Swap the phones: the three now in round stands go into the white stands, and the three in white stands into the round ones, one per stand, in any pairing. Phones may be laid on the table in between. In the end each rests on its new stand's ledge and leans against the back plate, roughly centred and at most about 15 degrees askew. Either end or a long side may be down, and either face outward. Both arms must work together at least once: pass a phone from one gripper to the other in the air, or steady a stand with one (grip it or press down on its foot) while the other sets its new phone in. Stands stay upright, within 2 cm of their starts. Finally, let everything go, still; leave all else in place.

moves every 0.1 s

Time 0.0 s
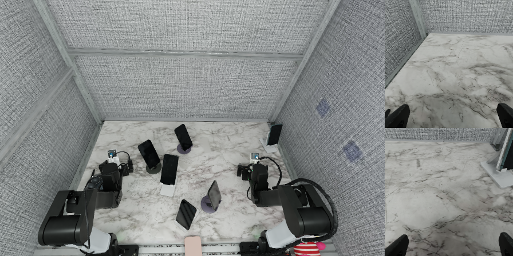C549 R586706372513546588599491490099 L417696370474533591597506525098

R492496502
R484492505498500501500
R474484508498500502500
R468472514499501503500
R470468515499503503500
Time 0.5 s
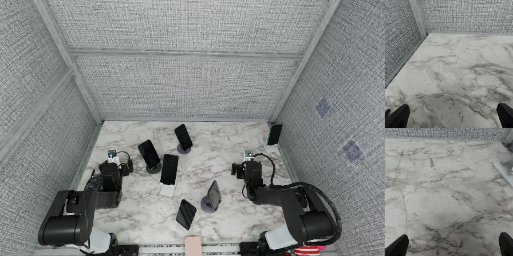C549 R577703373509549587600492494099 L417696370474533591597506525098

R471471512497504503500
R471476508495505502500
R470477506494505502500
R480481503496505502500
R481480503497506502500
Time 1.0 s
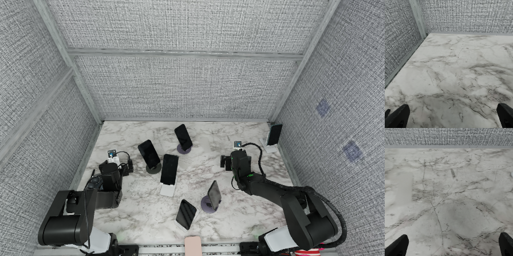C549 R563695377507553584600495495099 L417696370474533591597506525098

R478480501496506501500
R470473504497505502500
R477477504498504502500
R479483501497505501500
R478488498495506499500
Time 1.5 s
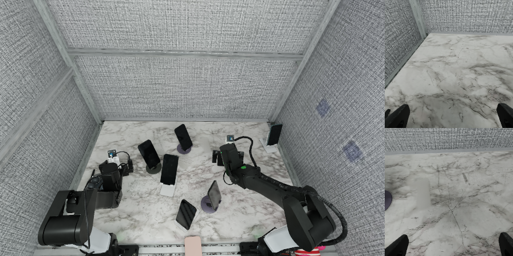C549 R552687378506555583600498495099 L417696370474533591597506525098

R469483499495506500500
R476483500497505500500
R479483498498506500500
R479486495497506499500
R470482495497506499500
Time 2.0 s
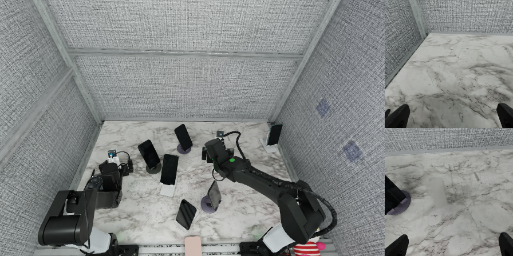C549 R538681377506560580600498493099 L417696370474533591597506525098

R476484496499504499500
R478485495499505499500
R479487493498506498500
R470483493499507499500
R476485493500505499500
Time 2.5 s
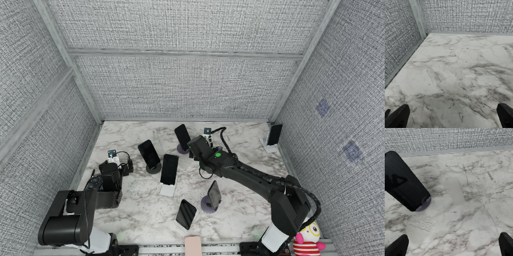C549 R525676376506561579600500493099 L417696370474533591597506525098

R479486491500506498500
R480488490499506498500
R472485491500507498500
R478488491501505498500
R479491488501506497500
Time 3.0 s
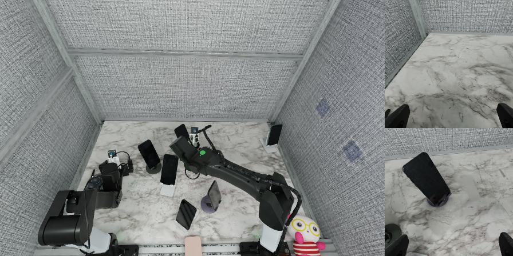C549 R510671372505562578600502493099 L417696370474533591597506525098

R480492487501506496500
R472489487501507497500
R480491488502505497500
R481494485502506496500
R482497484502506495500
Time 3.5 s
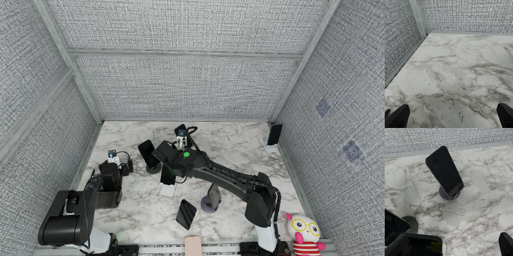C549 R497669366506563578600502490099 L417696370474533591597506525098

R474496485503507496500
R482498486503506495500
R487501485503506494500
R494502488503507493500
R493500490504508494500
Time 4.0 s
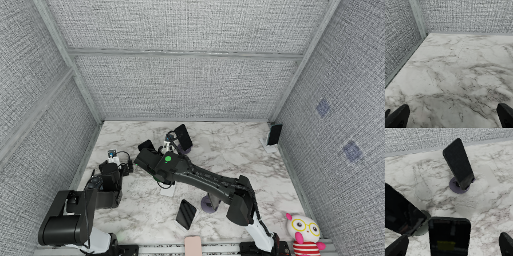C549 R485670360508562578599503487099 L417696370474533591597506525098

R495501492504507494500
R498501491503506493500
R502499492503505493500
R506500497503505494500
R510503500503504493500
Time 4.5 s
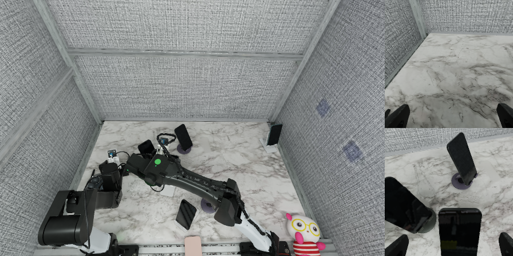C549 R481671358512562578599502483099 L417696370474533591597506525098

R511505502504503494500
R509506504504503494500
R509507504504503494500
R507497504505502497500
R506497504504502497500
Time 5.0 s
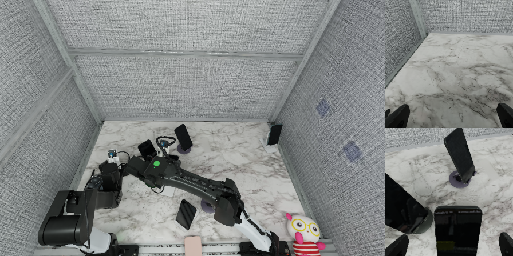C549 R481676358514562577598499483099 L417696370474533591597506525098

R507495503504502497500
R506491502504502497500
R506491502504502497500
R507491502504502497500
R506492502504501497500
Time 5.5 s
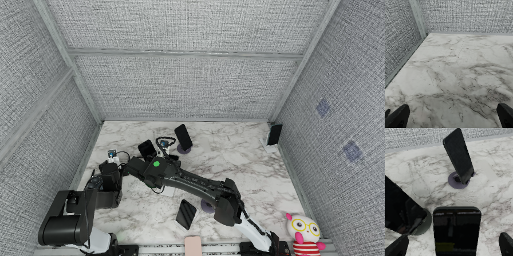C549 R482675358515560578598498482099 L417696370474533591597506525098

R505494501503501498500
R504496500
R503498500
R502499499
R502499499
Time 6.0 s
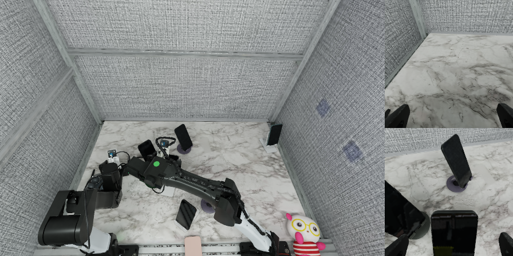C549 R483674359517558580598497481099 L417696370474533591597506525098

R501499499
hold
R501498499
R500498499
R500497499
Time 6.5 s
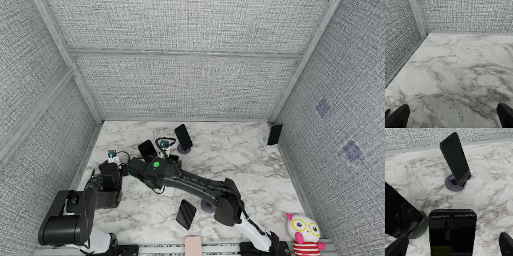C549 R483675358518558579598496481099 L417696370474533591597506525098

R499495500
R499495500
R499496500
R499497500
R499498500
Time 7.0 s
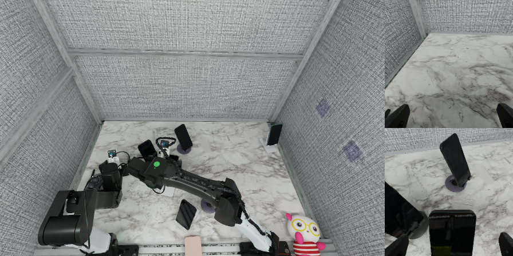C549 R483674358518558580598496481099 L417696370474533591597506525098

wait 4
R500505503
R501511505501499501500
R502519509502499502500
R503526512502499502500
R501528516502499502500
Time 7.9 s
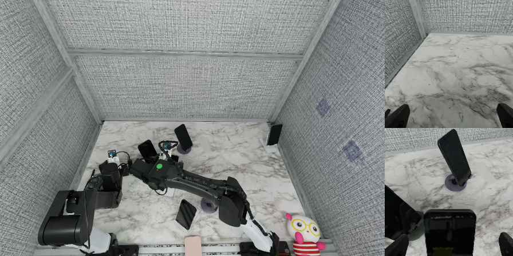C549 R485679359516557580598499481099 L417696370474533591597506525098

R499527516
R497524513
R497520511
R497518508
R499518507
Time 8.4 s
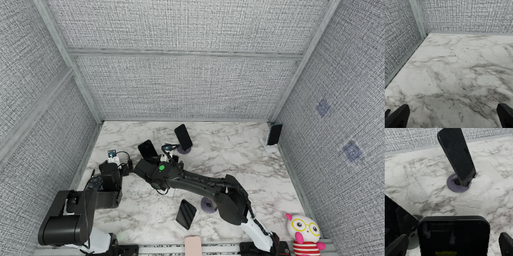C549 R484685363515556582598502481099 L417696370474533591597506525098

R501515505499499499492
R501514504499499498492
R502513503498499498485
R501511502498499498489
R502512502498499497474
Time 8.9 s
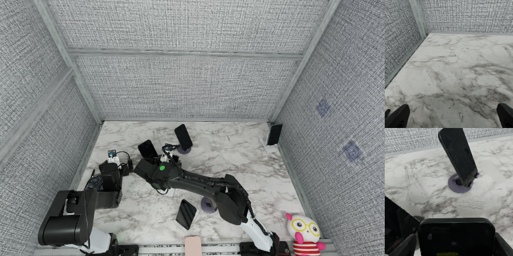C549 R484685364514556582598503481081 L417696370474533591597506525098

R502512502498499497479
R502511501498499498488
R502511501498499498488
R502511501498500498488
R502511501498500498490
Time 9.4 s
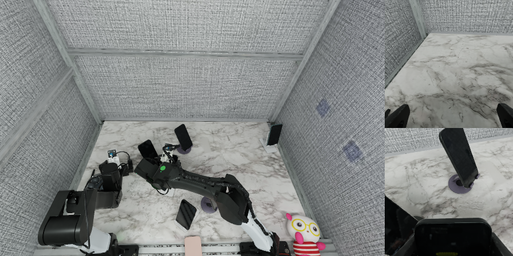C549 R484685364513555582598503482073 L417696370474533591597506525098

R502504500498500498490
R501498500498500498490
R502488504
R503479507
R501464507
R499451504
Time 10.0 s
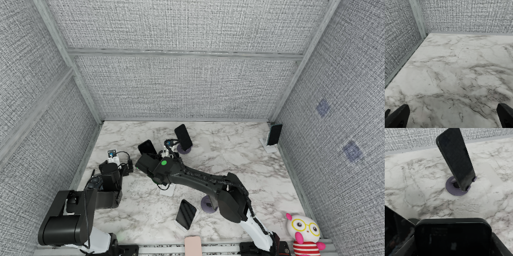C549 R485681367515558580598500482073 L417696370474533591597506525098

R497459501
R503473498496495497490 L504495495498499499500
R509490497490490494490 L508489489496498497500
R516494499487487493490 L513478481493495495500
R522489500487486495490 L515470476491493493500
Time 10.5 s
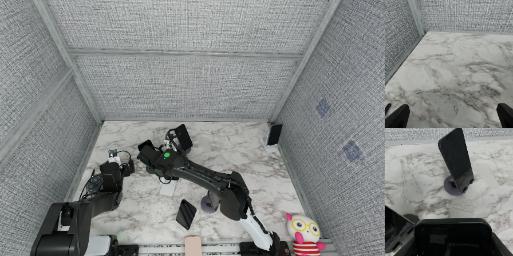C549 R487679368514564575599493488073 L420693368475536590597505525098

R520479499489487499490 L512476476489491493500
R518471500491487502490 L512483473485489493500
R518472500492486503490 L513491470480488492500
R519479499492486501490 L513491470479488493500
R522484501491485501490 L516486477480486493500
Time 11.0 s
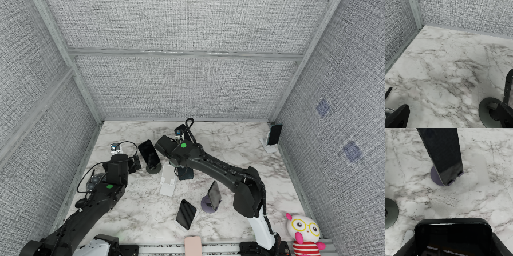C549 R500680369510578562599485503073 L430679362475547585595497530098

R523486503490485501490 L519487482480485493500
R520486502492486502490 L517492486481486494500
R521486502492485502490 L517496491481484495500
R521487501492484502490 L517497495481484496500
R520487502492484502490 L519494499483484497500
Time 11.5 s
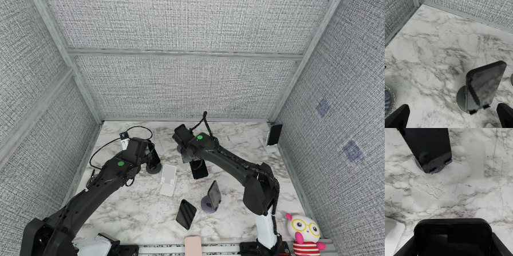C549 R514684372506588547596483521073 L445671364473567570591493542098

R524489503492484502490 L522493501484484497500
R526492502492483502490 L521493502484483498500
R526493499492483501490 L519494503484484498500
R527494499492483501490 L515497500483484499500
R527494499492482501490 L512499496482484499500
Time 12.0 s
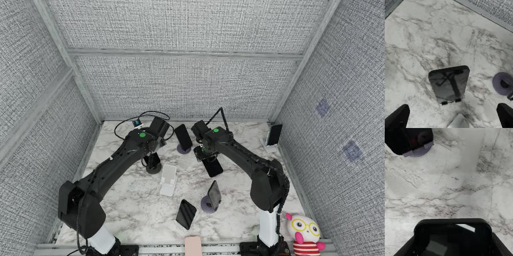C549 R529689374502595533592485537073 L458667372470578555582492556098

R526495498492482501490 L511500493483485499500
R524494497492483501490 L503507490484488500500
R519493497494485502490 L494512486486491502500
R513493496495486502490 L488513485487493502500
R509494495496488501490 L490511488490495502500
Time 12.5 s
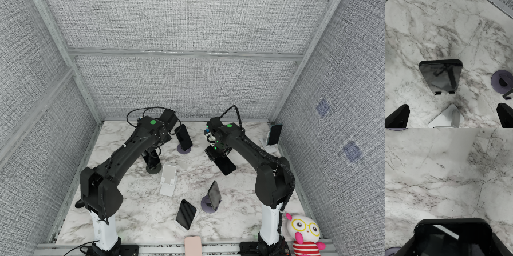C549 R541692376499598522586489550073 L462668373468585542576496565098

R507494495496490501490 L490508492492495502500
R503493495497492501490 L490507493493496502500
R502494495497493501490 L490508495494497503500
R502495496498494501490 L489509495495498503500
R502495497498495501490 L489510496495498503500
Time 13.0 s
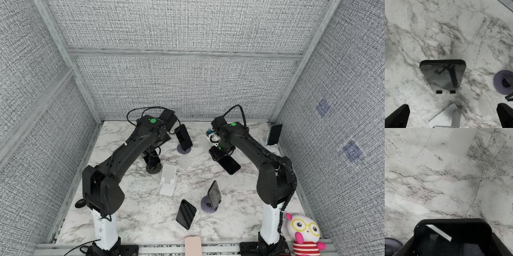C549 R545693376498598518582491557073 L461669374468586539574497567098

R503497497498495501490 L489512497495498503500
R503498497497496501490 L489514498495499503500
R500497496497496501490 L490514497495499504500
R497497496498497501490 L491512496495499504500
R495497496498498501490 L492509495495500504500
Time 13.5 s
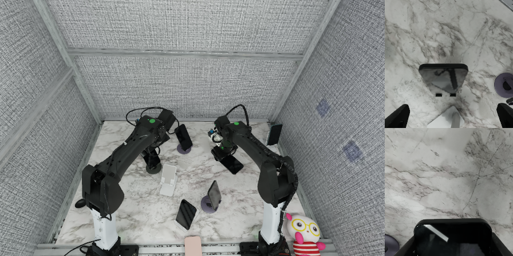C549 R548693376498599517580491559073 L460671375468587539573496568098

R494496497 L492508494495500504500
R494496497 L492508494495500504500
R494496497 L492508493495500504500
R494496499 L492507494495500504500
R494496501 L494505495496500503500
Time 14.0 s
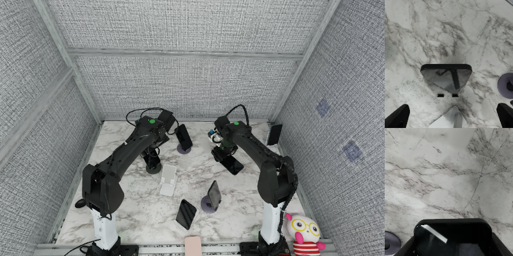C549 R547693375498599515580493560073 L459672374467587537573498569098

R496496502 L495503496497500503500
R497497501 L497501497
R498499500 L498500498
hold
hold
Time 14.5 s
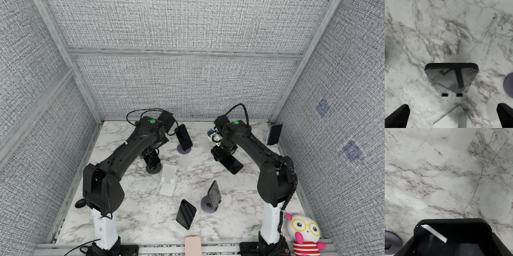C549 R547692375497599515580493560073 L458673373466587534573501568098

hold
L500498501
hold
hold
hold
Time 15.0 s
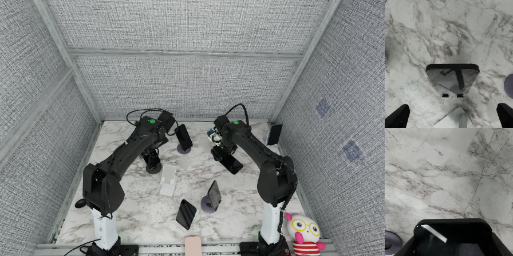C549 R547692375497599515580493560073 L458673373465587535573502569098

hold
L498504503
L495509506502500499500
L492516510504500499500
L489519513506500499500
L490513517507501498500
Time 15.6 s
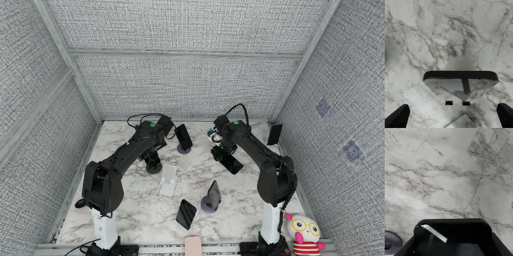C549 R547692375497599515580493560073 L455682373463587532572506569098

L492507519508501497500
L494500519509501496500
L495500517507501496500
L497499513506501497500
L499498512506501497500
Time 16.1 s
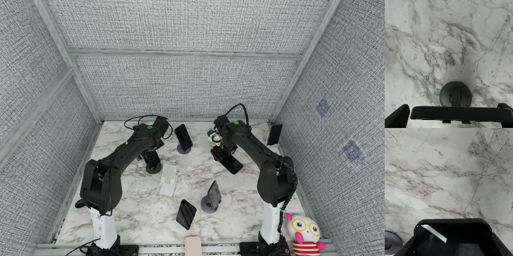C549 R547692375497599515580493560073 L452686378463586535572503569098

L501498508504501497492
L501496506504501497492
L501495505503500497485
L501495504503500497489
L501495503503500497474
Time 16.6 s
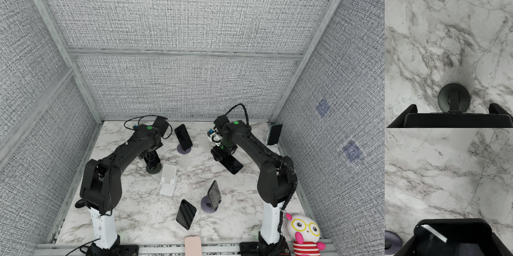C549 R547692375497599515580493560073 L452687379464586537573501568077

L501495503503500497479
L501496502502500498488
L501495502502500498488
L501496502502500498488
L501496502
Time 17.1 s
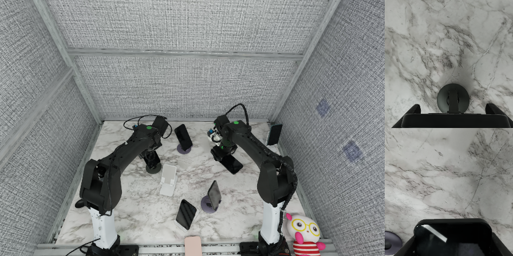C549 R547692375497599515580493560073 L451687379465586537573500568073

L501489501
L501482501
L501472501
L500461502
L500453501501502500490
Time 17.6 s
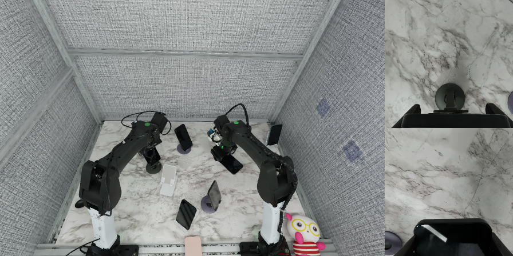C549 R547692375497599515580493560073 L452682380466586539573498569073

L499452498499503501490
L497465487494510503490
L496479479489517504490
L497493467485523505490
L500493461486526505490
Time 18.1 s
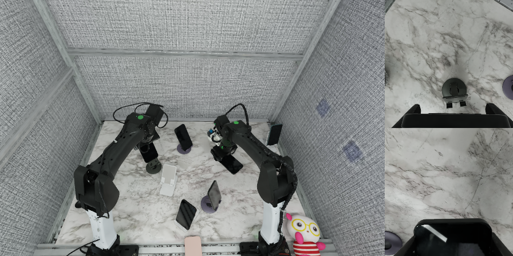C549 R547692375497599515580493560073 L451669377472588538582502557073

L509495456487528503490
L518497456489529502490
L528503461489528500490
L536509464490527499490
L533510472492522499490
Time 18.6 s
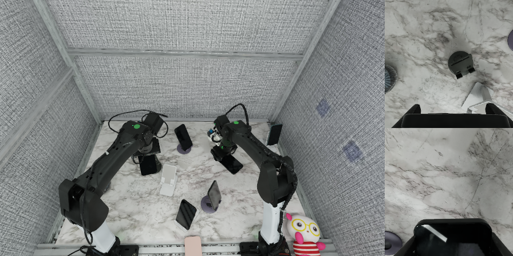C549 R547692375497599515580493560073 L458670362483592534596507528073

L533512474493520498490
L535510476494519497490
L538509477495519496490
L539509478495520496490
L536509480496519496490
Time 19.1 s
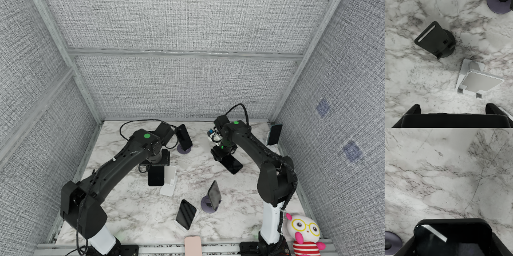C549 R547692375497599515580493560073 L471675353493596528600506504073

L531508482496517496490
L523504487497513497490
L519502497498512496490
L517502504498512497490
L516503506498511497490
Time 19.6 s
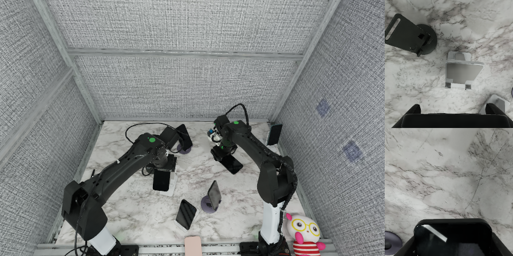C549 R547692375497599515580493560073 L478678350501597525599502488073

L515503508498509498490
L513503511498506499490
L511502513499503499490
L510502514
L509502513
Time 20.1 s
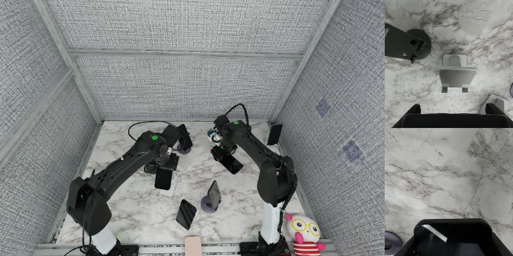C549 R547692375497599515580493560073 L480679352503597524598501483073

L509502512
L508501510
L507500507
L506500506
L506500505
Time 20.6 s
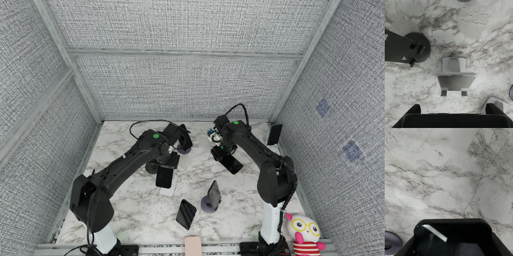C549 R547692375497599515580493560073 L481679354504597524598501482073

L506500504
L506500504
L504501503
L502502501
hold
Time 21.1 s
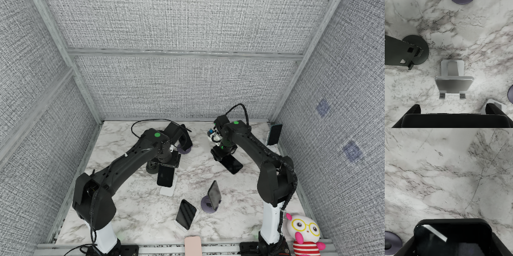C549 R547692375497599515580493560073 L482679355504597524598500482073

hold
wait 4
R495505496500497501490 L502500504
R489511493499494502490 L503500509
R481521486498489503490 L505500515502500500490
R475528479496485503490 L505501518503500499490
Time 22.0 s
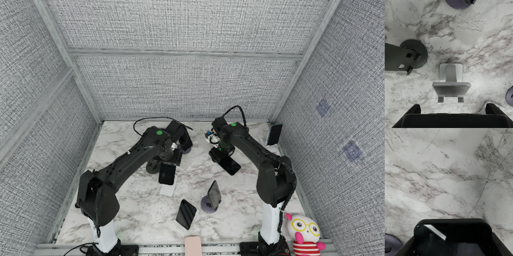C549 R544694375496599516578493562073 L483679358505597524598500481073

R475527478496484504490 L503501517503500499490
R478529483497485505490 L504501519505500498490
R483534488498486505490 L505503520506500497490
R490534492499490504490 L505507518505500498490
R495533495499493503490 L505512516504500498490
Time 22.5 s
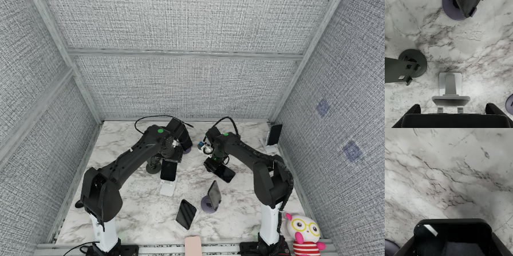C549 R537707368491599510567499574073 L485680363506596527598499481073

R496523497500496503490 L503515511
R497513497500497502490 L501517507
R498507496499497502490 L499516502
R499505495498497502490 L499514500
R500505493498497501490 L499510499
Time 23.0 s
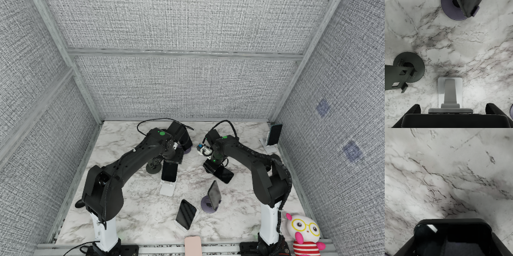C549 R536710369489599512566498575073 L485685364506596527598499481073

R500505493497498501490 L499507499
R501505493498498500490 L499505497
R500503495 L499504496503499499490
R501502496 L499502496503499499490
L500498496504499498490
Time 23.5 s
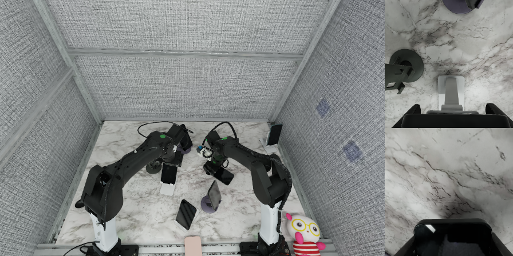C549 R536712367489599510564500577073 L484689363505596526598500481073

L499499497503499498490
L499498498503498499490
L499499499503498499490
L499499499503498499490
L499499499503499499490
hold
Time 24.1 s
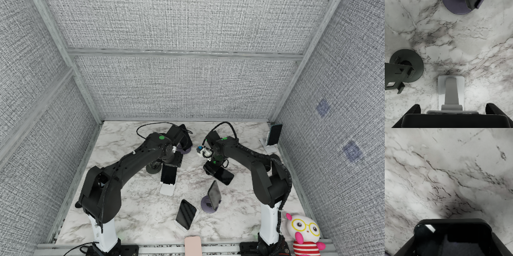C549 R536712367489599509564500577073 L484689362506596527598499481073

L499499500502499499516
L499499500501499500516
L500499500501499500522
L499499499500499500510
L498492497500499501506
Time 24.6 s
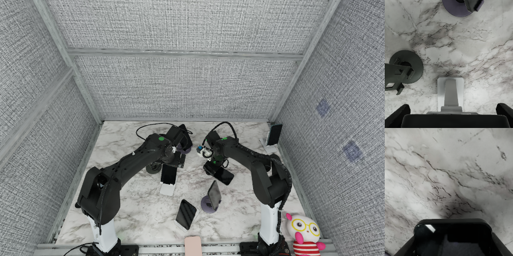C549 R536712367489599509564500577073 L484689363507595529598499482097

L498484495
L497471493
L497460491
L498455483502502500500
L497457473503503501500
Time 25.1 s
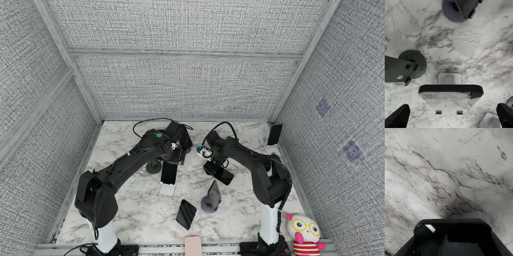C549 R536712367489599509564500577073 L485679360508594532598499481098

L497467471502504503500
L499476466502504503500
L500485463502504504500
L501489457503504504500
L498495468501502504500
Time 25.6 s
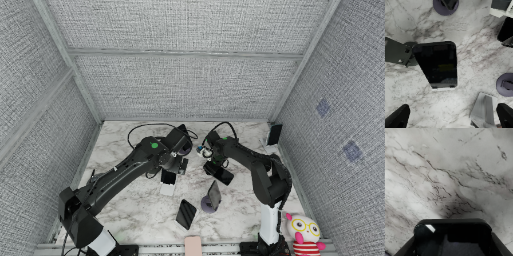C549 R536712367489599509564500577073 L488669346510592537596501473098

L498496469501502503500
L499499468502503502500
L500501460502504503500
L501498469502504502500
L501498471503504501500
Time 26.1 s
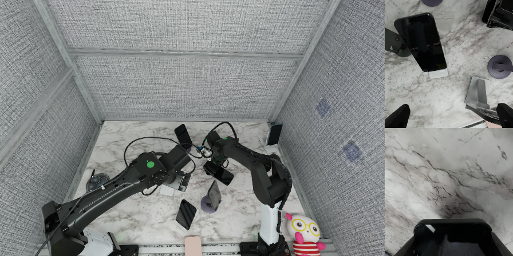C549 R536712367489599509564500577073 L490666332513591540594502466098

L500502469503504501500
L501505462503506501500
L503501472502504500500
L503503475503504499500
L504507472504505499500
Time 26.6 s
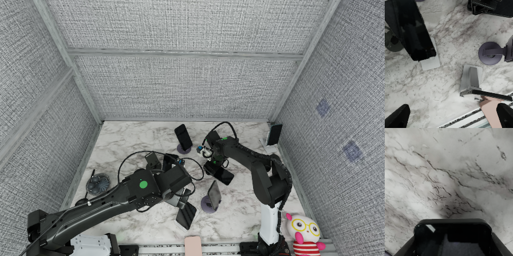C549 R536712367489599509564500577073 L492667318518589542591502458098

L505510464505507498500
L506505474504506498500
L507505478506504496500
L508508478507504495500
L508512474507506496500
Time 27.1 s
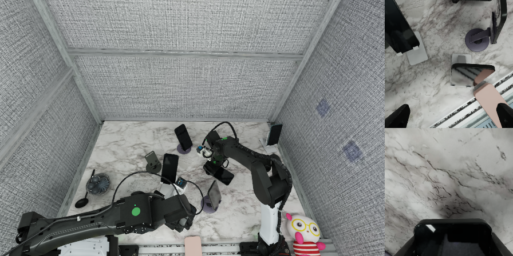C549 R536712367489599509564500577073 L494671303527585544584501446098

L508508478506505495500
L510508492507502495500
L511511500507501495500
L511512504507501496500
L511507505505501497500
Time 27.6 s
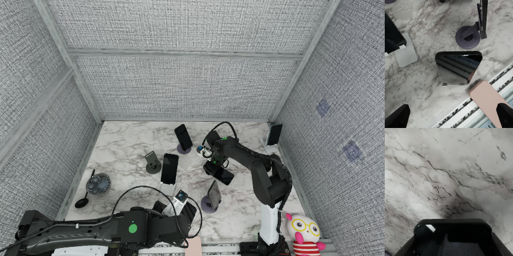C549 R536712367489599509564500577073 L496676299534581548581500442098

L511503506504501497500
L510503507503501498500
L508506508
L507507508502501502500
L507507509502501502500
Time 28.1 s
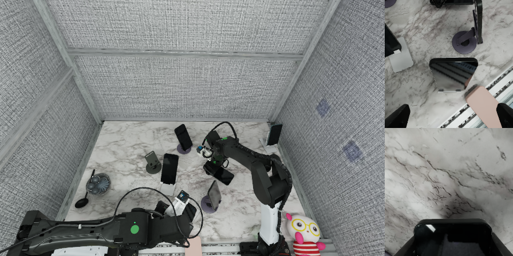C549 R536712367489599509564500577073 L498676300537579549581498442098

L506508508502501503500
L504508505502502503500
L503507504501502503500
L503505503501501503500
L502504503501501503500
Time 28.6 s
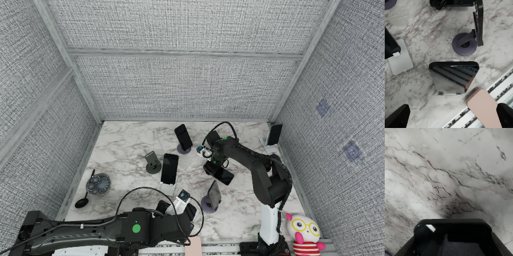C549 R536712367489599509564500577073 L499677301538578550581498441098

L502504503501501503500
L502504503501501503500
L502502502
hold
hold
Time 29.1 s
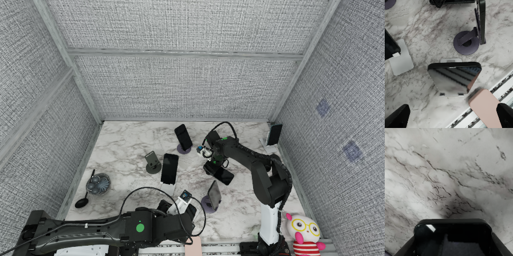C549 R536712367489599510564500577073 L500679302536579550580501440098

L501498500
L501498500
L501498500
L500498500
L500498500
L501498500
L501498500
L500498500
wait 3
R499507500 L503504504500499499500
R499515500499500501490 L506509507500499498500
R499521501 L511515511500498496500
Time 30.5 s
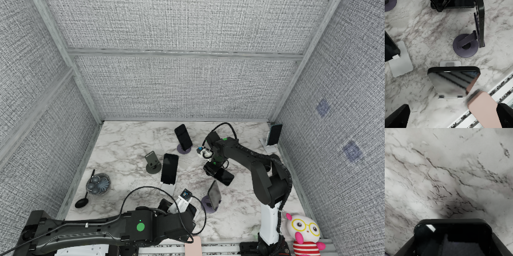C549 R537713367489599509564500577073 L500678302537578550581500441098

R498524502 L513521513500499496500
R498524504 L513526513
R497524504 L514525512
R498521503 L514521509499502499500
R498518502 L512519507499503499500
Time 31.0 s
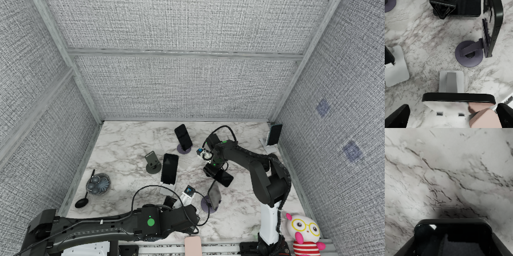C549 R537716367488599511564499577073 L505685309537576553583499444098

R499516501 L509517504498503499500
R499515501 L507516503498503499500
R499515500498500500516 L504513500498503500492
R499515500497500500516 L503511498498503500492
R500514499497500500523 L501510497498503501485
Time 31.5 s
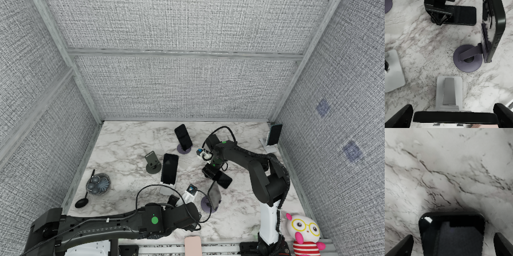C549 R536718367488599511564499577087 L507687311538575553583498444091

R500510499498500500511 L499511497498503501489
R499497499499500501506 L499511496497502502474
R498486499 L498511496497502502480
R499473499 L498509497498502502487
R499460499 L498509497498502502488
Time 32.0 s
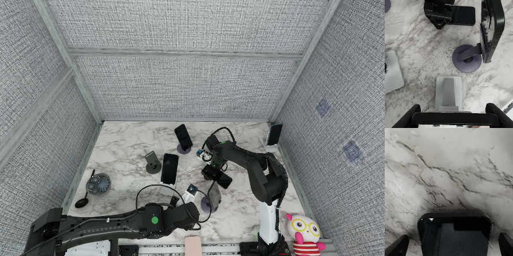C549 R537719367489599508564501577098 L507687311539575553582497443073

R497446502502500504500 L498509496498502502488
R497438500503500506500 L497509496497501502490
R497436498503500508500 L497509496497500502490
R497436494503500509500 L496504497498500502490
R498439490503500510500 L496500497498500502490
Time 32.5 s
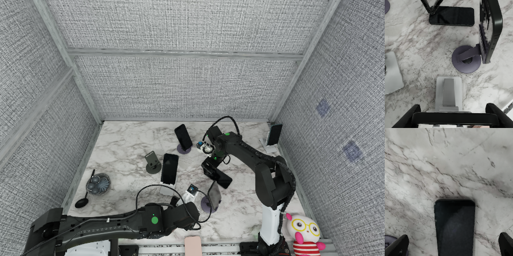C549 R535702367483598510564503577098 L508687311540575553582497442073

R499439486504500511500 L496496497498500502490
R499452489503500509500 L496496497498500502490
R498451487505500509500 L496489497498500502490
R497450484505500510500 L496482497498500502490
R497445479506499511500 L497475497
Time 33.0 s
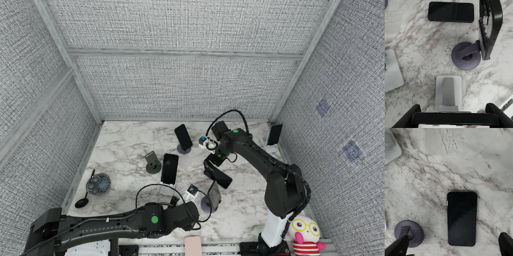C549 R534688363474596513563507577098 L507687310539577550581498441073

R497454482505500509500 L498475499
R498453472506499511500 L500463501
R499453461506499512500 L501451502501497498490
R503456452506498512500 L496448506500492498490
R505458451508497512500 L489454510500487499490
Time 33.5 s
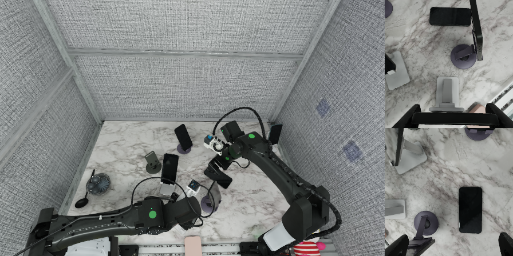C549 R535674354464591520562508578098 L507678309537579549581498441073

R505467452508496512500 L478469512498483503490
R507482453507496510500 L467478517498481506490
R508489455507496510500 L461477522500479506490
R508491457508495510500 L457474525501479504490
R503489472508496508500 L468476519503484502490
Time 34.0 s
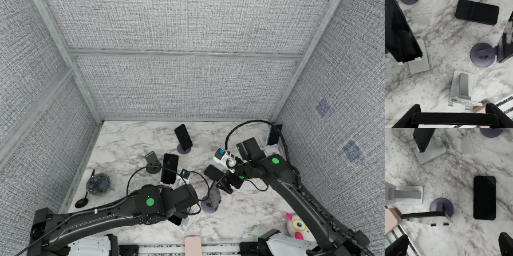C549 R541668333453585525559508581098 L496672315521585549591501459073

R503492474510496508500 L468476521504484502490
R504498472511495508500 L466476524504483502490
R508504463511494509500 L461474531504480502490
R504497474510494508500 L470476524505485501490
R496496488511495508500 L471479525506486501490
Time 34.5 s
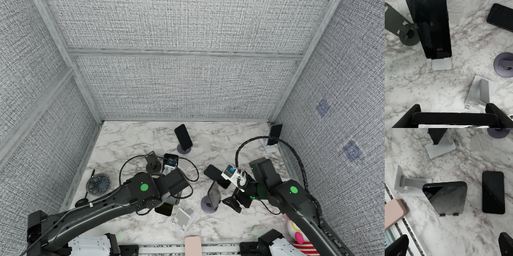C549 R545670320446578531555505583098 L485670323508587549597505476073

R490500499510495507500 L470481528506485502490
R489508501509495506500 L465481536506482502490
R490501502509496506500 L473481528507486502490
R488496506508497506500 L476483529507488503490
R486493508508498506500 L475484531507488504490
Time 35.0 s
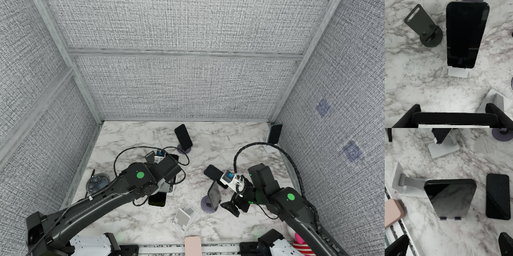C549 R543676320443576532552503585098 L475670332497587549600507494073

R485496509506499505500 L470484539507485504490
R489496508505500504500 L476483533507488504490
R493493509505501503500 L478482533508489503490
R497492508505501503500 L477482536509489503490
R498493507505501502500 L473483542509486503490
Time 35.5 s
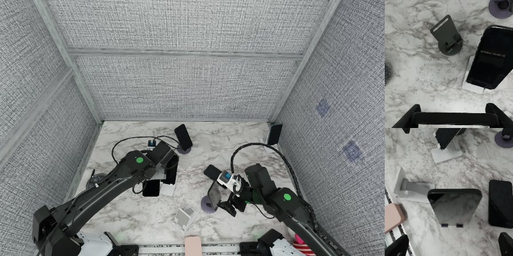C549 R540676320441574532550503586098 L465672344485587547599511511073

R498493506505501502500 L477483535509488503490
R498493505505501502500 L480484535509489503490
R499494505504501501500 L478484537510488503490
R499496503 L474484544510485503490
R500498502 L478483536509487504490
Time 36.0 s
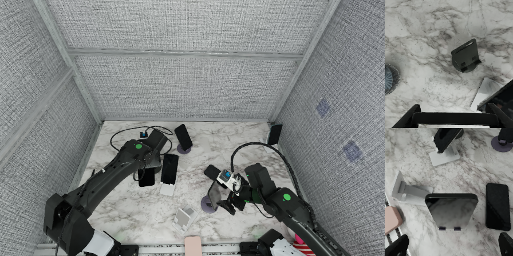C549 R540676322440572534551501586098 L457674356476586545596513526073

L483485537509485503490
L487485538509483502490
L487486538509482501490
L492489532509480500490
L498488523508481499490
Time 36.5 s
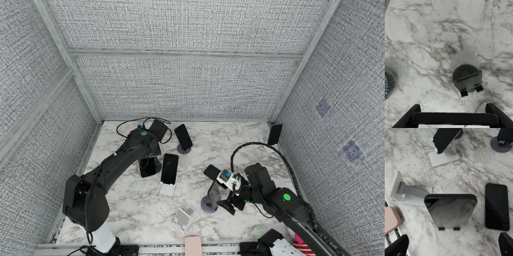C549 R540676322440572535551501586098 L454677367470586541591513540073

L503487518508483499490
L502486514507484499490
L498486508506487501490
L498485505505488501490
L499485503505488500490
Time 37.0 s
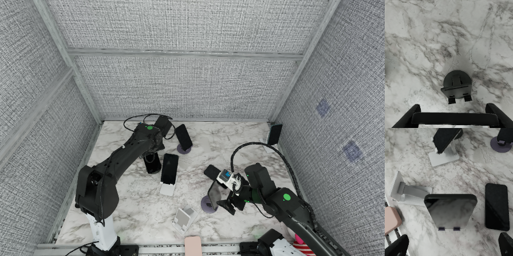C549 R540676322440572535551501586098 L456679373468586538584507554073

L501485503505488500490
L503486502504488499490
L503487501503489499490
L502487499503489498490
L500488497502489498490
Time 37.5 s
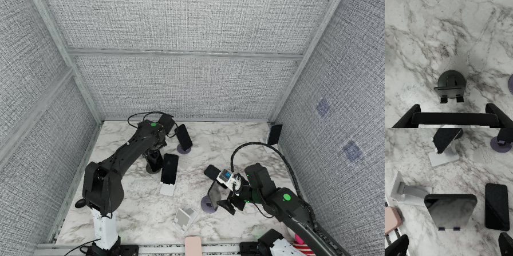C549 R540676322440572535551501586098 L458679375467587535577503564073

L500487496502492499490
L499487497502494500490
L499487497502496501490
L499487498502497501490
L499487499502498501490
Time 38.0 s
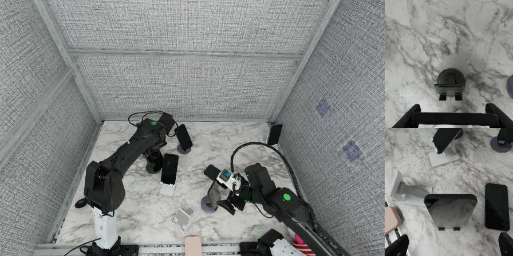C549 R540676322440572535551501586098 L459678375467588534573502568073

L499488499502499501490
L498493498
L497495499
L497496500
L497496501
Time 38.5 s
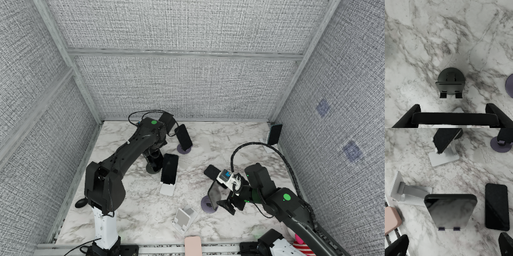C549 R540676322440572535551501586098 L459677374466588533573502568073

L498496501
L498496501
L499497501
L500497501
L500498501
L500498501
L500498501
L500498501
L500498501
L500498500
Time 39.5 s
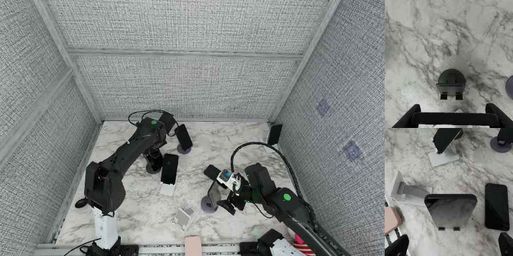C549 R540675322440572535551501586098 L458677374465587534573502569073

hold
hold
hold
hold
hold
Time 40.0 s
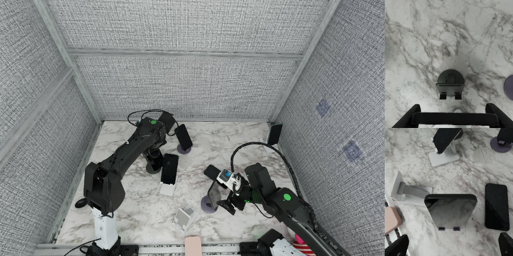C549 R540675322440572535551501586098 L458676374466587535573501569073

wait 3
R495504502 L495501506500500501490
R491509505501500501500 L490501512501499501490
R485515508502501502500 L487501516503499501490
R483520511503502502500 L483501520504499501490
R483525513502503501500 L484503519505499502490
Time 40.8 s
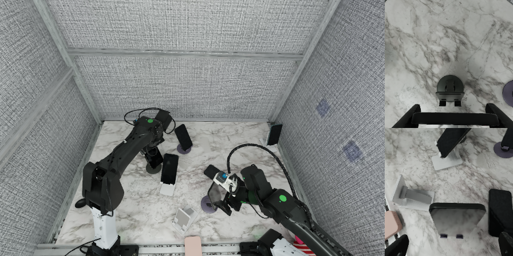C549 R536678322438570535549500587098 L455675378465586537572499569073

R484524516501503501500 L487506517504499502490
R486520517502504501500 L490511514503500502490
R488517515502503501500 L491512513
R491514511502503501500 L493514511
R492511510502502501500 L495514509
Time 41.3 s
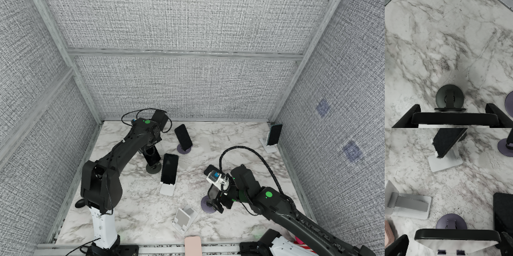C549 R531684326439571535550501586098 L451678381464585539572498569073

R495511507502502500492 L499514506
R498510504501502500492 L500515503
R500509502501502499485 L501514502
R501509502500502499489 L503512501
R501509501500501499474 L504510501
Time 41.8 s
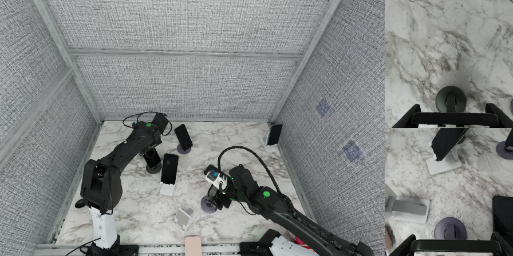C549 R529684327439570537551500586077 L451683381464585539572499569073

R501509501500501499480 L503510500
R501509500500501499489 L503509500
R502509499499501499489 L503510500
R503509499499501498489 L503510501
R504509498498500497490 L503510501
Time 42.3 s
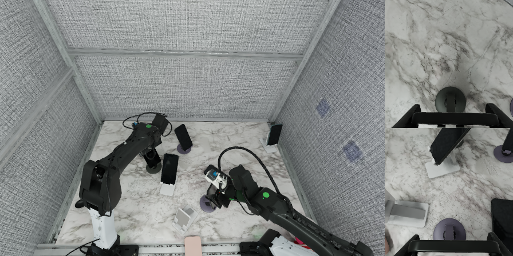C549 R529684328437568539552499585073 L451683381463584540572498569073

R504502497497500497490 L502510501
R504495497497500497490 L503510501
R504484497497500497490 L502510501499499500516
R504473497498500497490 L502510501499499499516
R502458498499500499490 L502509500498499499522
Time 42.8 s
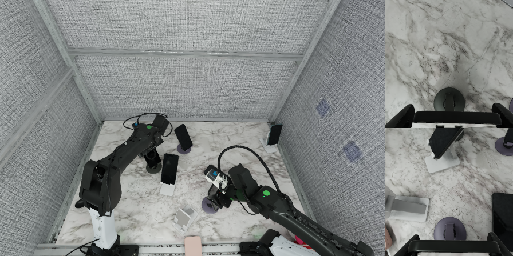C549 R530683327441573536553501585073 L451684381463583541572497570090

R500444501501501503490 L502507499498500500511
R497448503503501505490 L501506499497500500506
R499450505500506510490 L503497495
R502455505497512514490 L505487492
R503451511495516520490 L509472487
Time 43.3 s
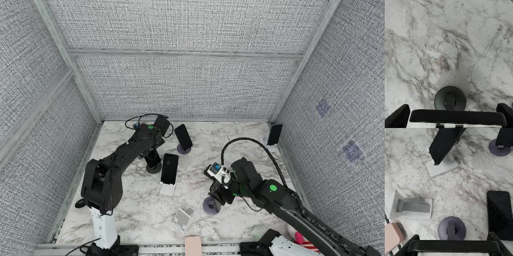C549 R532674327443574536559506581073 L453684381463584540571498570098

R502446517496519524490 L512461484
R501444522498519527490 L512460483503500495500
R498445524499518528490 L510463482506500490500
R496445529501517529490 L511466484510500484500
R494443533503517530490 L515466488514500479500
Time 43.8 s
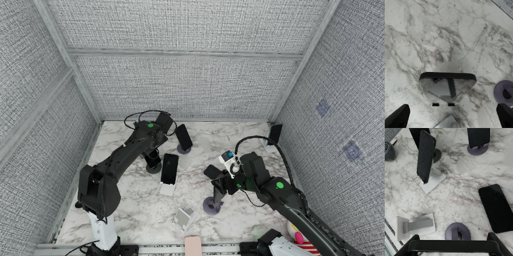C549 R536668335442568545577527559073 L458674376470584544571489570098

R492443537505517531490 L522467494517501476500
R492444539505517531490 L528470499518502474500
R492445541506517531490 L532471502519502473500
R493447542506517531490 L534470504519502472500
R494449542506517531490 L535467506520502471500
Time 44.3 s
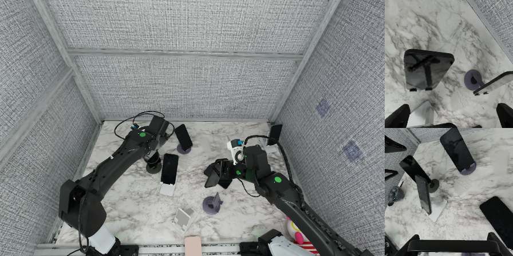C549 R536662348440555558580549535073 L466669375491580559564459565098

R496451543506518530490 L536464506521502471500
R499452543506518530490 L536462506522503471500
R501452544507519529490 L537459506522503470500
R503451545507520529490 L536457507523503470500
R504451545508520529490 L536454508523503470500
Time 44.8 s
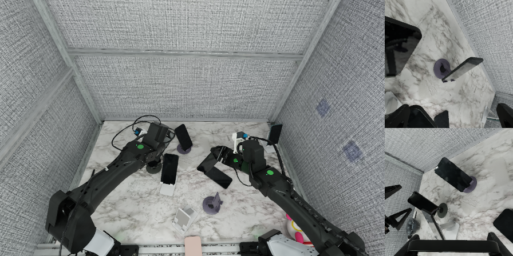C549 R536660361444546569570570511073 L478664375513566574548431554098

R505450545509520529490 L535453507523503469500
R506446545510520529490 L535450506524503469500
R506444544511520529490 L534449505524503469500
R507441544511521530490 L534445504525504468500
R508436544513521530490 L532443503525504469500
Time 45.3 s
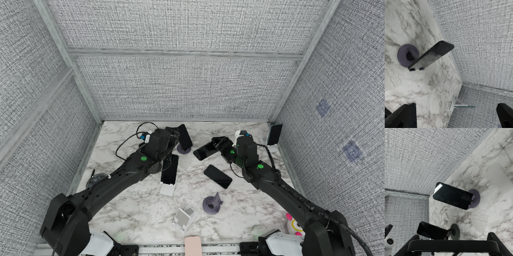C549 R537663374454541579553584487073 L489659376529545584526412538098

R506433534515516524490 L522448502520503475500
R506431534516516524490 L520446501520503476500
R505432532516516526490 L516448501519503478500
R505435535515518528490 L515454499517503480500
R504438531514520529490 L511460498514503485500
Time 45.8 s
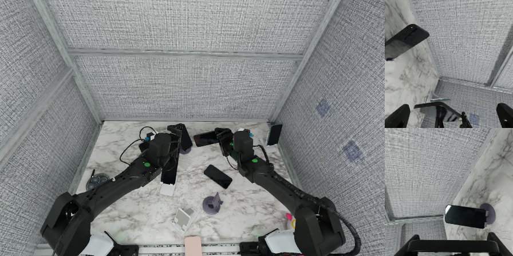C549 R539660384464535587533592477073 L495653377537528589509404526098

R504438527514520529490 L507464499512502489500
R496437518514517527490 L504470499509502492500
R492437511515513525490 L502474499508502494500
R492439508515509520490 L502477498507502495500
R492442507516505516490 L502477498507502495500
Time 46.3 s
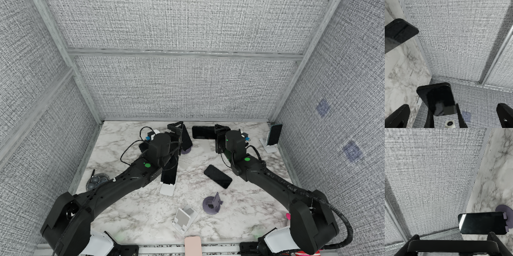C549 R537659387475531592509595470073 L497649378538521590503402521098

R494443507516503512490 L501479498506502496500
R492444506516501510490 L500483498505502497500
R490445505515499509490 L500487498504501498500
R489445504515499509490 L499491498
R489445504515498509490 L500497499
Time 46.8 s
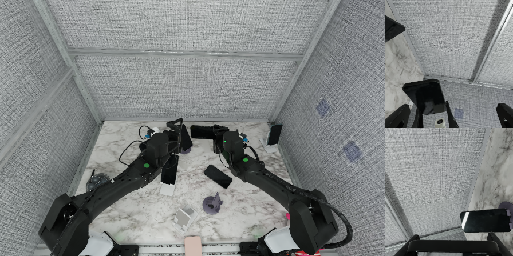C549 R535659386475530592507595471073 L497644378540514591500401516098

R491445505515499509490
R494445506515500508490 L500503500
R496445507515500508490 L499503500
R496445507515500508490 L499503500
R496446508515500508490 L500503500
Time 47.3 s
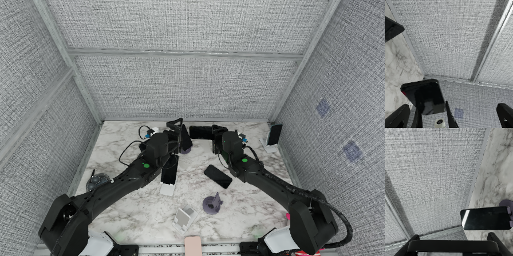C549 R534658386474530592507595471073 L497644377540514591500401515098

R496446507515500508490 L500502500
R497450507514500508490
R498462504511500506490
R500477501507500504490
R501488500504500502490
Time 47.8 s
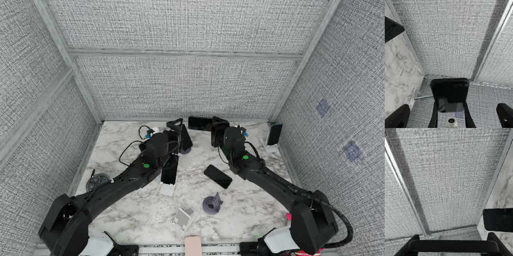C549 R533646389473517595500598482073 L497644377540514591500401515098

R502494499
R502496499
R501498498
R500498498
R501499498
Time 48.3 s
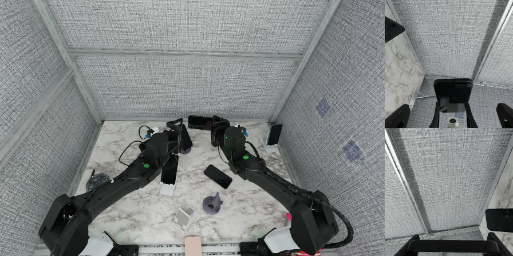C549 R532645389472516595500599483073 L497644377540514590500401515098

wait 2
R499502499
R499504500
R500503500
R500504500
R491504496499498500490 L500499500
R483503492499496500490 L500497500
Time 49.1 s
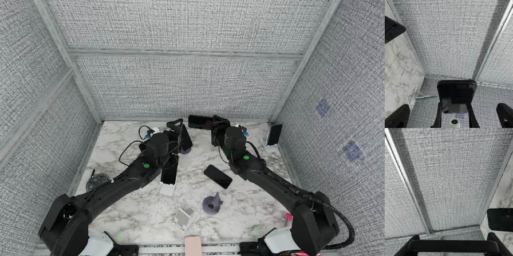C549 R532644388472515595499599484073 L497644377540515590501401516098

R473503487499493500490 L500498500
R468503484499492500490 L500497500
R476503488499494500490 L500496500
R481503490499495499490 L501496501
R484503491499496499490 L501496501
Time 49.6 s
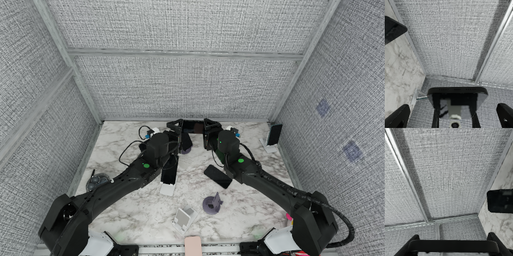C549 R522644383463515592501599484073 L497645377540516590501401516098

R484503491499496499490 L500496501
R487503492499496499490 L500496501
R490503494 L501496500
R492503495499498499490 L501496500
R490503494 L500496500
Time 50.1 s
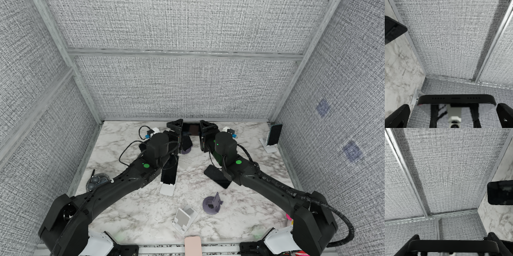C549 R518644380459515590501599484073 L497645377540516590501401516098

R491503495499498499490 L500496501
R492503495499498499490 L500496501
R493503496 L500497500
R494503496499498499490
R496503497 L500500500500500500492
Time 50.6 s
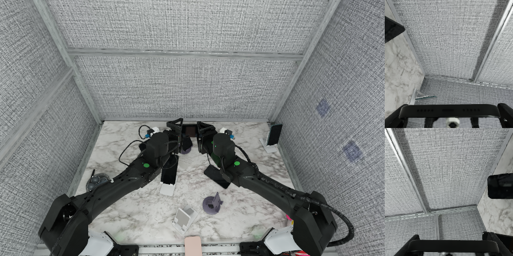C549 R515644378457515589502599484073 L497644377540515590501401516098

R498503499 L500500500500500500492
R498503499 L500500500500500500485
R498503499 L500500500500500500489
R499503499 L500500500500500500474
R499503499 L500500500500500500480
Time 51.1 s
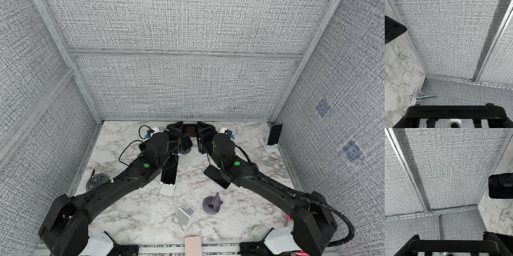C549 R515644378457515589501599484073 L497644377540516590501401517072

R499504499 L500497500501500499489
R499504499 L500498500501500500489
R499504499 L500497500501500499489
R499504500 L500497500
R499504500 L500497500
R499504500 L500497500
R500504500 L500498500
R500504500 L500498500
R500503500 L500498500
R500503500 L500498500
R500503500 L500498500
R500503500 L500498500
R500503500 L500498500
R500503500 L500498500
R500503500 L500498500
R500503500 L500498500
R500503500 L500498500
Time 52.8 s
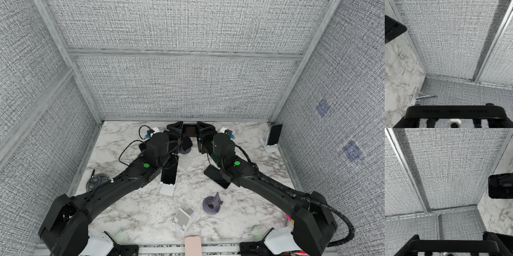C549 R515644378457515589502599484073 L497644377540516590501401517072

R500503500500500500516 L500498500
R500504500500500500516 L500498500
R500503500500500500523
R500500500501500501511
R504499494501501501506 L500502500
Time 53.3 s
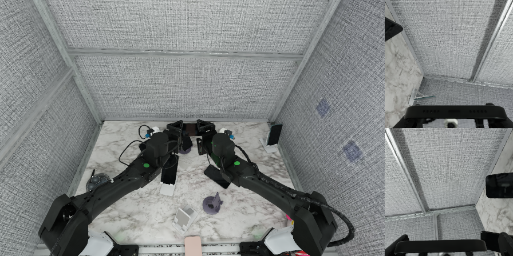C549 R515645378457517589503598483098 L497643377540514590500401515072

R509498487 L500503500
R517496475 L500503500
R523493468 L500503500
R526495472501499495500 L500503500
R526499480500498488500 L500503500
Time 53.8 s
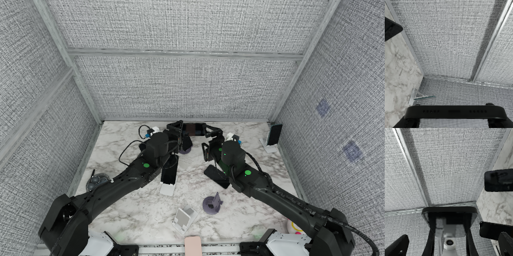C549 R521641367455514588503599486098 L497643377540514590500401515072

R531509494498496480500 L500504493499502504490
R537520504497495474500 L500505486499503507490
R542523510496494474500 L499507476500505511490
R540519510497492475500 L499507468500507514490
R532512508498491479500 L500506467501508515490
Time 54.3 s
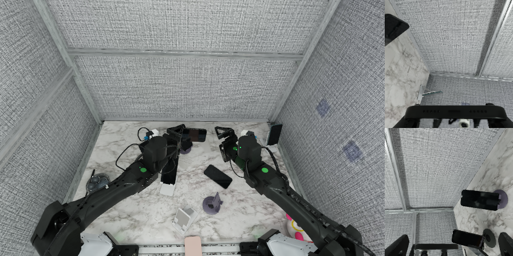C549 R538647370459530586531593482098 L497644371543517588509401514072

R531506508500490481500 L500508467500508516490
R532504509501490482500 L499512467500508518490
R535505511501491482500 L499517466499508519490
R535507512500491482500 L498518465499509519490
R534509513499490482500 L498518466500509519490
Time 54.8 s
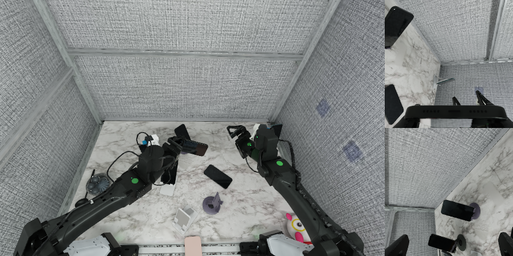C549 R554649375461539583552584485098 L498645358550523584528404510072

R535512514499490482500 L497518466500508519490
R524510510499492487500 L498516476499506516490
R524510509500492487500 L497516476499506516490
R528508511500491487500 L496517476499505517490
R537508515500492485500 L495518471500506518490
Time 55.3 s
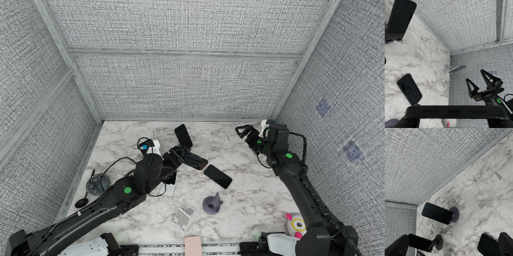C549 R567653379463547580567573488098 L499647346555530578544410504072

R531507513500494488500 L495515476500505515490
R528509510500492488500 L492517478500504516490
R530510510500492487500 L491519478500504517490
R539510514500492486500 L492521474500505519490
R532509512500494488500 L492519479500504516490
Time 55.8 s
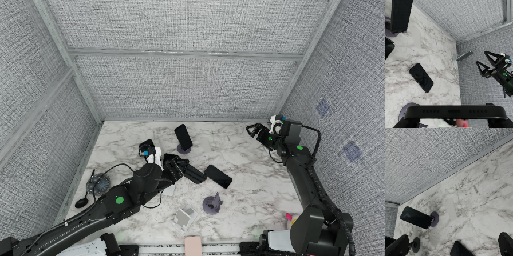C549 R580656384467552579578562491098 L499648336558536573555416498072

R530510510499492488500 L491520480500504517490
R531511510499492488500 L490521479501504518490
R539511513500492486500 L491523475501505520490
R532512510499494489500 L491520480501503517490
R531513509499493489500 L489521482501503517490
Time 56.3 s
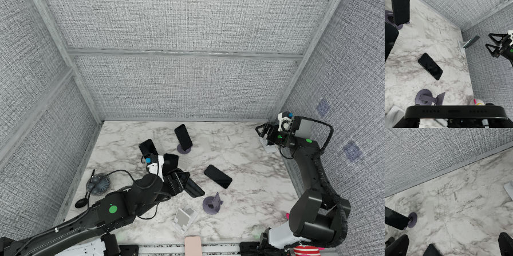C549 R595660388472558577588546497098 L499651325560543568566426489072

R532513510499492489500 L488523482502503518490
R540513513499492487500 L489524479502504519490
R532513510499493490500 L489522484502503517490
R531515509499492489500 L488523485502503518490
R532515510499491488500 L488525484503503519490
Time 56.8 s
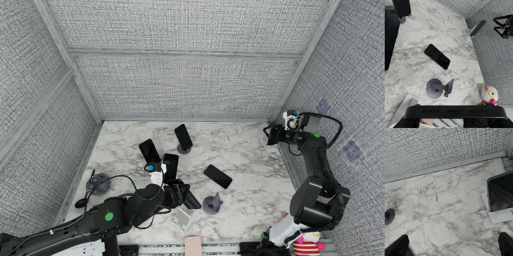C549 R608663393477562575595531504098 L499655317560550563574436480072

R539515513499491486500 L488526479504505521490
R530514509499494491500 L488523486503503518490
R528518509498492489500 L486526487504503519490
R529520512498491487500 L486529484505504521490
R529518513498492487500 L487528485506504521490
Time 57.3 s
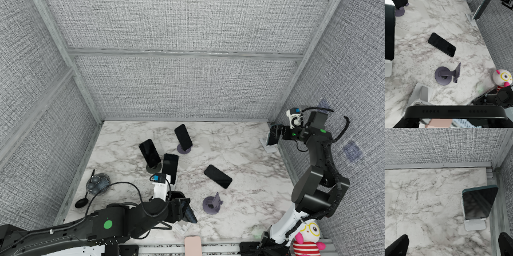C549 R620666399480565574598514514098 L499660307559557558580448469072

R526525516497493488500 L488532481506506524490
R521530518496494488500 L487536482508506526490
R516530521497496491500 L487540481510508529490
R513530521497498495500 L486541481511509530490
R509522514 L484531493510504525490
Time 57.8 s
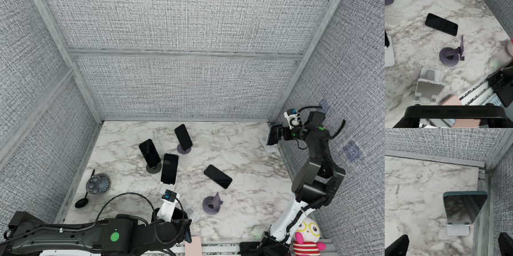C549 R626675404483569571598503521098 L500669297555565552582466455072

R506512511 L484527498511504525490
R504505507 L484525499512505526490
R504503506 L488522506513506525490
R505504505 L491517512512506523490
R504505504 L492510517510504518490
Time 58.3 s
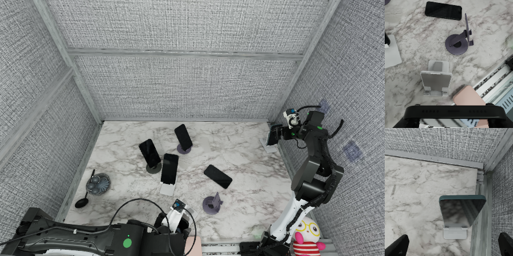C549 R627676406484569571598501522098 L500677294546573552582489443072

R503506503 L493506518508501513490
R502505501 L496504515506500510490
L498504513504500508490
L499505512503500507490
L499504512503499506490
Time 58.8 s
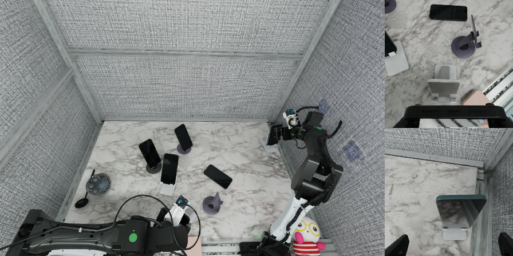C549 R627678407484569570598501521098 L500678298542573554581496442072

L499504511503499506490
L497505508502499506490
L496505506502499506490
L495504505502499506490
L494505504502499506490
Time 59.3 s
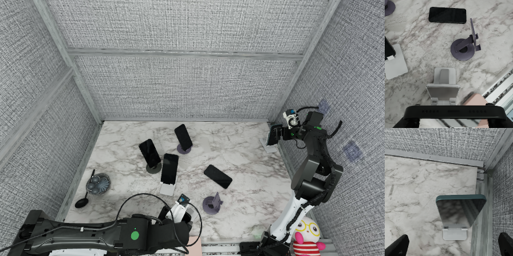C549 R627678407484569570598502521098 L501678299543572554581495441072

L493505505502498506490
L493505505502498506490
L493505505502498506490
L493503504502499505490
L494500503502499504490
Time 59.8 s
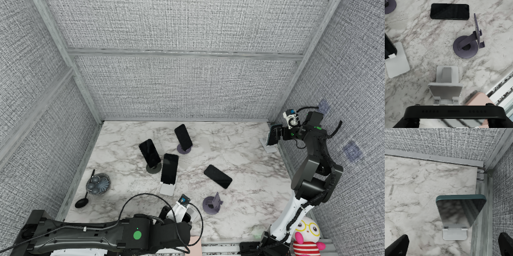C549 R627678407484569570598502521098 L500680300540574554581499441072

L496498503502499502490
L498498502
L499499502
hold
hold
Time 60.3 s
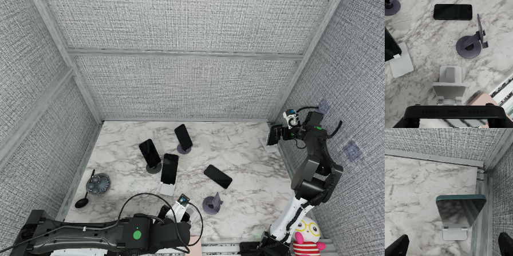C549 R627678407484569570598502521098 L500680300539574555581501442072

hold
hold
R501504505 L504500505
R502509510502500499500 L508500510
R505516516503499499500 L511500514500501498490
R507525520 L515499513500502496490
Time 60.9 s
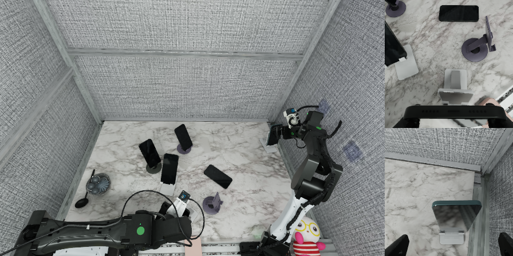C549 R629678409485567572598500521098 L499680305536574558583504444072

R504531523 L517498510499504494490
R500529524501499500500 L517501507499505494490
R496521522 L517503505499506494490
R496515520 L516506504499506495490
R498512516 L514511503498505496490
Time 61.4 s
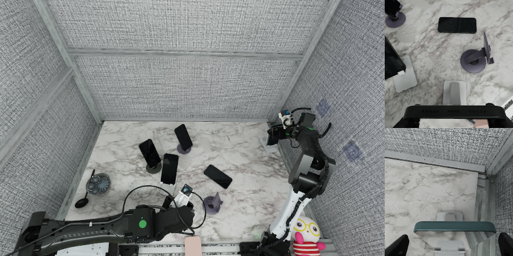C549 R628687417483567573597500522098 L503679310540570559582501443072

R500511513 L513514503497504497490
R501511508499501500492 L512516501497504497490
R501510505499501500492 L512517500497504497490
R500509503499501500486 L509518497498504497490
R499509501499500501490 L508517495498504497490
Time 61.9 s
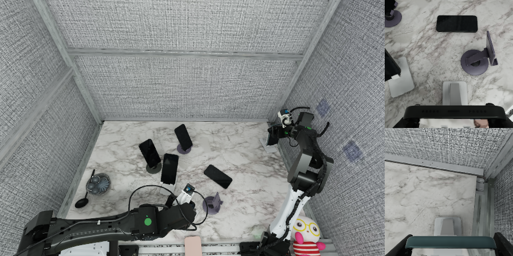C549 R628688419484566574598499522084 L505683312540571558582502442072

R499509501499500501474 L506517493498503497490
R499509501498500501479 L506516492497503496490
R499509501498500501489 L505517492497503496490
R499509500498500501490 L504516492497502496490
R499509499498500501490 L505512492497502496490
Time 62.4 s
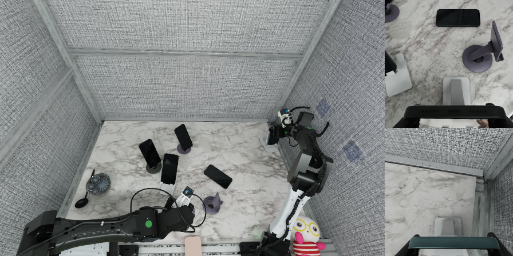C549 R628688420484566574598499522072 L504688312540571558581502442072

R499509499 L506507493498502496490
R499502499 L507505493498502496490
R499496498 L506505494498502496490
R499485497 L505506494497502497490
R498476496 L505506494497501497490
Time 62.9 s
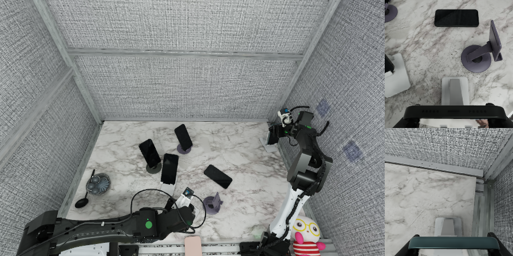C549 R629687420484567573598500522072 L504689311541571558581501441072

R498461496 L504505495497501497517
R498447496 L504503495498501497517
R498450497503499499490 L502502497498501498513
R487459486503495498490 L499504497498501501511
R476473473501491498490 L497504498499501502511
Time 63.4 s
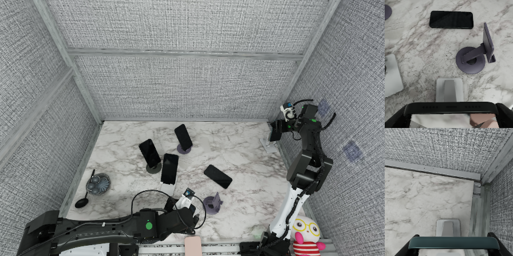C549 R628681420483569570598502522072 L506689311544569557580497441094

R469473464500488498490 L496504498499500502506
R463461461504487497490 L494500497
R462448463508487496490 L493495495
R460448462510487496490 L492491494
R469453474510489497490 L493490496
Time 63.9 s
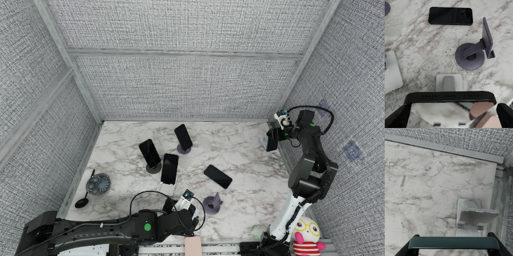C549 R617680405477574563595503531072 L505689309544571555580497440098

R470461474509489498490 L492485495
R469467472508489498490 L491480494
R464471464507489499490 L491475492
R469467473508490499490 L492477497
R469463474510490499490 L487477496502498501500
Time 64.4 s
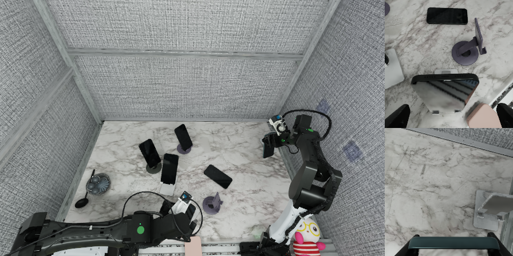C549 R608679395473575560592503538072 L503684305545571553579495439098

R468466472509490499490 L481476494503497502500
R463472463507489499490 L477471491503498502500
R470471472508491499490 L481474495503497501500
R469472471508490500490 L475479498503496502500
R469475468507490500490 L470484498503496503500
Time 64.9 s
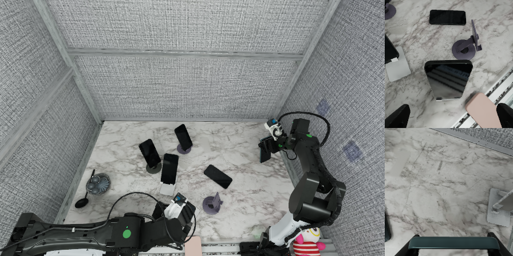C549 R599676384470575559589501545072 L498677300546571553579495438098

R464478462506490501490 L465482495503497503500
R469477470506491501490 L472483498503497502500
R469476469506491501490 L477486501503496502500
R468479467506490501490 L481490503503496503500
R464483459505490501490 L482490502503497503500
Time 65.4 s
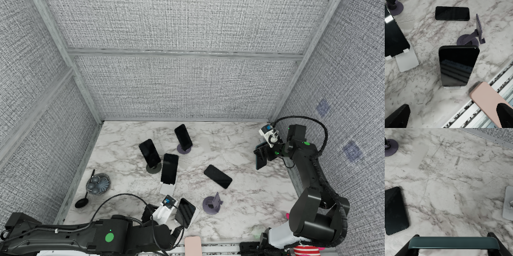C549 R590675373466575556586501551072 L490674297545572553579495439098

R470483467505491502490 L486489503503497502500
R470483467505491502490 L490489504504497501500
R470485466505491502490 L493491505504497501500
R465488459504490502490 L494492506504498501500
R471486467504491502490 L495491506503498501500
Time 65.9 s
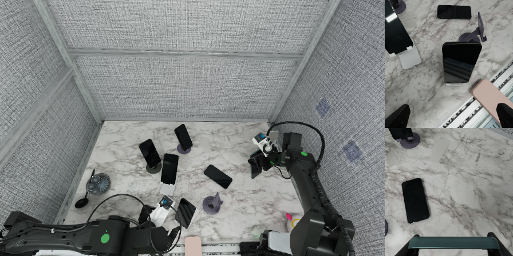C549 R580674361462575554582500558072 L488673296545572553579496439098

R472486467504491502490 L495491506503498501500
R471490466503491502490 L497492505503498500500
R466494458502490502490 L498496503
R473492465503492502490 L498499502
R475492466503493502490
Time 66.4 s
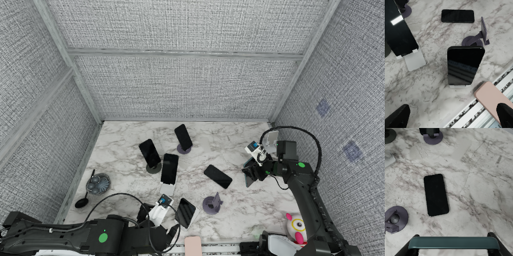C549 R570673350456574551576500566072 L487671298543570556580498441098

R475494465502494502490
R470497459501492502490
R478497467501495502490
R480497467501495502490
R479500466501495502490
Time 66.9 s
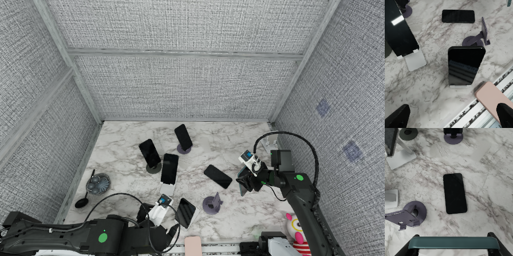C549 R562672340451574547570500572072 L487671298543570556580498441098

R474501460500493501490
R481499468501496501490
R483499469501496502490
R482501468501495502490
R480503465500493502490
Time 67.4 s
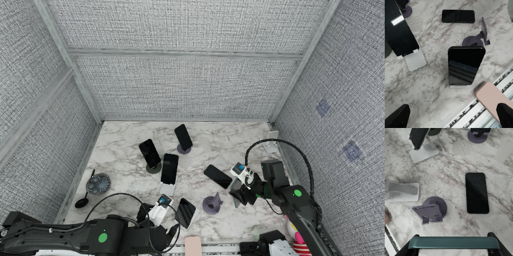C549 R551674326445574540560501580072 L487671298543570556580498441098

R484500471501494502490
R485501483501496502490
R485503491502497502490
R483503495502497502490
R486500500504498502490
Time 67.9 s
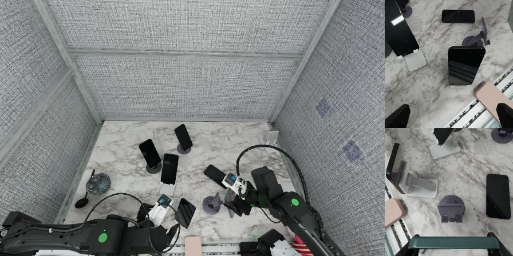C549 R544676317442574533552503585072 L487671298543570556580498441098

R490496504505499503490
R492494507506500503490
R492494508506501504490
R491495508505501503490
R491495508505501504490
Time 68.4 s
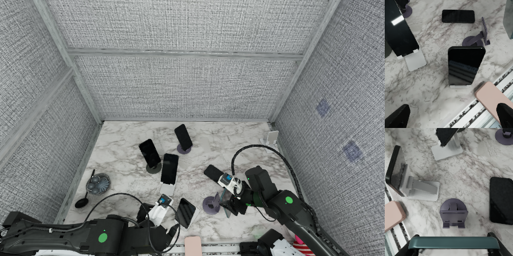C549 R541677318442575532551503586072 L487671298543570556580498441098

R491495509505501503490
R493494508506501504490
R495492506506501504490
R498491505506501504490
R498490503506500504490
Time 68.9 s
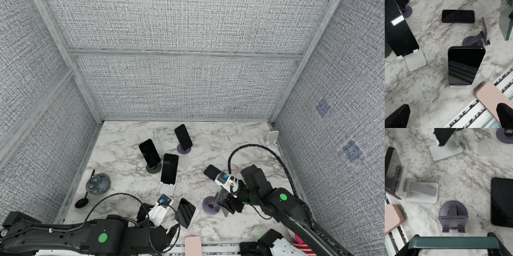C549 R539679320443576532552503585072 L487671298543570556580498441098

R498490503506500504490
R499491502506500503490
R499492502505500503490
R499494501503500502490
R499498501
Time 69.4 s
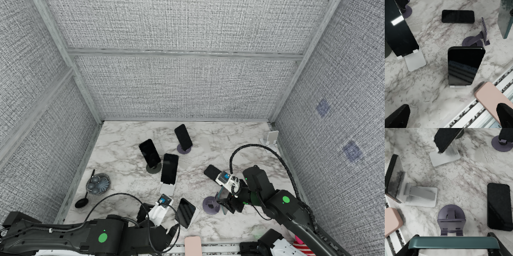C549 R539676321441572535552501585072 L487671298543570556580498441098

hold
hold
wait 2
R495499503
R489497506
R485496509501500502490
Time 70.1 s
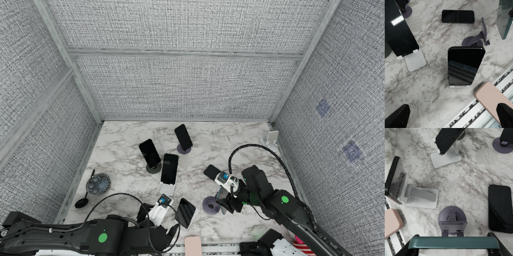C549 R537677321440572535551501586072 L487671298543570556580498441098

R484493512503500503490
R486490513505501504490
R487490512506501505490
R487492511505501504490
R488497511504501503490
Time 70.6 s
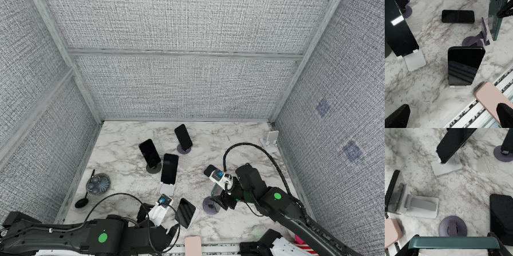C549 R532676323438569536551501586072 L487671298543570556580498441098

R490503510502501502490
R492505509
R494507507
R495508506
R497509504
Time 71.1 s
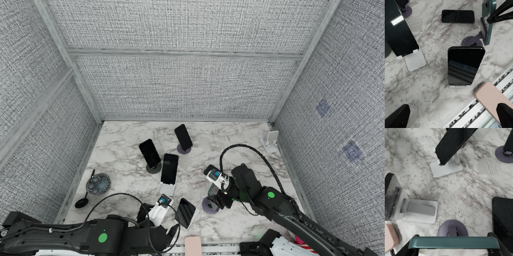C549 R530680325437569536551501586072 L487671298543570556580498441098

R499509503
R500508502
R501507502
R502506502
R502504502503500501490
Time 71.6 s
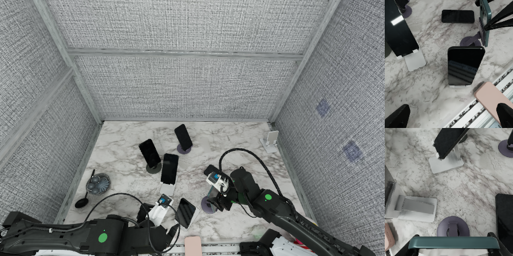C549 R530685325437569536551501586072 L487671298543570556580498441098

R501501502503500501490
hold
R501501501
R502502500
R502502500
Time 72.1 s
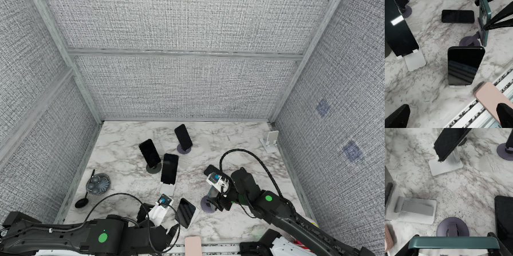C549 R530685325436567537551500586072 L487671298543570556580498441098

R502502500
R502502500500500499518
R501502500500500499518
R501502500500500499523
R502502500499500499511
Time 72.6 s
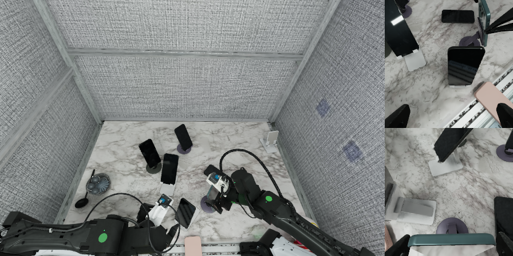C549 R530684325436567538551500586093 L487671298543570556580498441098

R506496497499500499506
R510490494
R515479489
R518470485
R516456491497499500500
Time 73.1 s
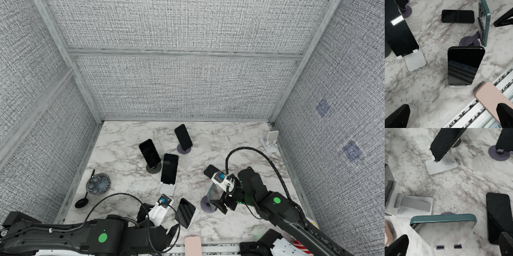C549 R534681325438567540553498585098 L487671298543570556580498441098

R513450497495499500500
R503460510493500499500
R494473518492499499500
R487487524490499498500
R490493516492499499500
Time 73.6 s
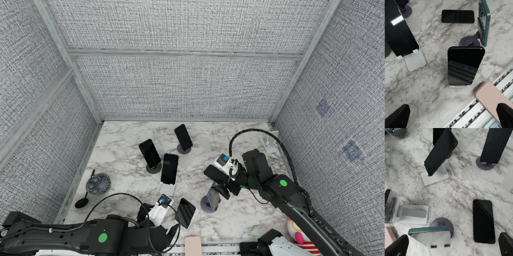C549 R535665334440569540556500583098 L487671298543570556580498441098

R488490520496500500500
R487486524
R482484534499501502500
R485488528
R485489529500502502500
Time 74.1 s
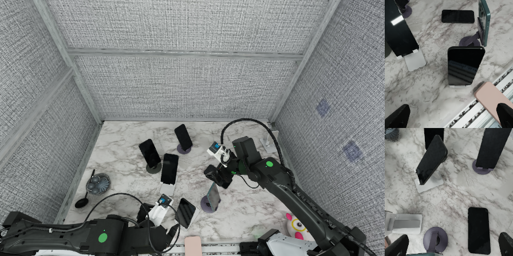C549 R530664344442571538557502582098 L487671298543570556580498441098

R484488532500503502500
R480488541501503502500
R485490533501503502500
R486492533501504502500
R485491535501505502500
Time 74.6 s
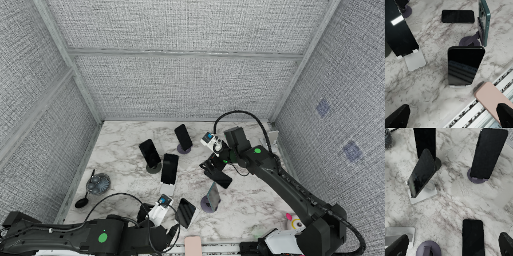C549 R524664356442571539558502581098 L487671298543570556580498441098

R481490544501505502500
R485492535501504501500
R486494534501504501500
R486493535501505501500
R482493543501505502500
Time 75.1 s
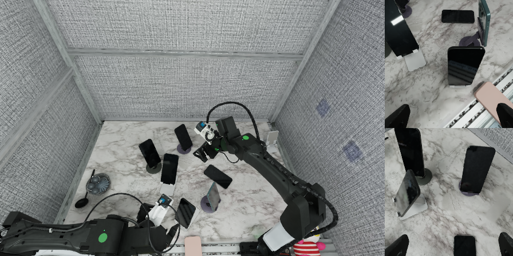C549 R518663368443571542560502580098 L487671298543570556580498441098

R485495533500505501500
R486498532500505501500
R485497534500505501500
R481496541500505501500
R485499531499504501500
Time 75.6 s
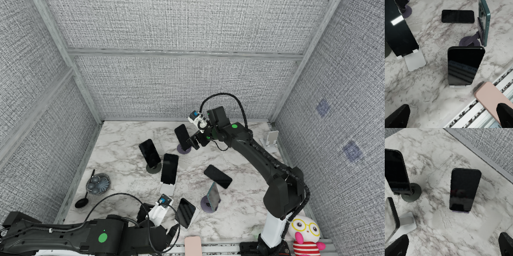C549 R511663385445569546564500577098 L487671298543570556580498441098

R486505528498504500500
R486508528498505500500
R482507536499505500500
R486509527498505500500
R487515520497504499500
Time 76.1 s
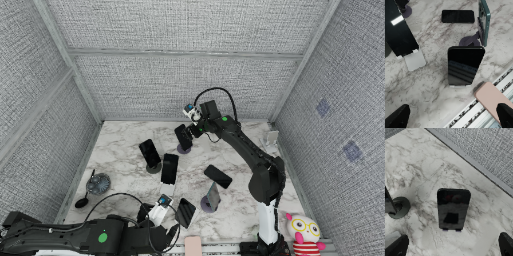C549 R506665398446568549567499574098 L487671298543570556580498441098

R489517513496504499500
R488516513497504500500
R488516511497503500500
R488514508498503500500
R489507507
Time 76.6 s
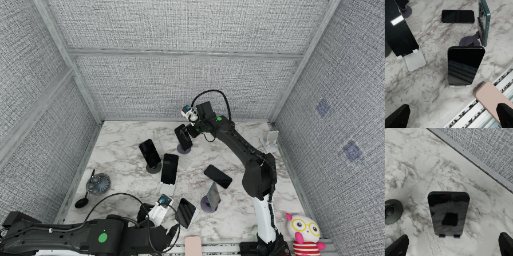C549 R503673402449571549569500572098 L487671298543570556580498441098

R490504505
R490502506
R489503506
R489506506
R489507506
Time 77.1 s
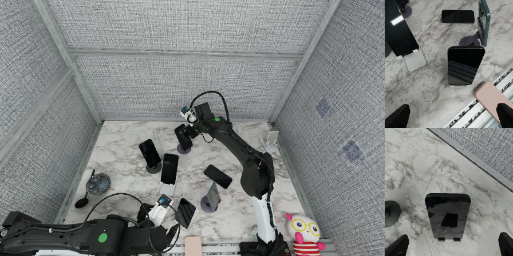C549 R502675404450571549570500571098 L487671298543570556580498441098

R489505505
R490503504
R491500503
R492498502
R492498502
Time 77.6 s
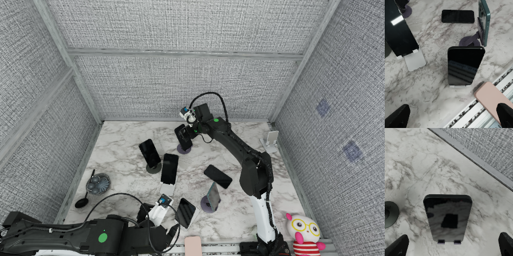C549 R502676404450571550570500571098 L487671298543570556580498441098

R492498502
R493499502
R496500501
hold
hold
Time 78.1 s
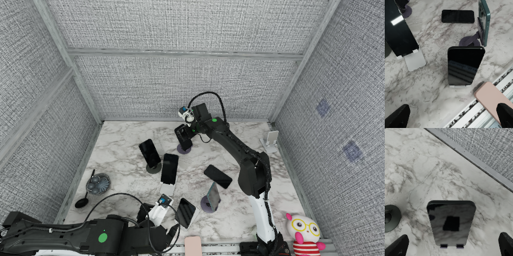C549 R499676405449570550570500571098 L487671298543570556580498441098

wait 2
R498506503
R495511505500500501500
R490518508501501502500
R487522510502501502500
R486524510
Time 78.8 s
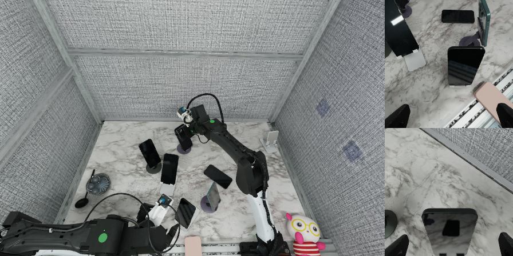C549 R498679407449569551571501570098 L487671298543570556580498441098

R487527509
R490526507
R493521507
R494512506
R494505506
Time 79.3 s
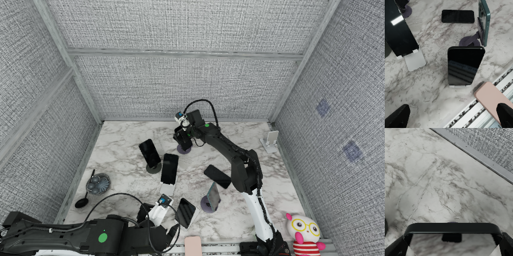C549 R494690410449570551571501570098 L487671298543570556580498441098

R495499504502500501492
R496497502502500501492
R497497501501500501485
R498498500501500501490
R498498500501500501474
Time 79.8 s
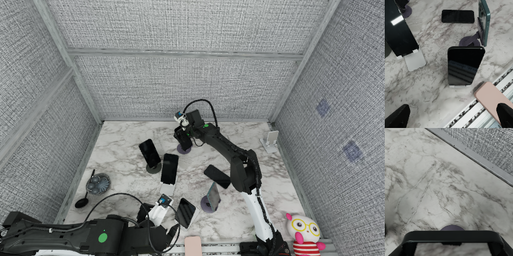C549 R493690411449569552572501570077 L487671298543570556580498441098

R498499500501499500479
R499500499500499500488
R499500499500499500489
R499500499500499500489
hold
R499493499
R499487499
R498476500
R497466501
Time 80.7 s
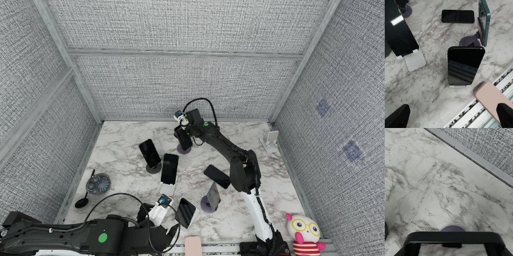C549 R493687411449569552572501570073 L487671298543570556580498441098

R502456500502501501490
R509453497501503501490
R525467493500505501490
R539475492500506501490
R549477491501507501490
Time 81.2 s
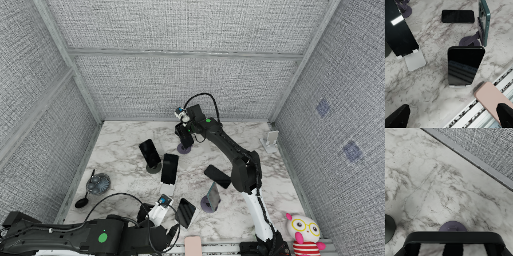C549 R497683409452572550573502568073 L487671298543570556580498441098

R543465498505507503490
R542453503509506506490
R540452501511505506490
R544459495509504505490
R535463496508503505490
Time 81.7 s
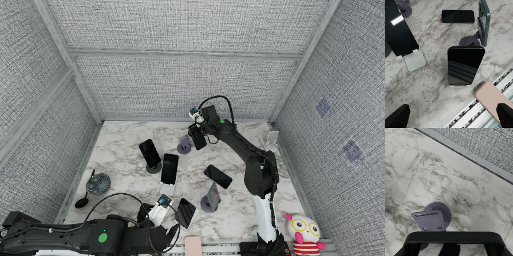C549 R512681408456572553579502562073 L487671298543570556580498441098

R535465497509502505490
R536467495509501505490
R541469491508501504490
R533467494508501504490
R534466495510501504490
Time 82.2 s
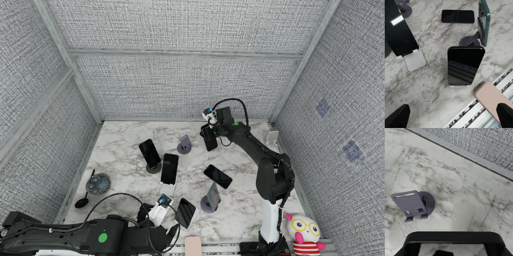C549 R529680406459571557583502556073 L487671298543570556580498441098

R534468493510500504490
R540472489509500504490
R534472493508500504490
R534472494509501503490
R533472492509500503490
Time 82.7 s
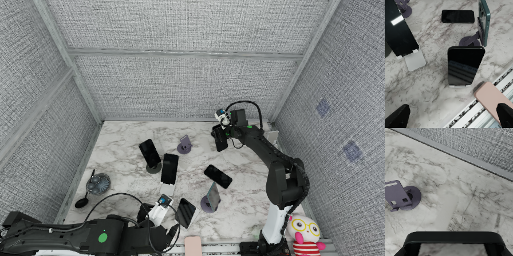C549 R544679404461569560585503552073 L487671298543570556580498441098

R538475488509500503490
R532475491508500503490
R533475491509500503490
R532476490509500503490
R537479486509500503490
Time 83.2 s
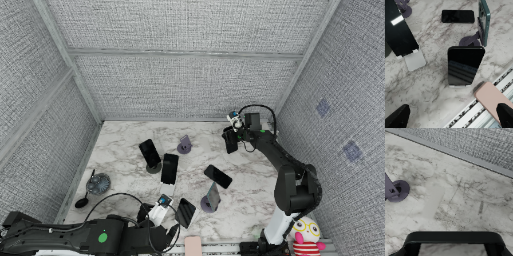C549 R558679401463568563588503548073 L487671298543570556580498441098

R532478490509500502490
R532477490509500502490
R531478490509499502490
R535480486509499502490
R530480488509499501490
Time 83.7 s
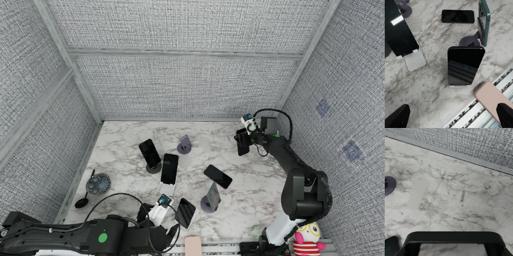C549 R574679398466566567590503542073 L487671298543570556580498441098

R530481488509500501490
R529481487509499501490
R534482485509500502490
R529482487509500501490
R529482487509499501490
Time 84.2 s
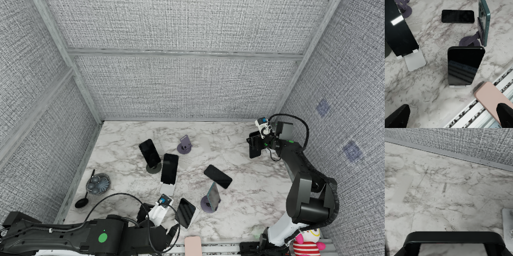C549 R588679395470564571593503537073 L487671298543570556580498441098

R528482487509499501490
R533483485509499501490
R527483486509499501490
R527483486509499500490
R526483486509499501490
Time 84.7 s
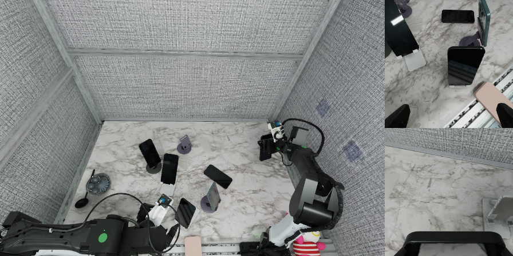C549 R603680391473561575595503532073 L487671298543570556580498441098

R532483484510499501490
R527484486509499500490
R526486486509499500490
R525487487509499501490
R527489486509499501490
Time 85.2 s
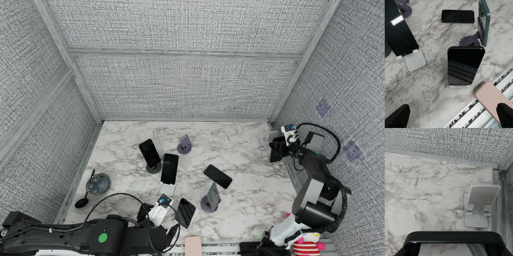C549 R618678387477556580596502526073 L487671298543570556580498441098

R526491487508500501490
R520494495507500501490
R513497502507500502490
R510499505507500503490
R509498504506500503490
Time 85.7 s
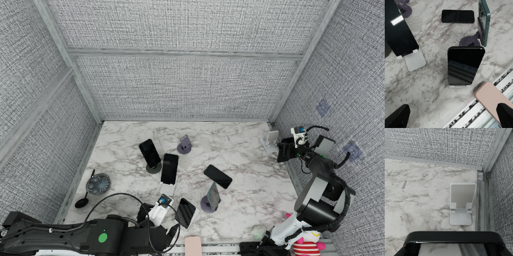C549 R626678387481552584598500522073 L487671298543570556580498441098

R505496505505500503490
R501495506504499503490
R498495508504498503490
R497493509504498502490
R498491510504498501490
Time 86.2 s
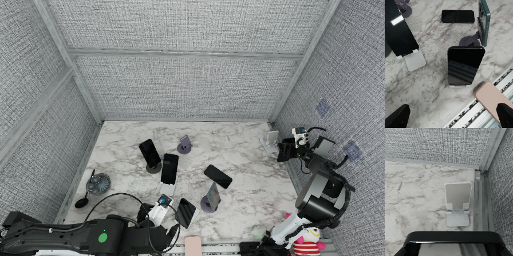C549 R629681389482551584598502520073 L487671298543570556580498441098

R497488511504498501490
R498486509504498500490
R499485506504498500490
R500486504504499500490
R500487503504499500490
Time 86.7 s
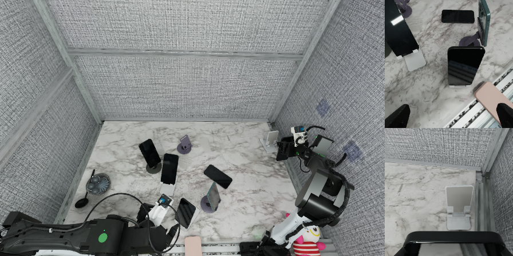C549 R628680390481550584598503520073 L487671298543570556580498441098

R499488503504499500490
R499488503504499500490
R499489503503499500490
R499490502503498500490
R498491501503498500490
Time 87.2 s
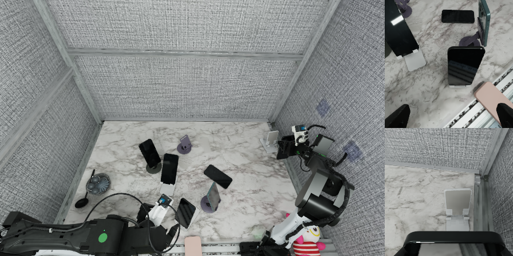C549 R629678391481548586598502520073 L487671298543570556580498441098

R498495500
R498498499
R499498499
hold
hold
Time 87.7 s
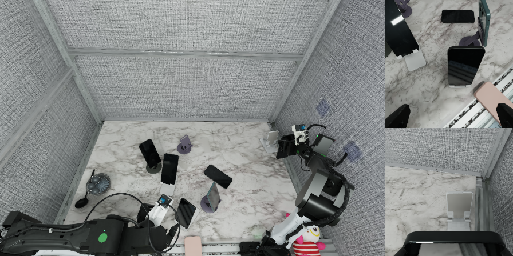C549 R628678392480547586598502522073 L487671298543570556580498441098

hold
R500498508
R500497517
R500495530
R500499539
R501508540498502500490
R504513538497504500490
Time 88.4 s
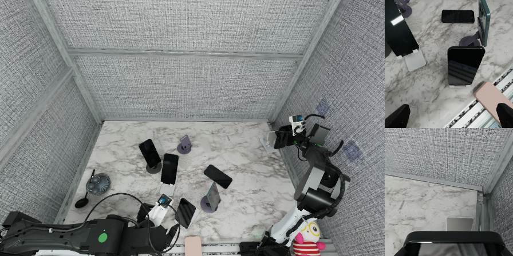C549 R626672402477543587597500526073 L487671298543570556580498441098

R506515535498504500490
R508513535499505499490
R507512533500505499490
R507511531500505498490
R507512528500504498490
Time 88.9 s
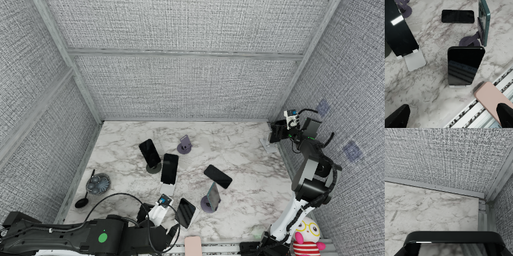C549 R625675416476543587597501526073 L487671298543570556580498441098

R508513525499504498490
R508515521499504498490
R508517518498505499490
R507519513498505499490
R507520511499504498490
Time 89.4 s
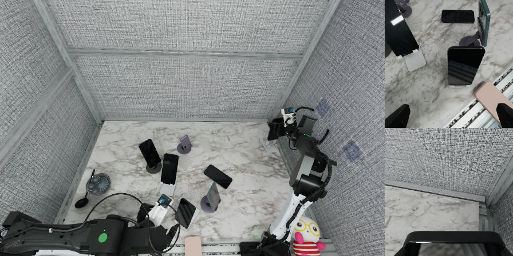C549 R625678421477543587597502525073 L487671298543570556580498441098

R508521507499504498490
R508522504499504498490
R508525502499504498490
R508529500498504499490
R507533498497504499490
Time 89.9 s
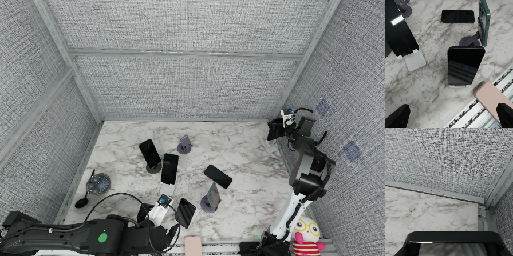C549 R625680422477541588597500525073 L487671298543570556580498441098

R507534498496504499490
R507530498496504499490
R507525499497504499490
R507522500497503499490
R506521500497503499490
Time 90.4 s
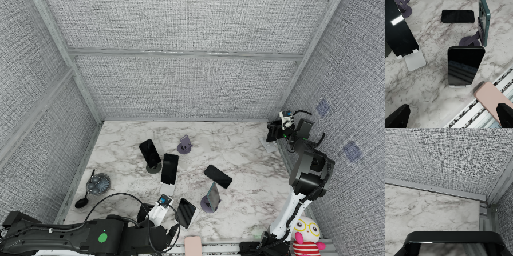C549 R625683422477541588597500525073 L487671298543570556580498441098

R506521500497503499490
R506521500497503499490
R505519499497503499517
R504515499497503500517
R503507499498502499523
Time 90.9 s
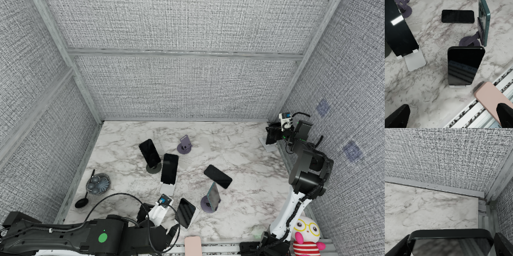C549 R626686422479542589597499523090 L487671298543570556580498441098

R502506499498501500511
R501501493497501501505
R501495488
R502484479
R504471472
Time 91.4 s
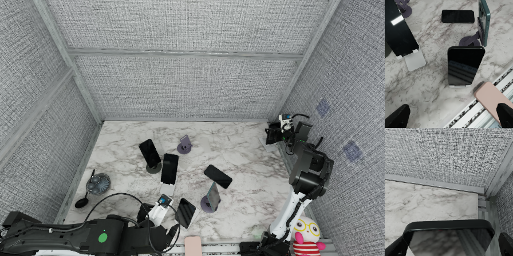C549 R626688421480544588598500522098 L487671298543570556580498441098

R500460467496498497500
R494454467493495494500
R476466467488492492500
R464480467484491491500
R465489470484492492500
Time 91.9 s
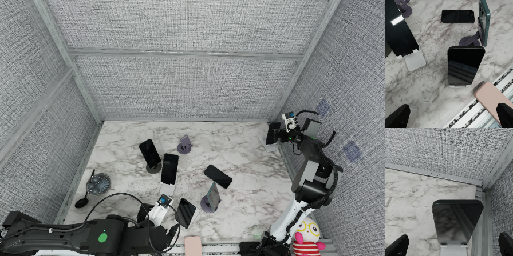C549 R624679410481555582597496525098 L487671298543570556580498441098

R459494472484492493500
R458496472484492493500
R457495470485493492500
R467492475489495494500
R467493475489495494500
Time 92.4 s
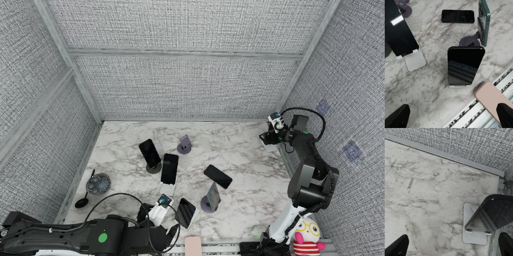C549 R610680404479568571593492535098 L487671298543570556580498441098

R465499473487495494500
R459504470484494494500
R466501474487495495500
R465500473487495495500
R466500472487495495500
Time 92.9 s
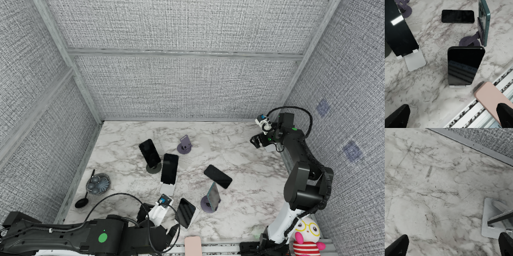C549 R596682398480579558589491544098 L487671298543570556580498441098

R461500470486495494500
R468496474489495495500
R467496474489495495500
R468496473488496494500
R464496472487496494500
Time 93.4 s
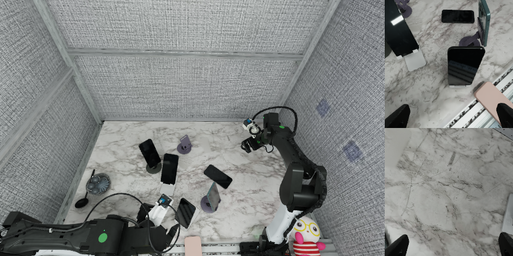C549 R584686392482587546585491551098 L487671298543570556580498441098

R471492476490497495500
R471492476490497495500
R470495475489498495500
R466497473487497494500
R472497477489497496500
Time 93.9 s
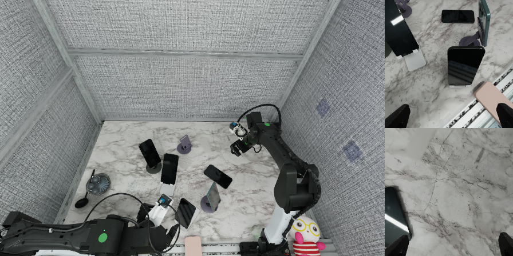C549 R570686386485592536580490559098 L487671298543570556580498441098

R472502475487497495500
R473508473485498494500
R468512471483497493500
R473509474486498494500
R474508473485498494500
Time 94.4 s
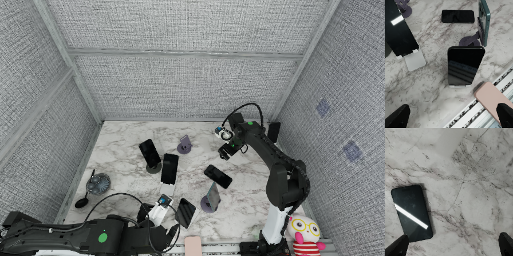C549 R554689379489597523574492567098 L487671298543570556580498441098

R475507472485498493500
R471509470484497491500
R477508472485497493500
R478510469483496491500
R482510470482496490500
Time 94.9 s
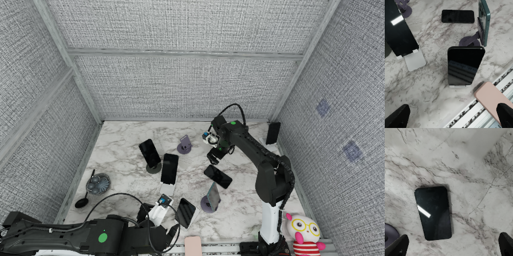C549 R542693374495599512568495573098 L487671298543570556580498441098

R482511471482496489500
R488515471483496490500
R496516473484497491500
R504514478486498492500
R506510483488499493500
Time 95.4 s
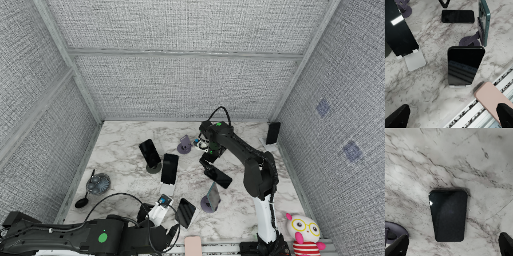C549 R536700370503600500563498577098 L487671298543570556580498441098

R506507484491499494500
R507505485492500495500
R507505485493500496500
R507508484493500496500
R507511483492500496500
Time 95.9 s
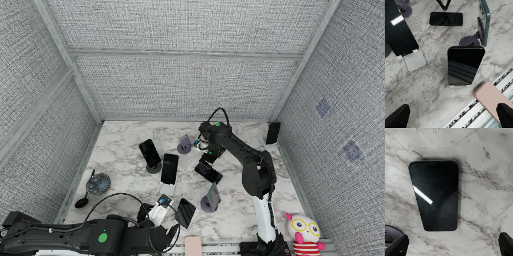C549 R536703370505600499563498577098 L487671298543570556580498441098

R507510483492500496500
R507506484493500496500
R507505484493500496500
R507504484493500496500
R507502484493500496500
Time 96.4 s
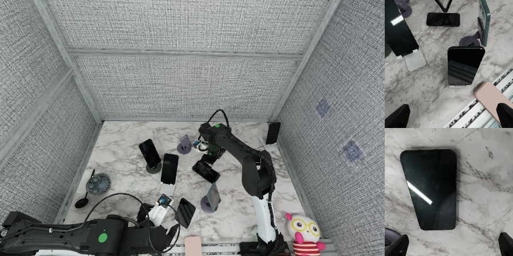C549 R536704370505600499563498577098 L487671298543570556580498441098

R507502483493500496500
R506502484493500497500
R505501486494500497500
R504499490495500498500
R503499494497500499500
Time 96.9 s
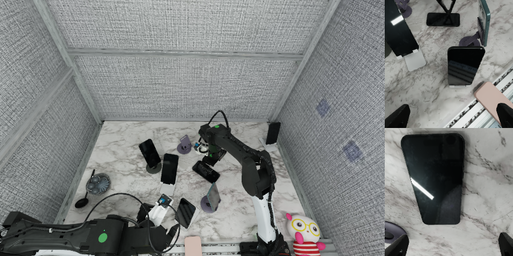C549 R537705367507600494563500578098 L487671298543570556580498441098

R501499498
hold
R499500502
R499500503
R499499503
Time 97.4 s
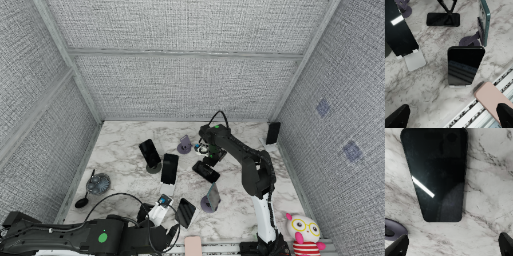C549 R538705366508599492563501578098 L487671298543570556580498441098

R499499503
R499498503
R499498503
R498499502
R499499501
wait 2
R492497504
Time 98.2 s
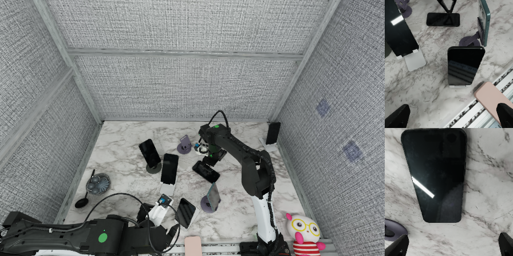C549 R538705366508599492563501578098 L487671298543570556580498441098

R485493507502500502500
R475488511503499503500
R471487508502499503500
R470487506501499503500
R479492501
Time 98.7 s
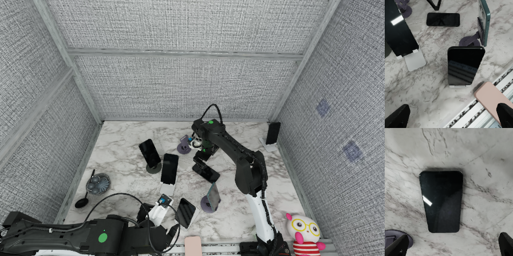C549 R527700373504600500561498579098 L487671298543570556580498441098

R485500498498500502500
R489506497497500501500
R488509499498500502500
R487508500
R490507499
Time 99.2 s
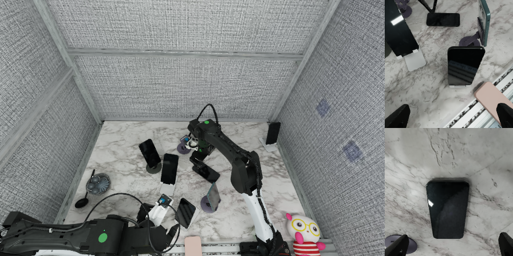C549 R524702373503600498561499579098 L487671298543570556580498441098

R493507499
R496508499
R496510499
R497513497
R498510497
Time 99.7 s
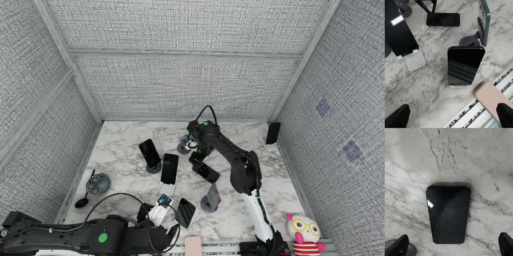C549 R523704373503600499561499579098 L487671298543570556580498441098

R497507497
R497504497
R498503496
R498503496
R498503496
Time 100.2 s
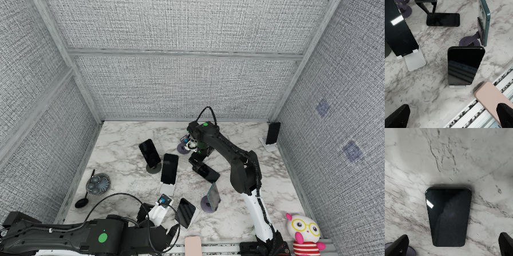C549 R523705373502600499561500579098 L487671298543570556580498441098

R498501496
R498500497
R499500498
hold
R500497500
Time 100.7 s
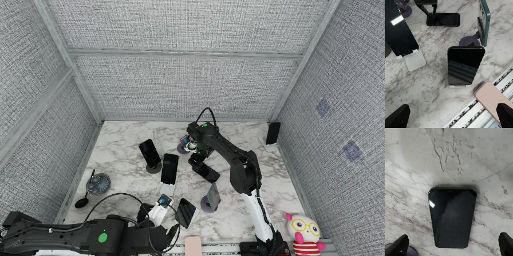C549 R522706372502600497561501579098 L487671298543570556580498441098

R500497501
R501497501
R500497500
R501497500
R500497501
R501497500
R501504500
R501510500502500501500
R501518499503501502500
R500519501505501504500
R497517506506501504500
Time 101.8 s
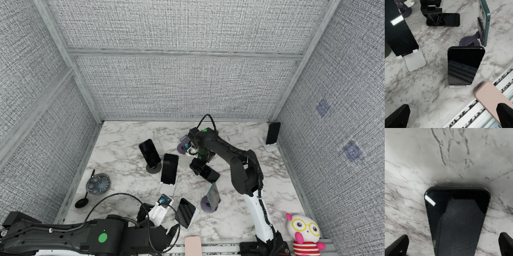C549 R524714369503600495562502579098 L487671298543570556580498441098

R495516510506501504500
R494513511506501504500
R496513508504500503500
R497511506503500502500
R497509506503500502500
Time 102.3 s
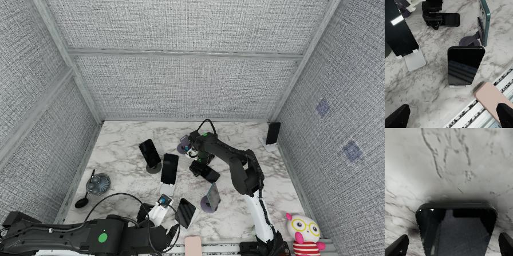C549 R523719371500600499562500579098 L487671298543570556580498441098

R498507505
R499505503
R499503503501500501492
R499503503501500501492
R500503503501500500486
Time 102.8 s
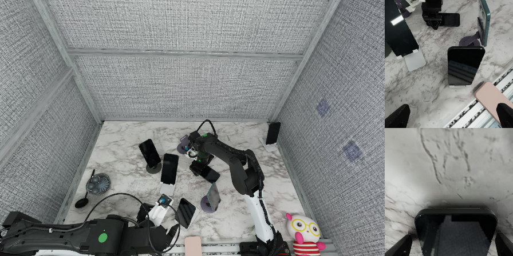C549 R523720371499600500562500579089 L487671298543570556580498441098

R500503502500500500490
R500503501500500500474
R501503500500500499479
R501503499499500499488
R502503499499500499488
R502503500500500499489
R501503499
R501503499
R502503500
R502496500
R502489499
R501478499
R501467499
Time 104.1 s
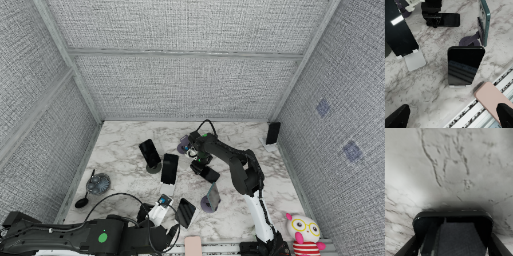C549 R522720371499600501562500579073 L487671298543570556580498441098

R500452502505501505490
R499441506510502511490
R499430508515503516490
R499419512520504521490
R497416517523505524490
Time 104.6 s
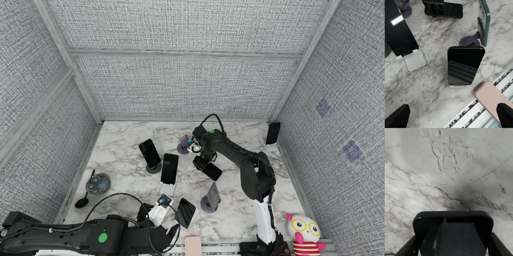C549 R524705372489599511564499577073 L487671298543570556580498441098

R495419519523505526490
R493423519523504526490
R493425519523503527490
R492426519524503527490
R491424520525503528490
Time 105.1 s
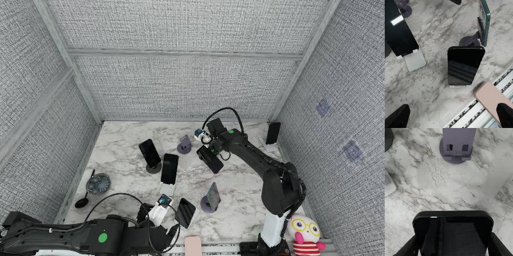C549 R526686375468589532569499572073 L487671298543570556580498441098

R485434523524502525490
R481444524522501522490
R480454523519500519490
R481461521515500515490
R483462518513499512490
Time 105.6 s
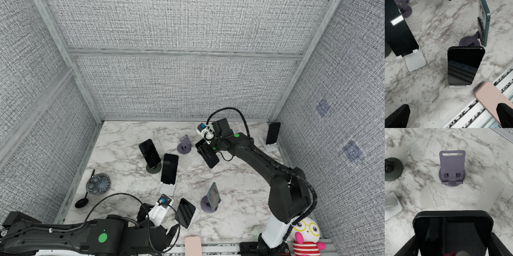C549 R523680380457579544572501569073 L487671298543570556580498441098

R483462518512499510490
R483465518510498509490
R482467518510498509490
R482467520509498508490
R484467517509498508490
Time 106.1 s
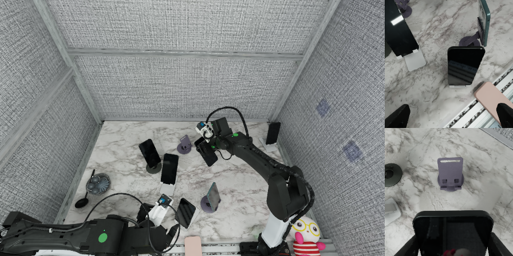C549 R522680382456577545573501569073 L487671298543570556580498441098

R485465515510498508490
R487466511509498508490
R487466511509498508490
R487466511509498508490
R487466511509498508490
R488468510509498507490
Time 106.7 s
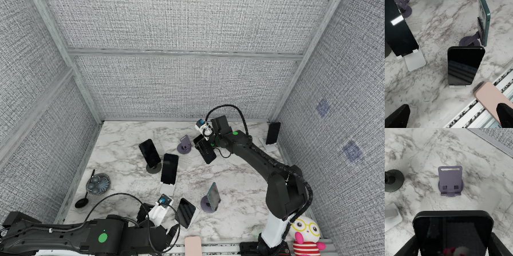C549 R520677385453574548572501569073 L487671298543570556580498441098

R491475507507499505490
R495485503504499503490
R498492500
R500495499
R501496500
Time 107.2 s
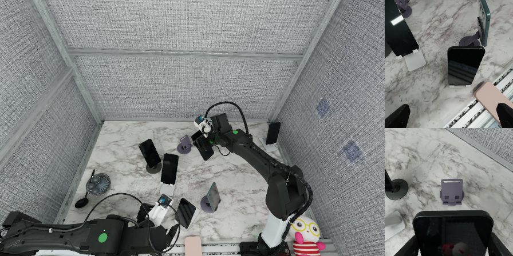C549 R518673386450571550571501570073 L487671298543570556580498441098

R501496500
R501496500
R501496500
R501496500
R501496499
R501497499
R501498500
hold
R501502500
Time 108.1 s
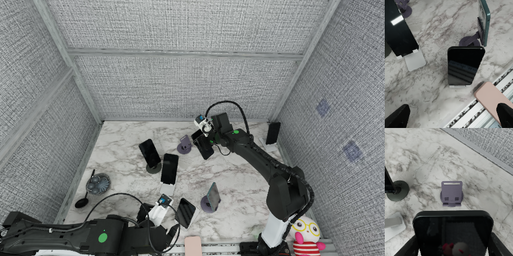C549 R518671386449570551571501570073 L487671298543570556580498441098

R501503500
R501503500
R501503500
R501503500
R501503500
R495503506
R489502512
R481503522501500501490
R474511528501500501490
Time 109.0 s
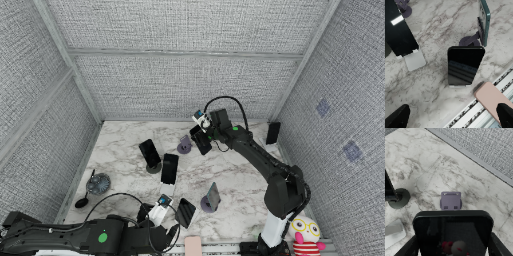C549 R514666390447566553571500571073 L487671298543570556580498441098

R472520530500501502490
R472521532502502503490
R475515530504502505490
R478509530507502506490
R481506528508502507490
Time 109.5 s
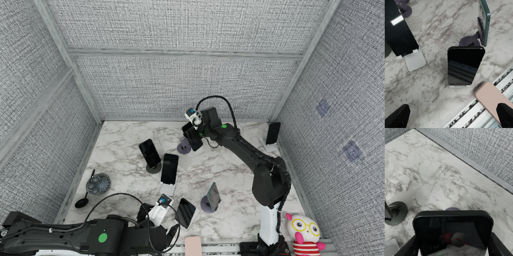C549 R505670399444563554571501571073 L487671298543570556580498441098

R481506526508502507490
R481508524507502507490
R481510523507501507490
R480513524506501506490
R480514525506501505490
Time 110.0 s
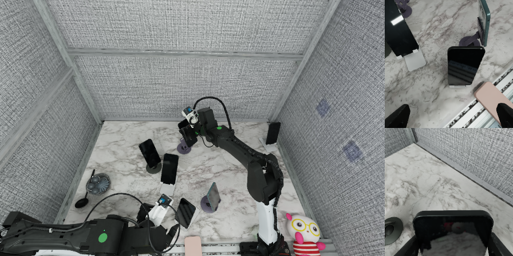C549 R500672405441554559571501570073 L487671298543570556580498441098

R480515524504501503490
R481516522503501502490
R485517519
R488518516
R492521514
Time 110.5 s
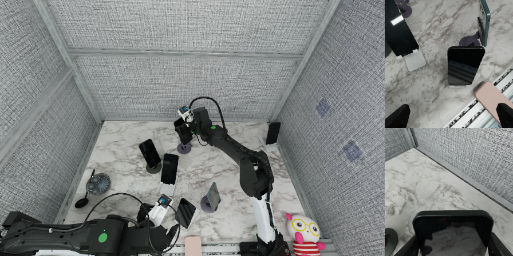C549 R494675410439552560571502571073 L487671298543570556580498441098

R493522512
R495522509
R497521506
R499521504
R501524502
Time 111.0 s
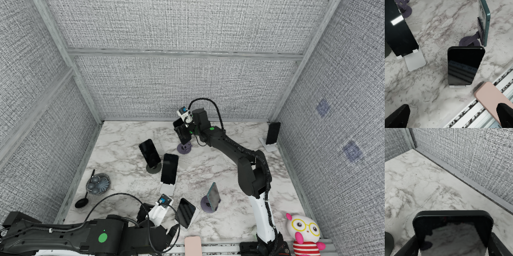C549 R493678412438550561571501571073 L487671298543570556580498441098

R503528500
R503525500
R503521500
R504518500
R504517500
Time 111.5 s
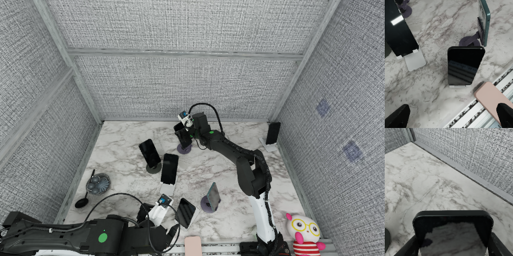C549 R494684410439552560571502571073 L487671298543570556580498441098

R505514500
R503509501
R502505501
R501503501
R502503501
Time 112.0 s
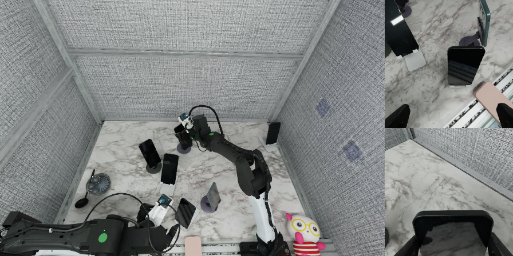C549 R494686410439552560571502571073 L487671298544570556580498441098

R502503501
R502503501
R502502501501501500516
R502501501501501500516
R502502500500501500523
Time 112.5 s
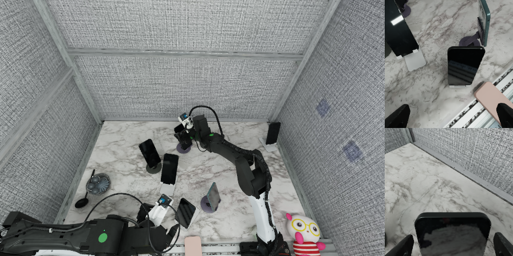C549 R494686411439549562571501570090 L487671298544570556580498441098

R503505498498501499511
R505500495498501499506
R506492493
R508481489
R510473488
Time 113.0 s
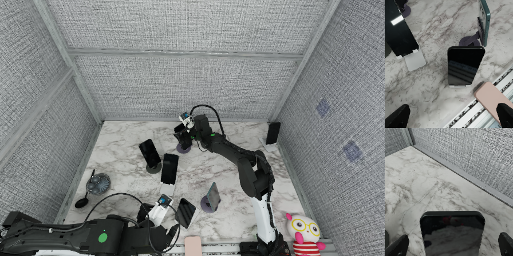C549 R495681409439548563572500570098 L487671298543570556580498441098

R511468487497500498500
R512467487496500498500
R509475491495500497500
R506478496495500497500
R505488499496500498500
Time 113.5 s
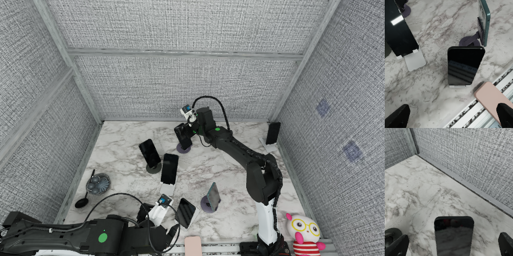C549 R497667406439547563572500570098 L487671298543570556580498441098

R505498499496500498500
R505506499496500498500
R505506500496500498500
R504505501497500498500
R504504501497500498500
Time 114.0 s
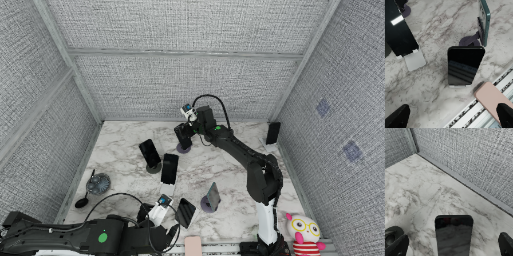C549 R498667406439549562572500570098 L487671298543570556580498441098

R503502501
hold
R499503501
R498504500
R498504500
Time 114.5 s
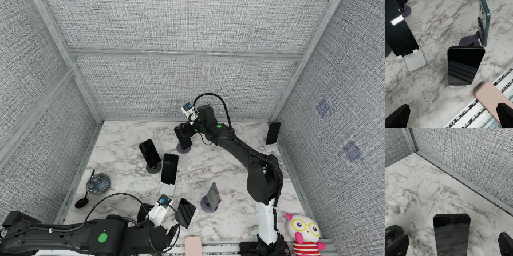C549 R499666406440551562572501569098 L487671298544570556580498441098

R498505500
R498505500
R498505500
R498505500
R498505500
R499505501
R499505501
R499504501
R499503501
hold
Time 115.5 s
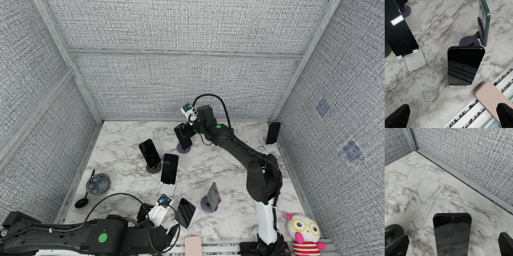C549 R498667406440551561572501570098 L487671298544570556580498441098

hold
hold
hold
hold
hold
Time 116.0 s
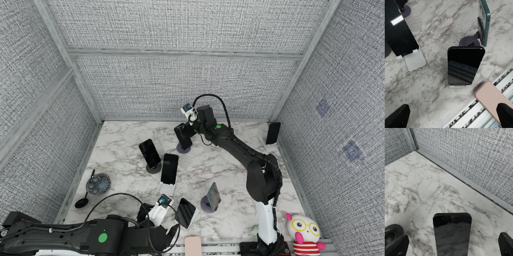C549 R498667406440551561572501570098 L487671298544570556580498441098

done
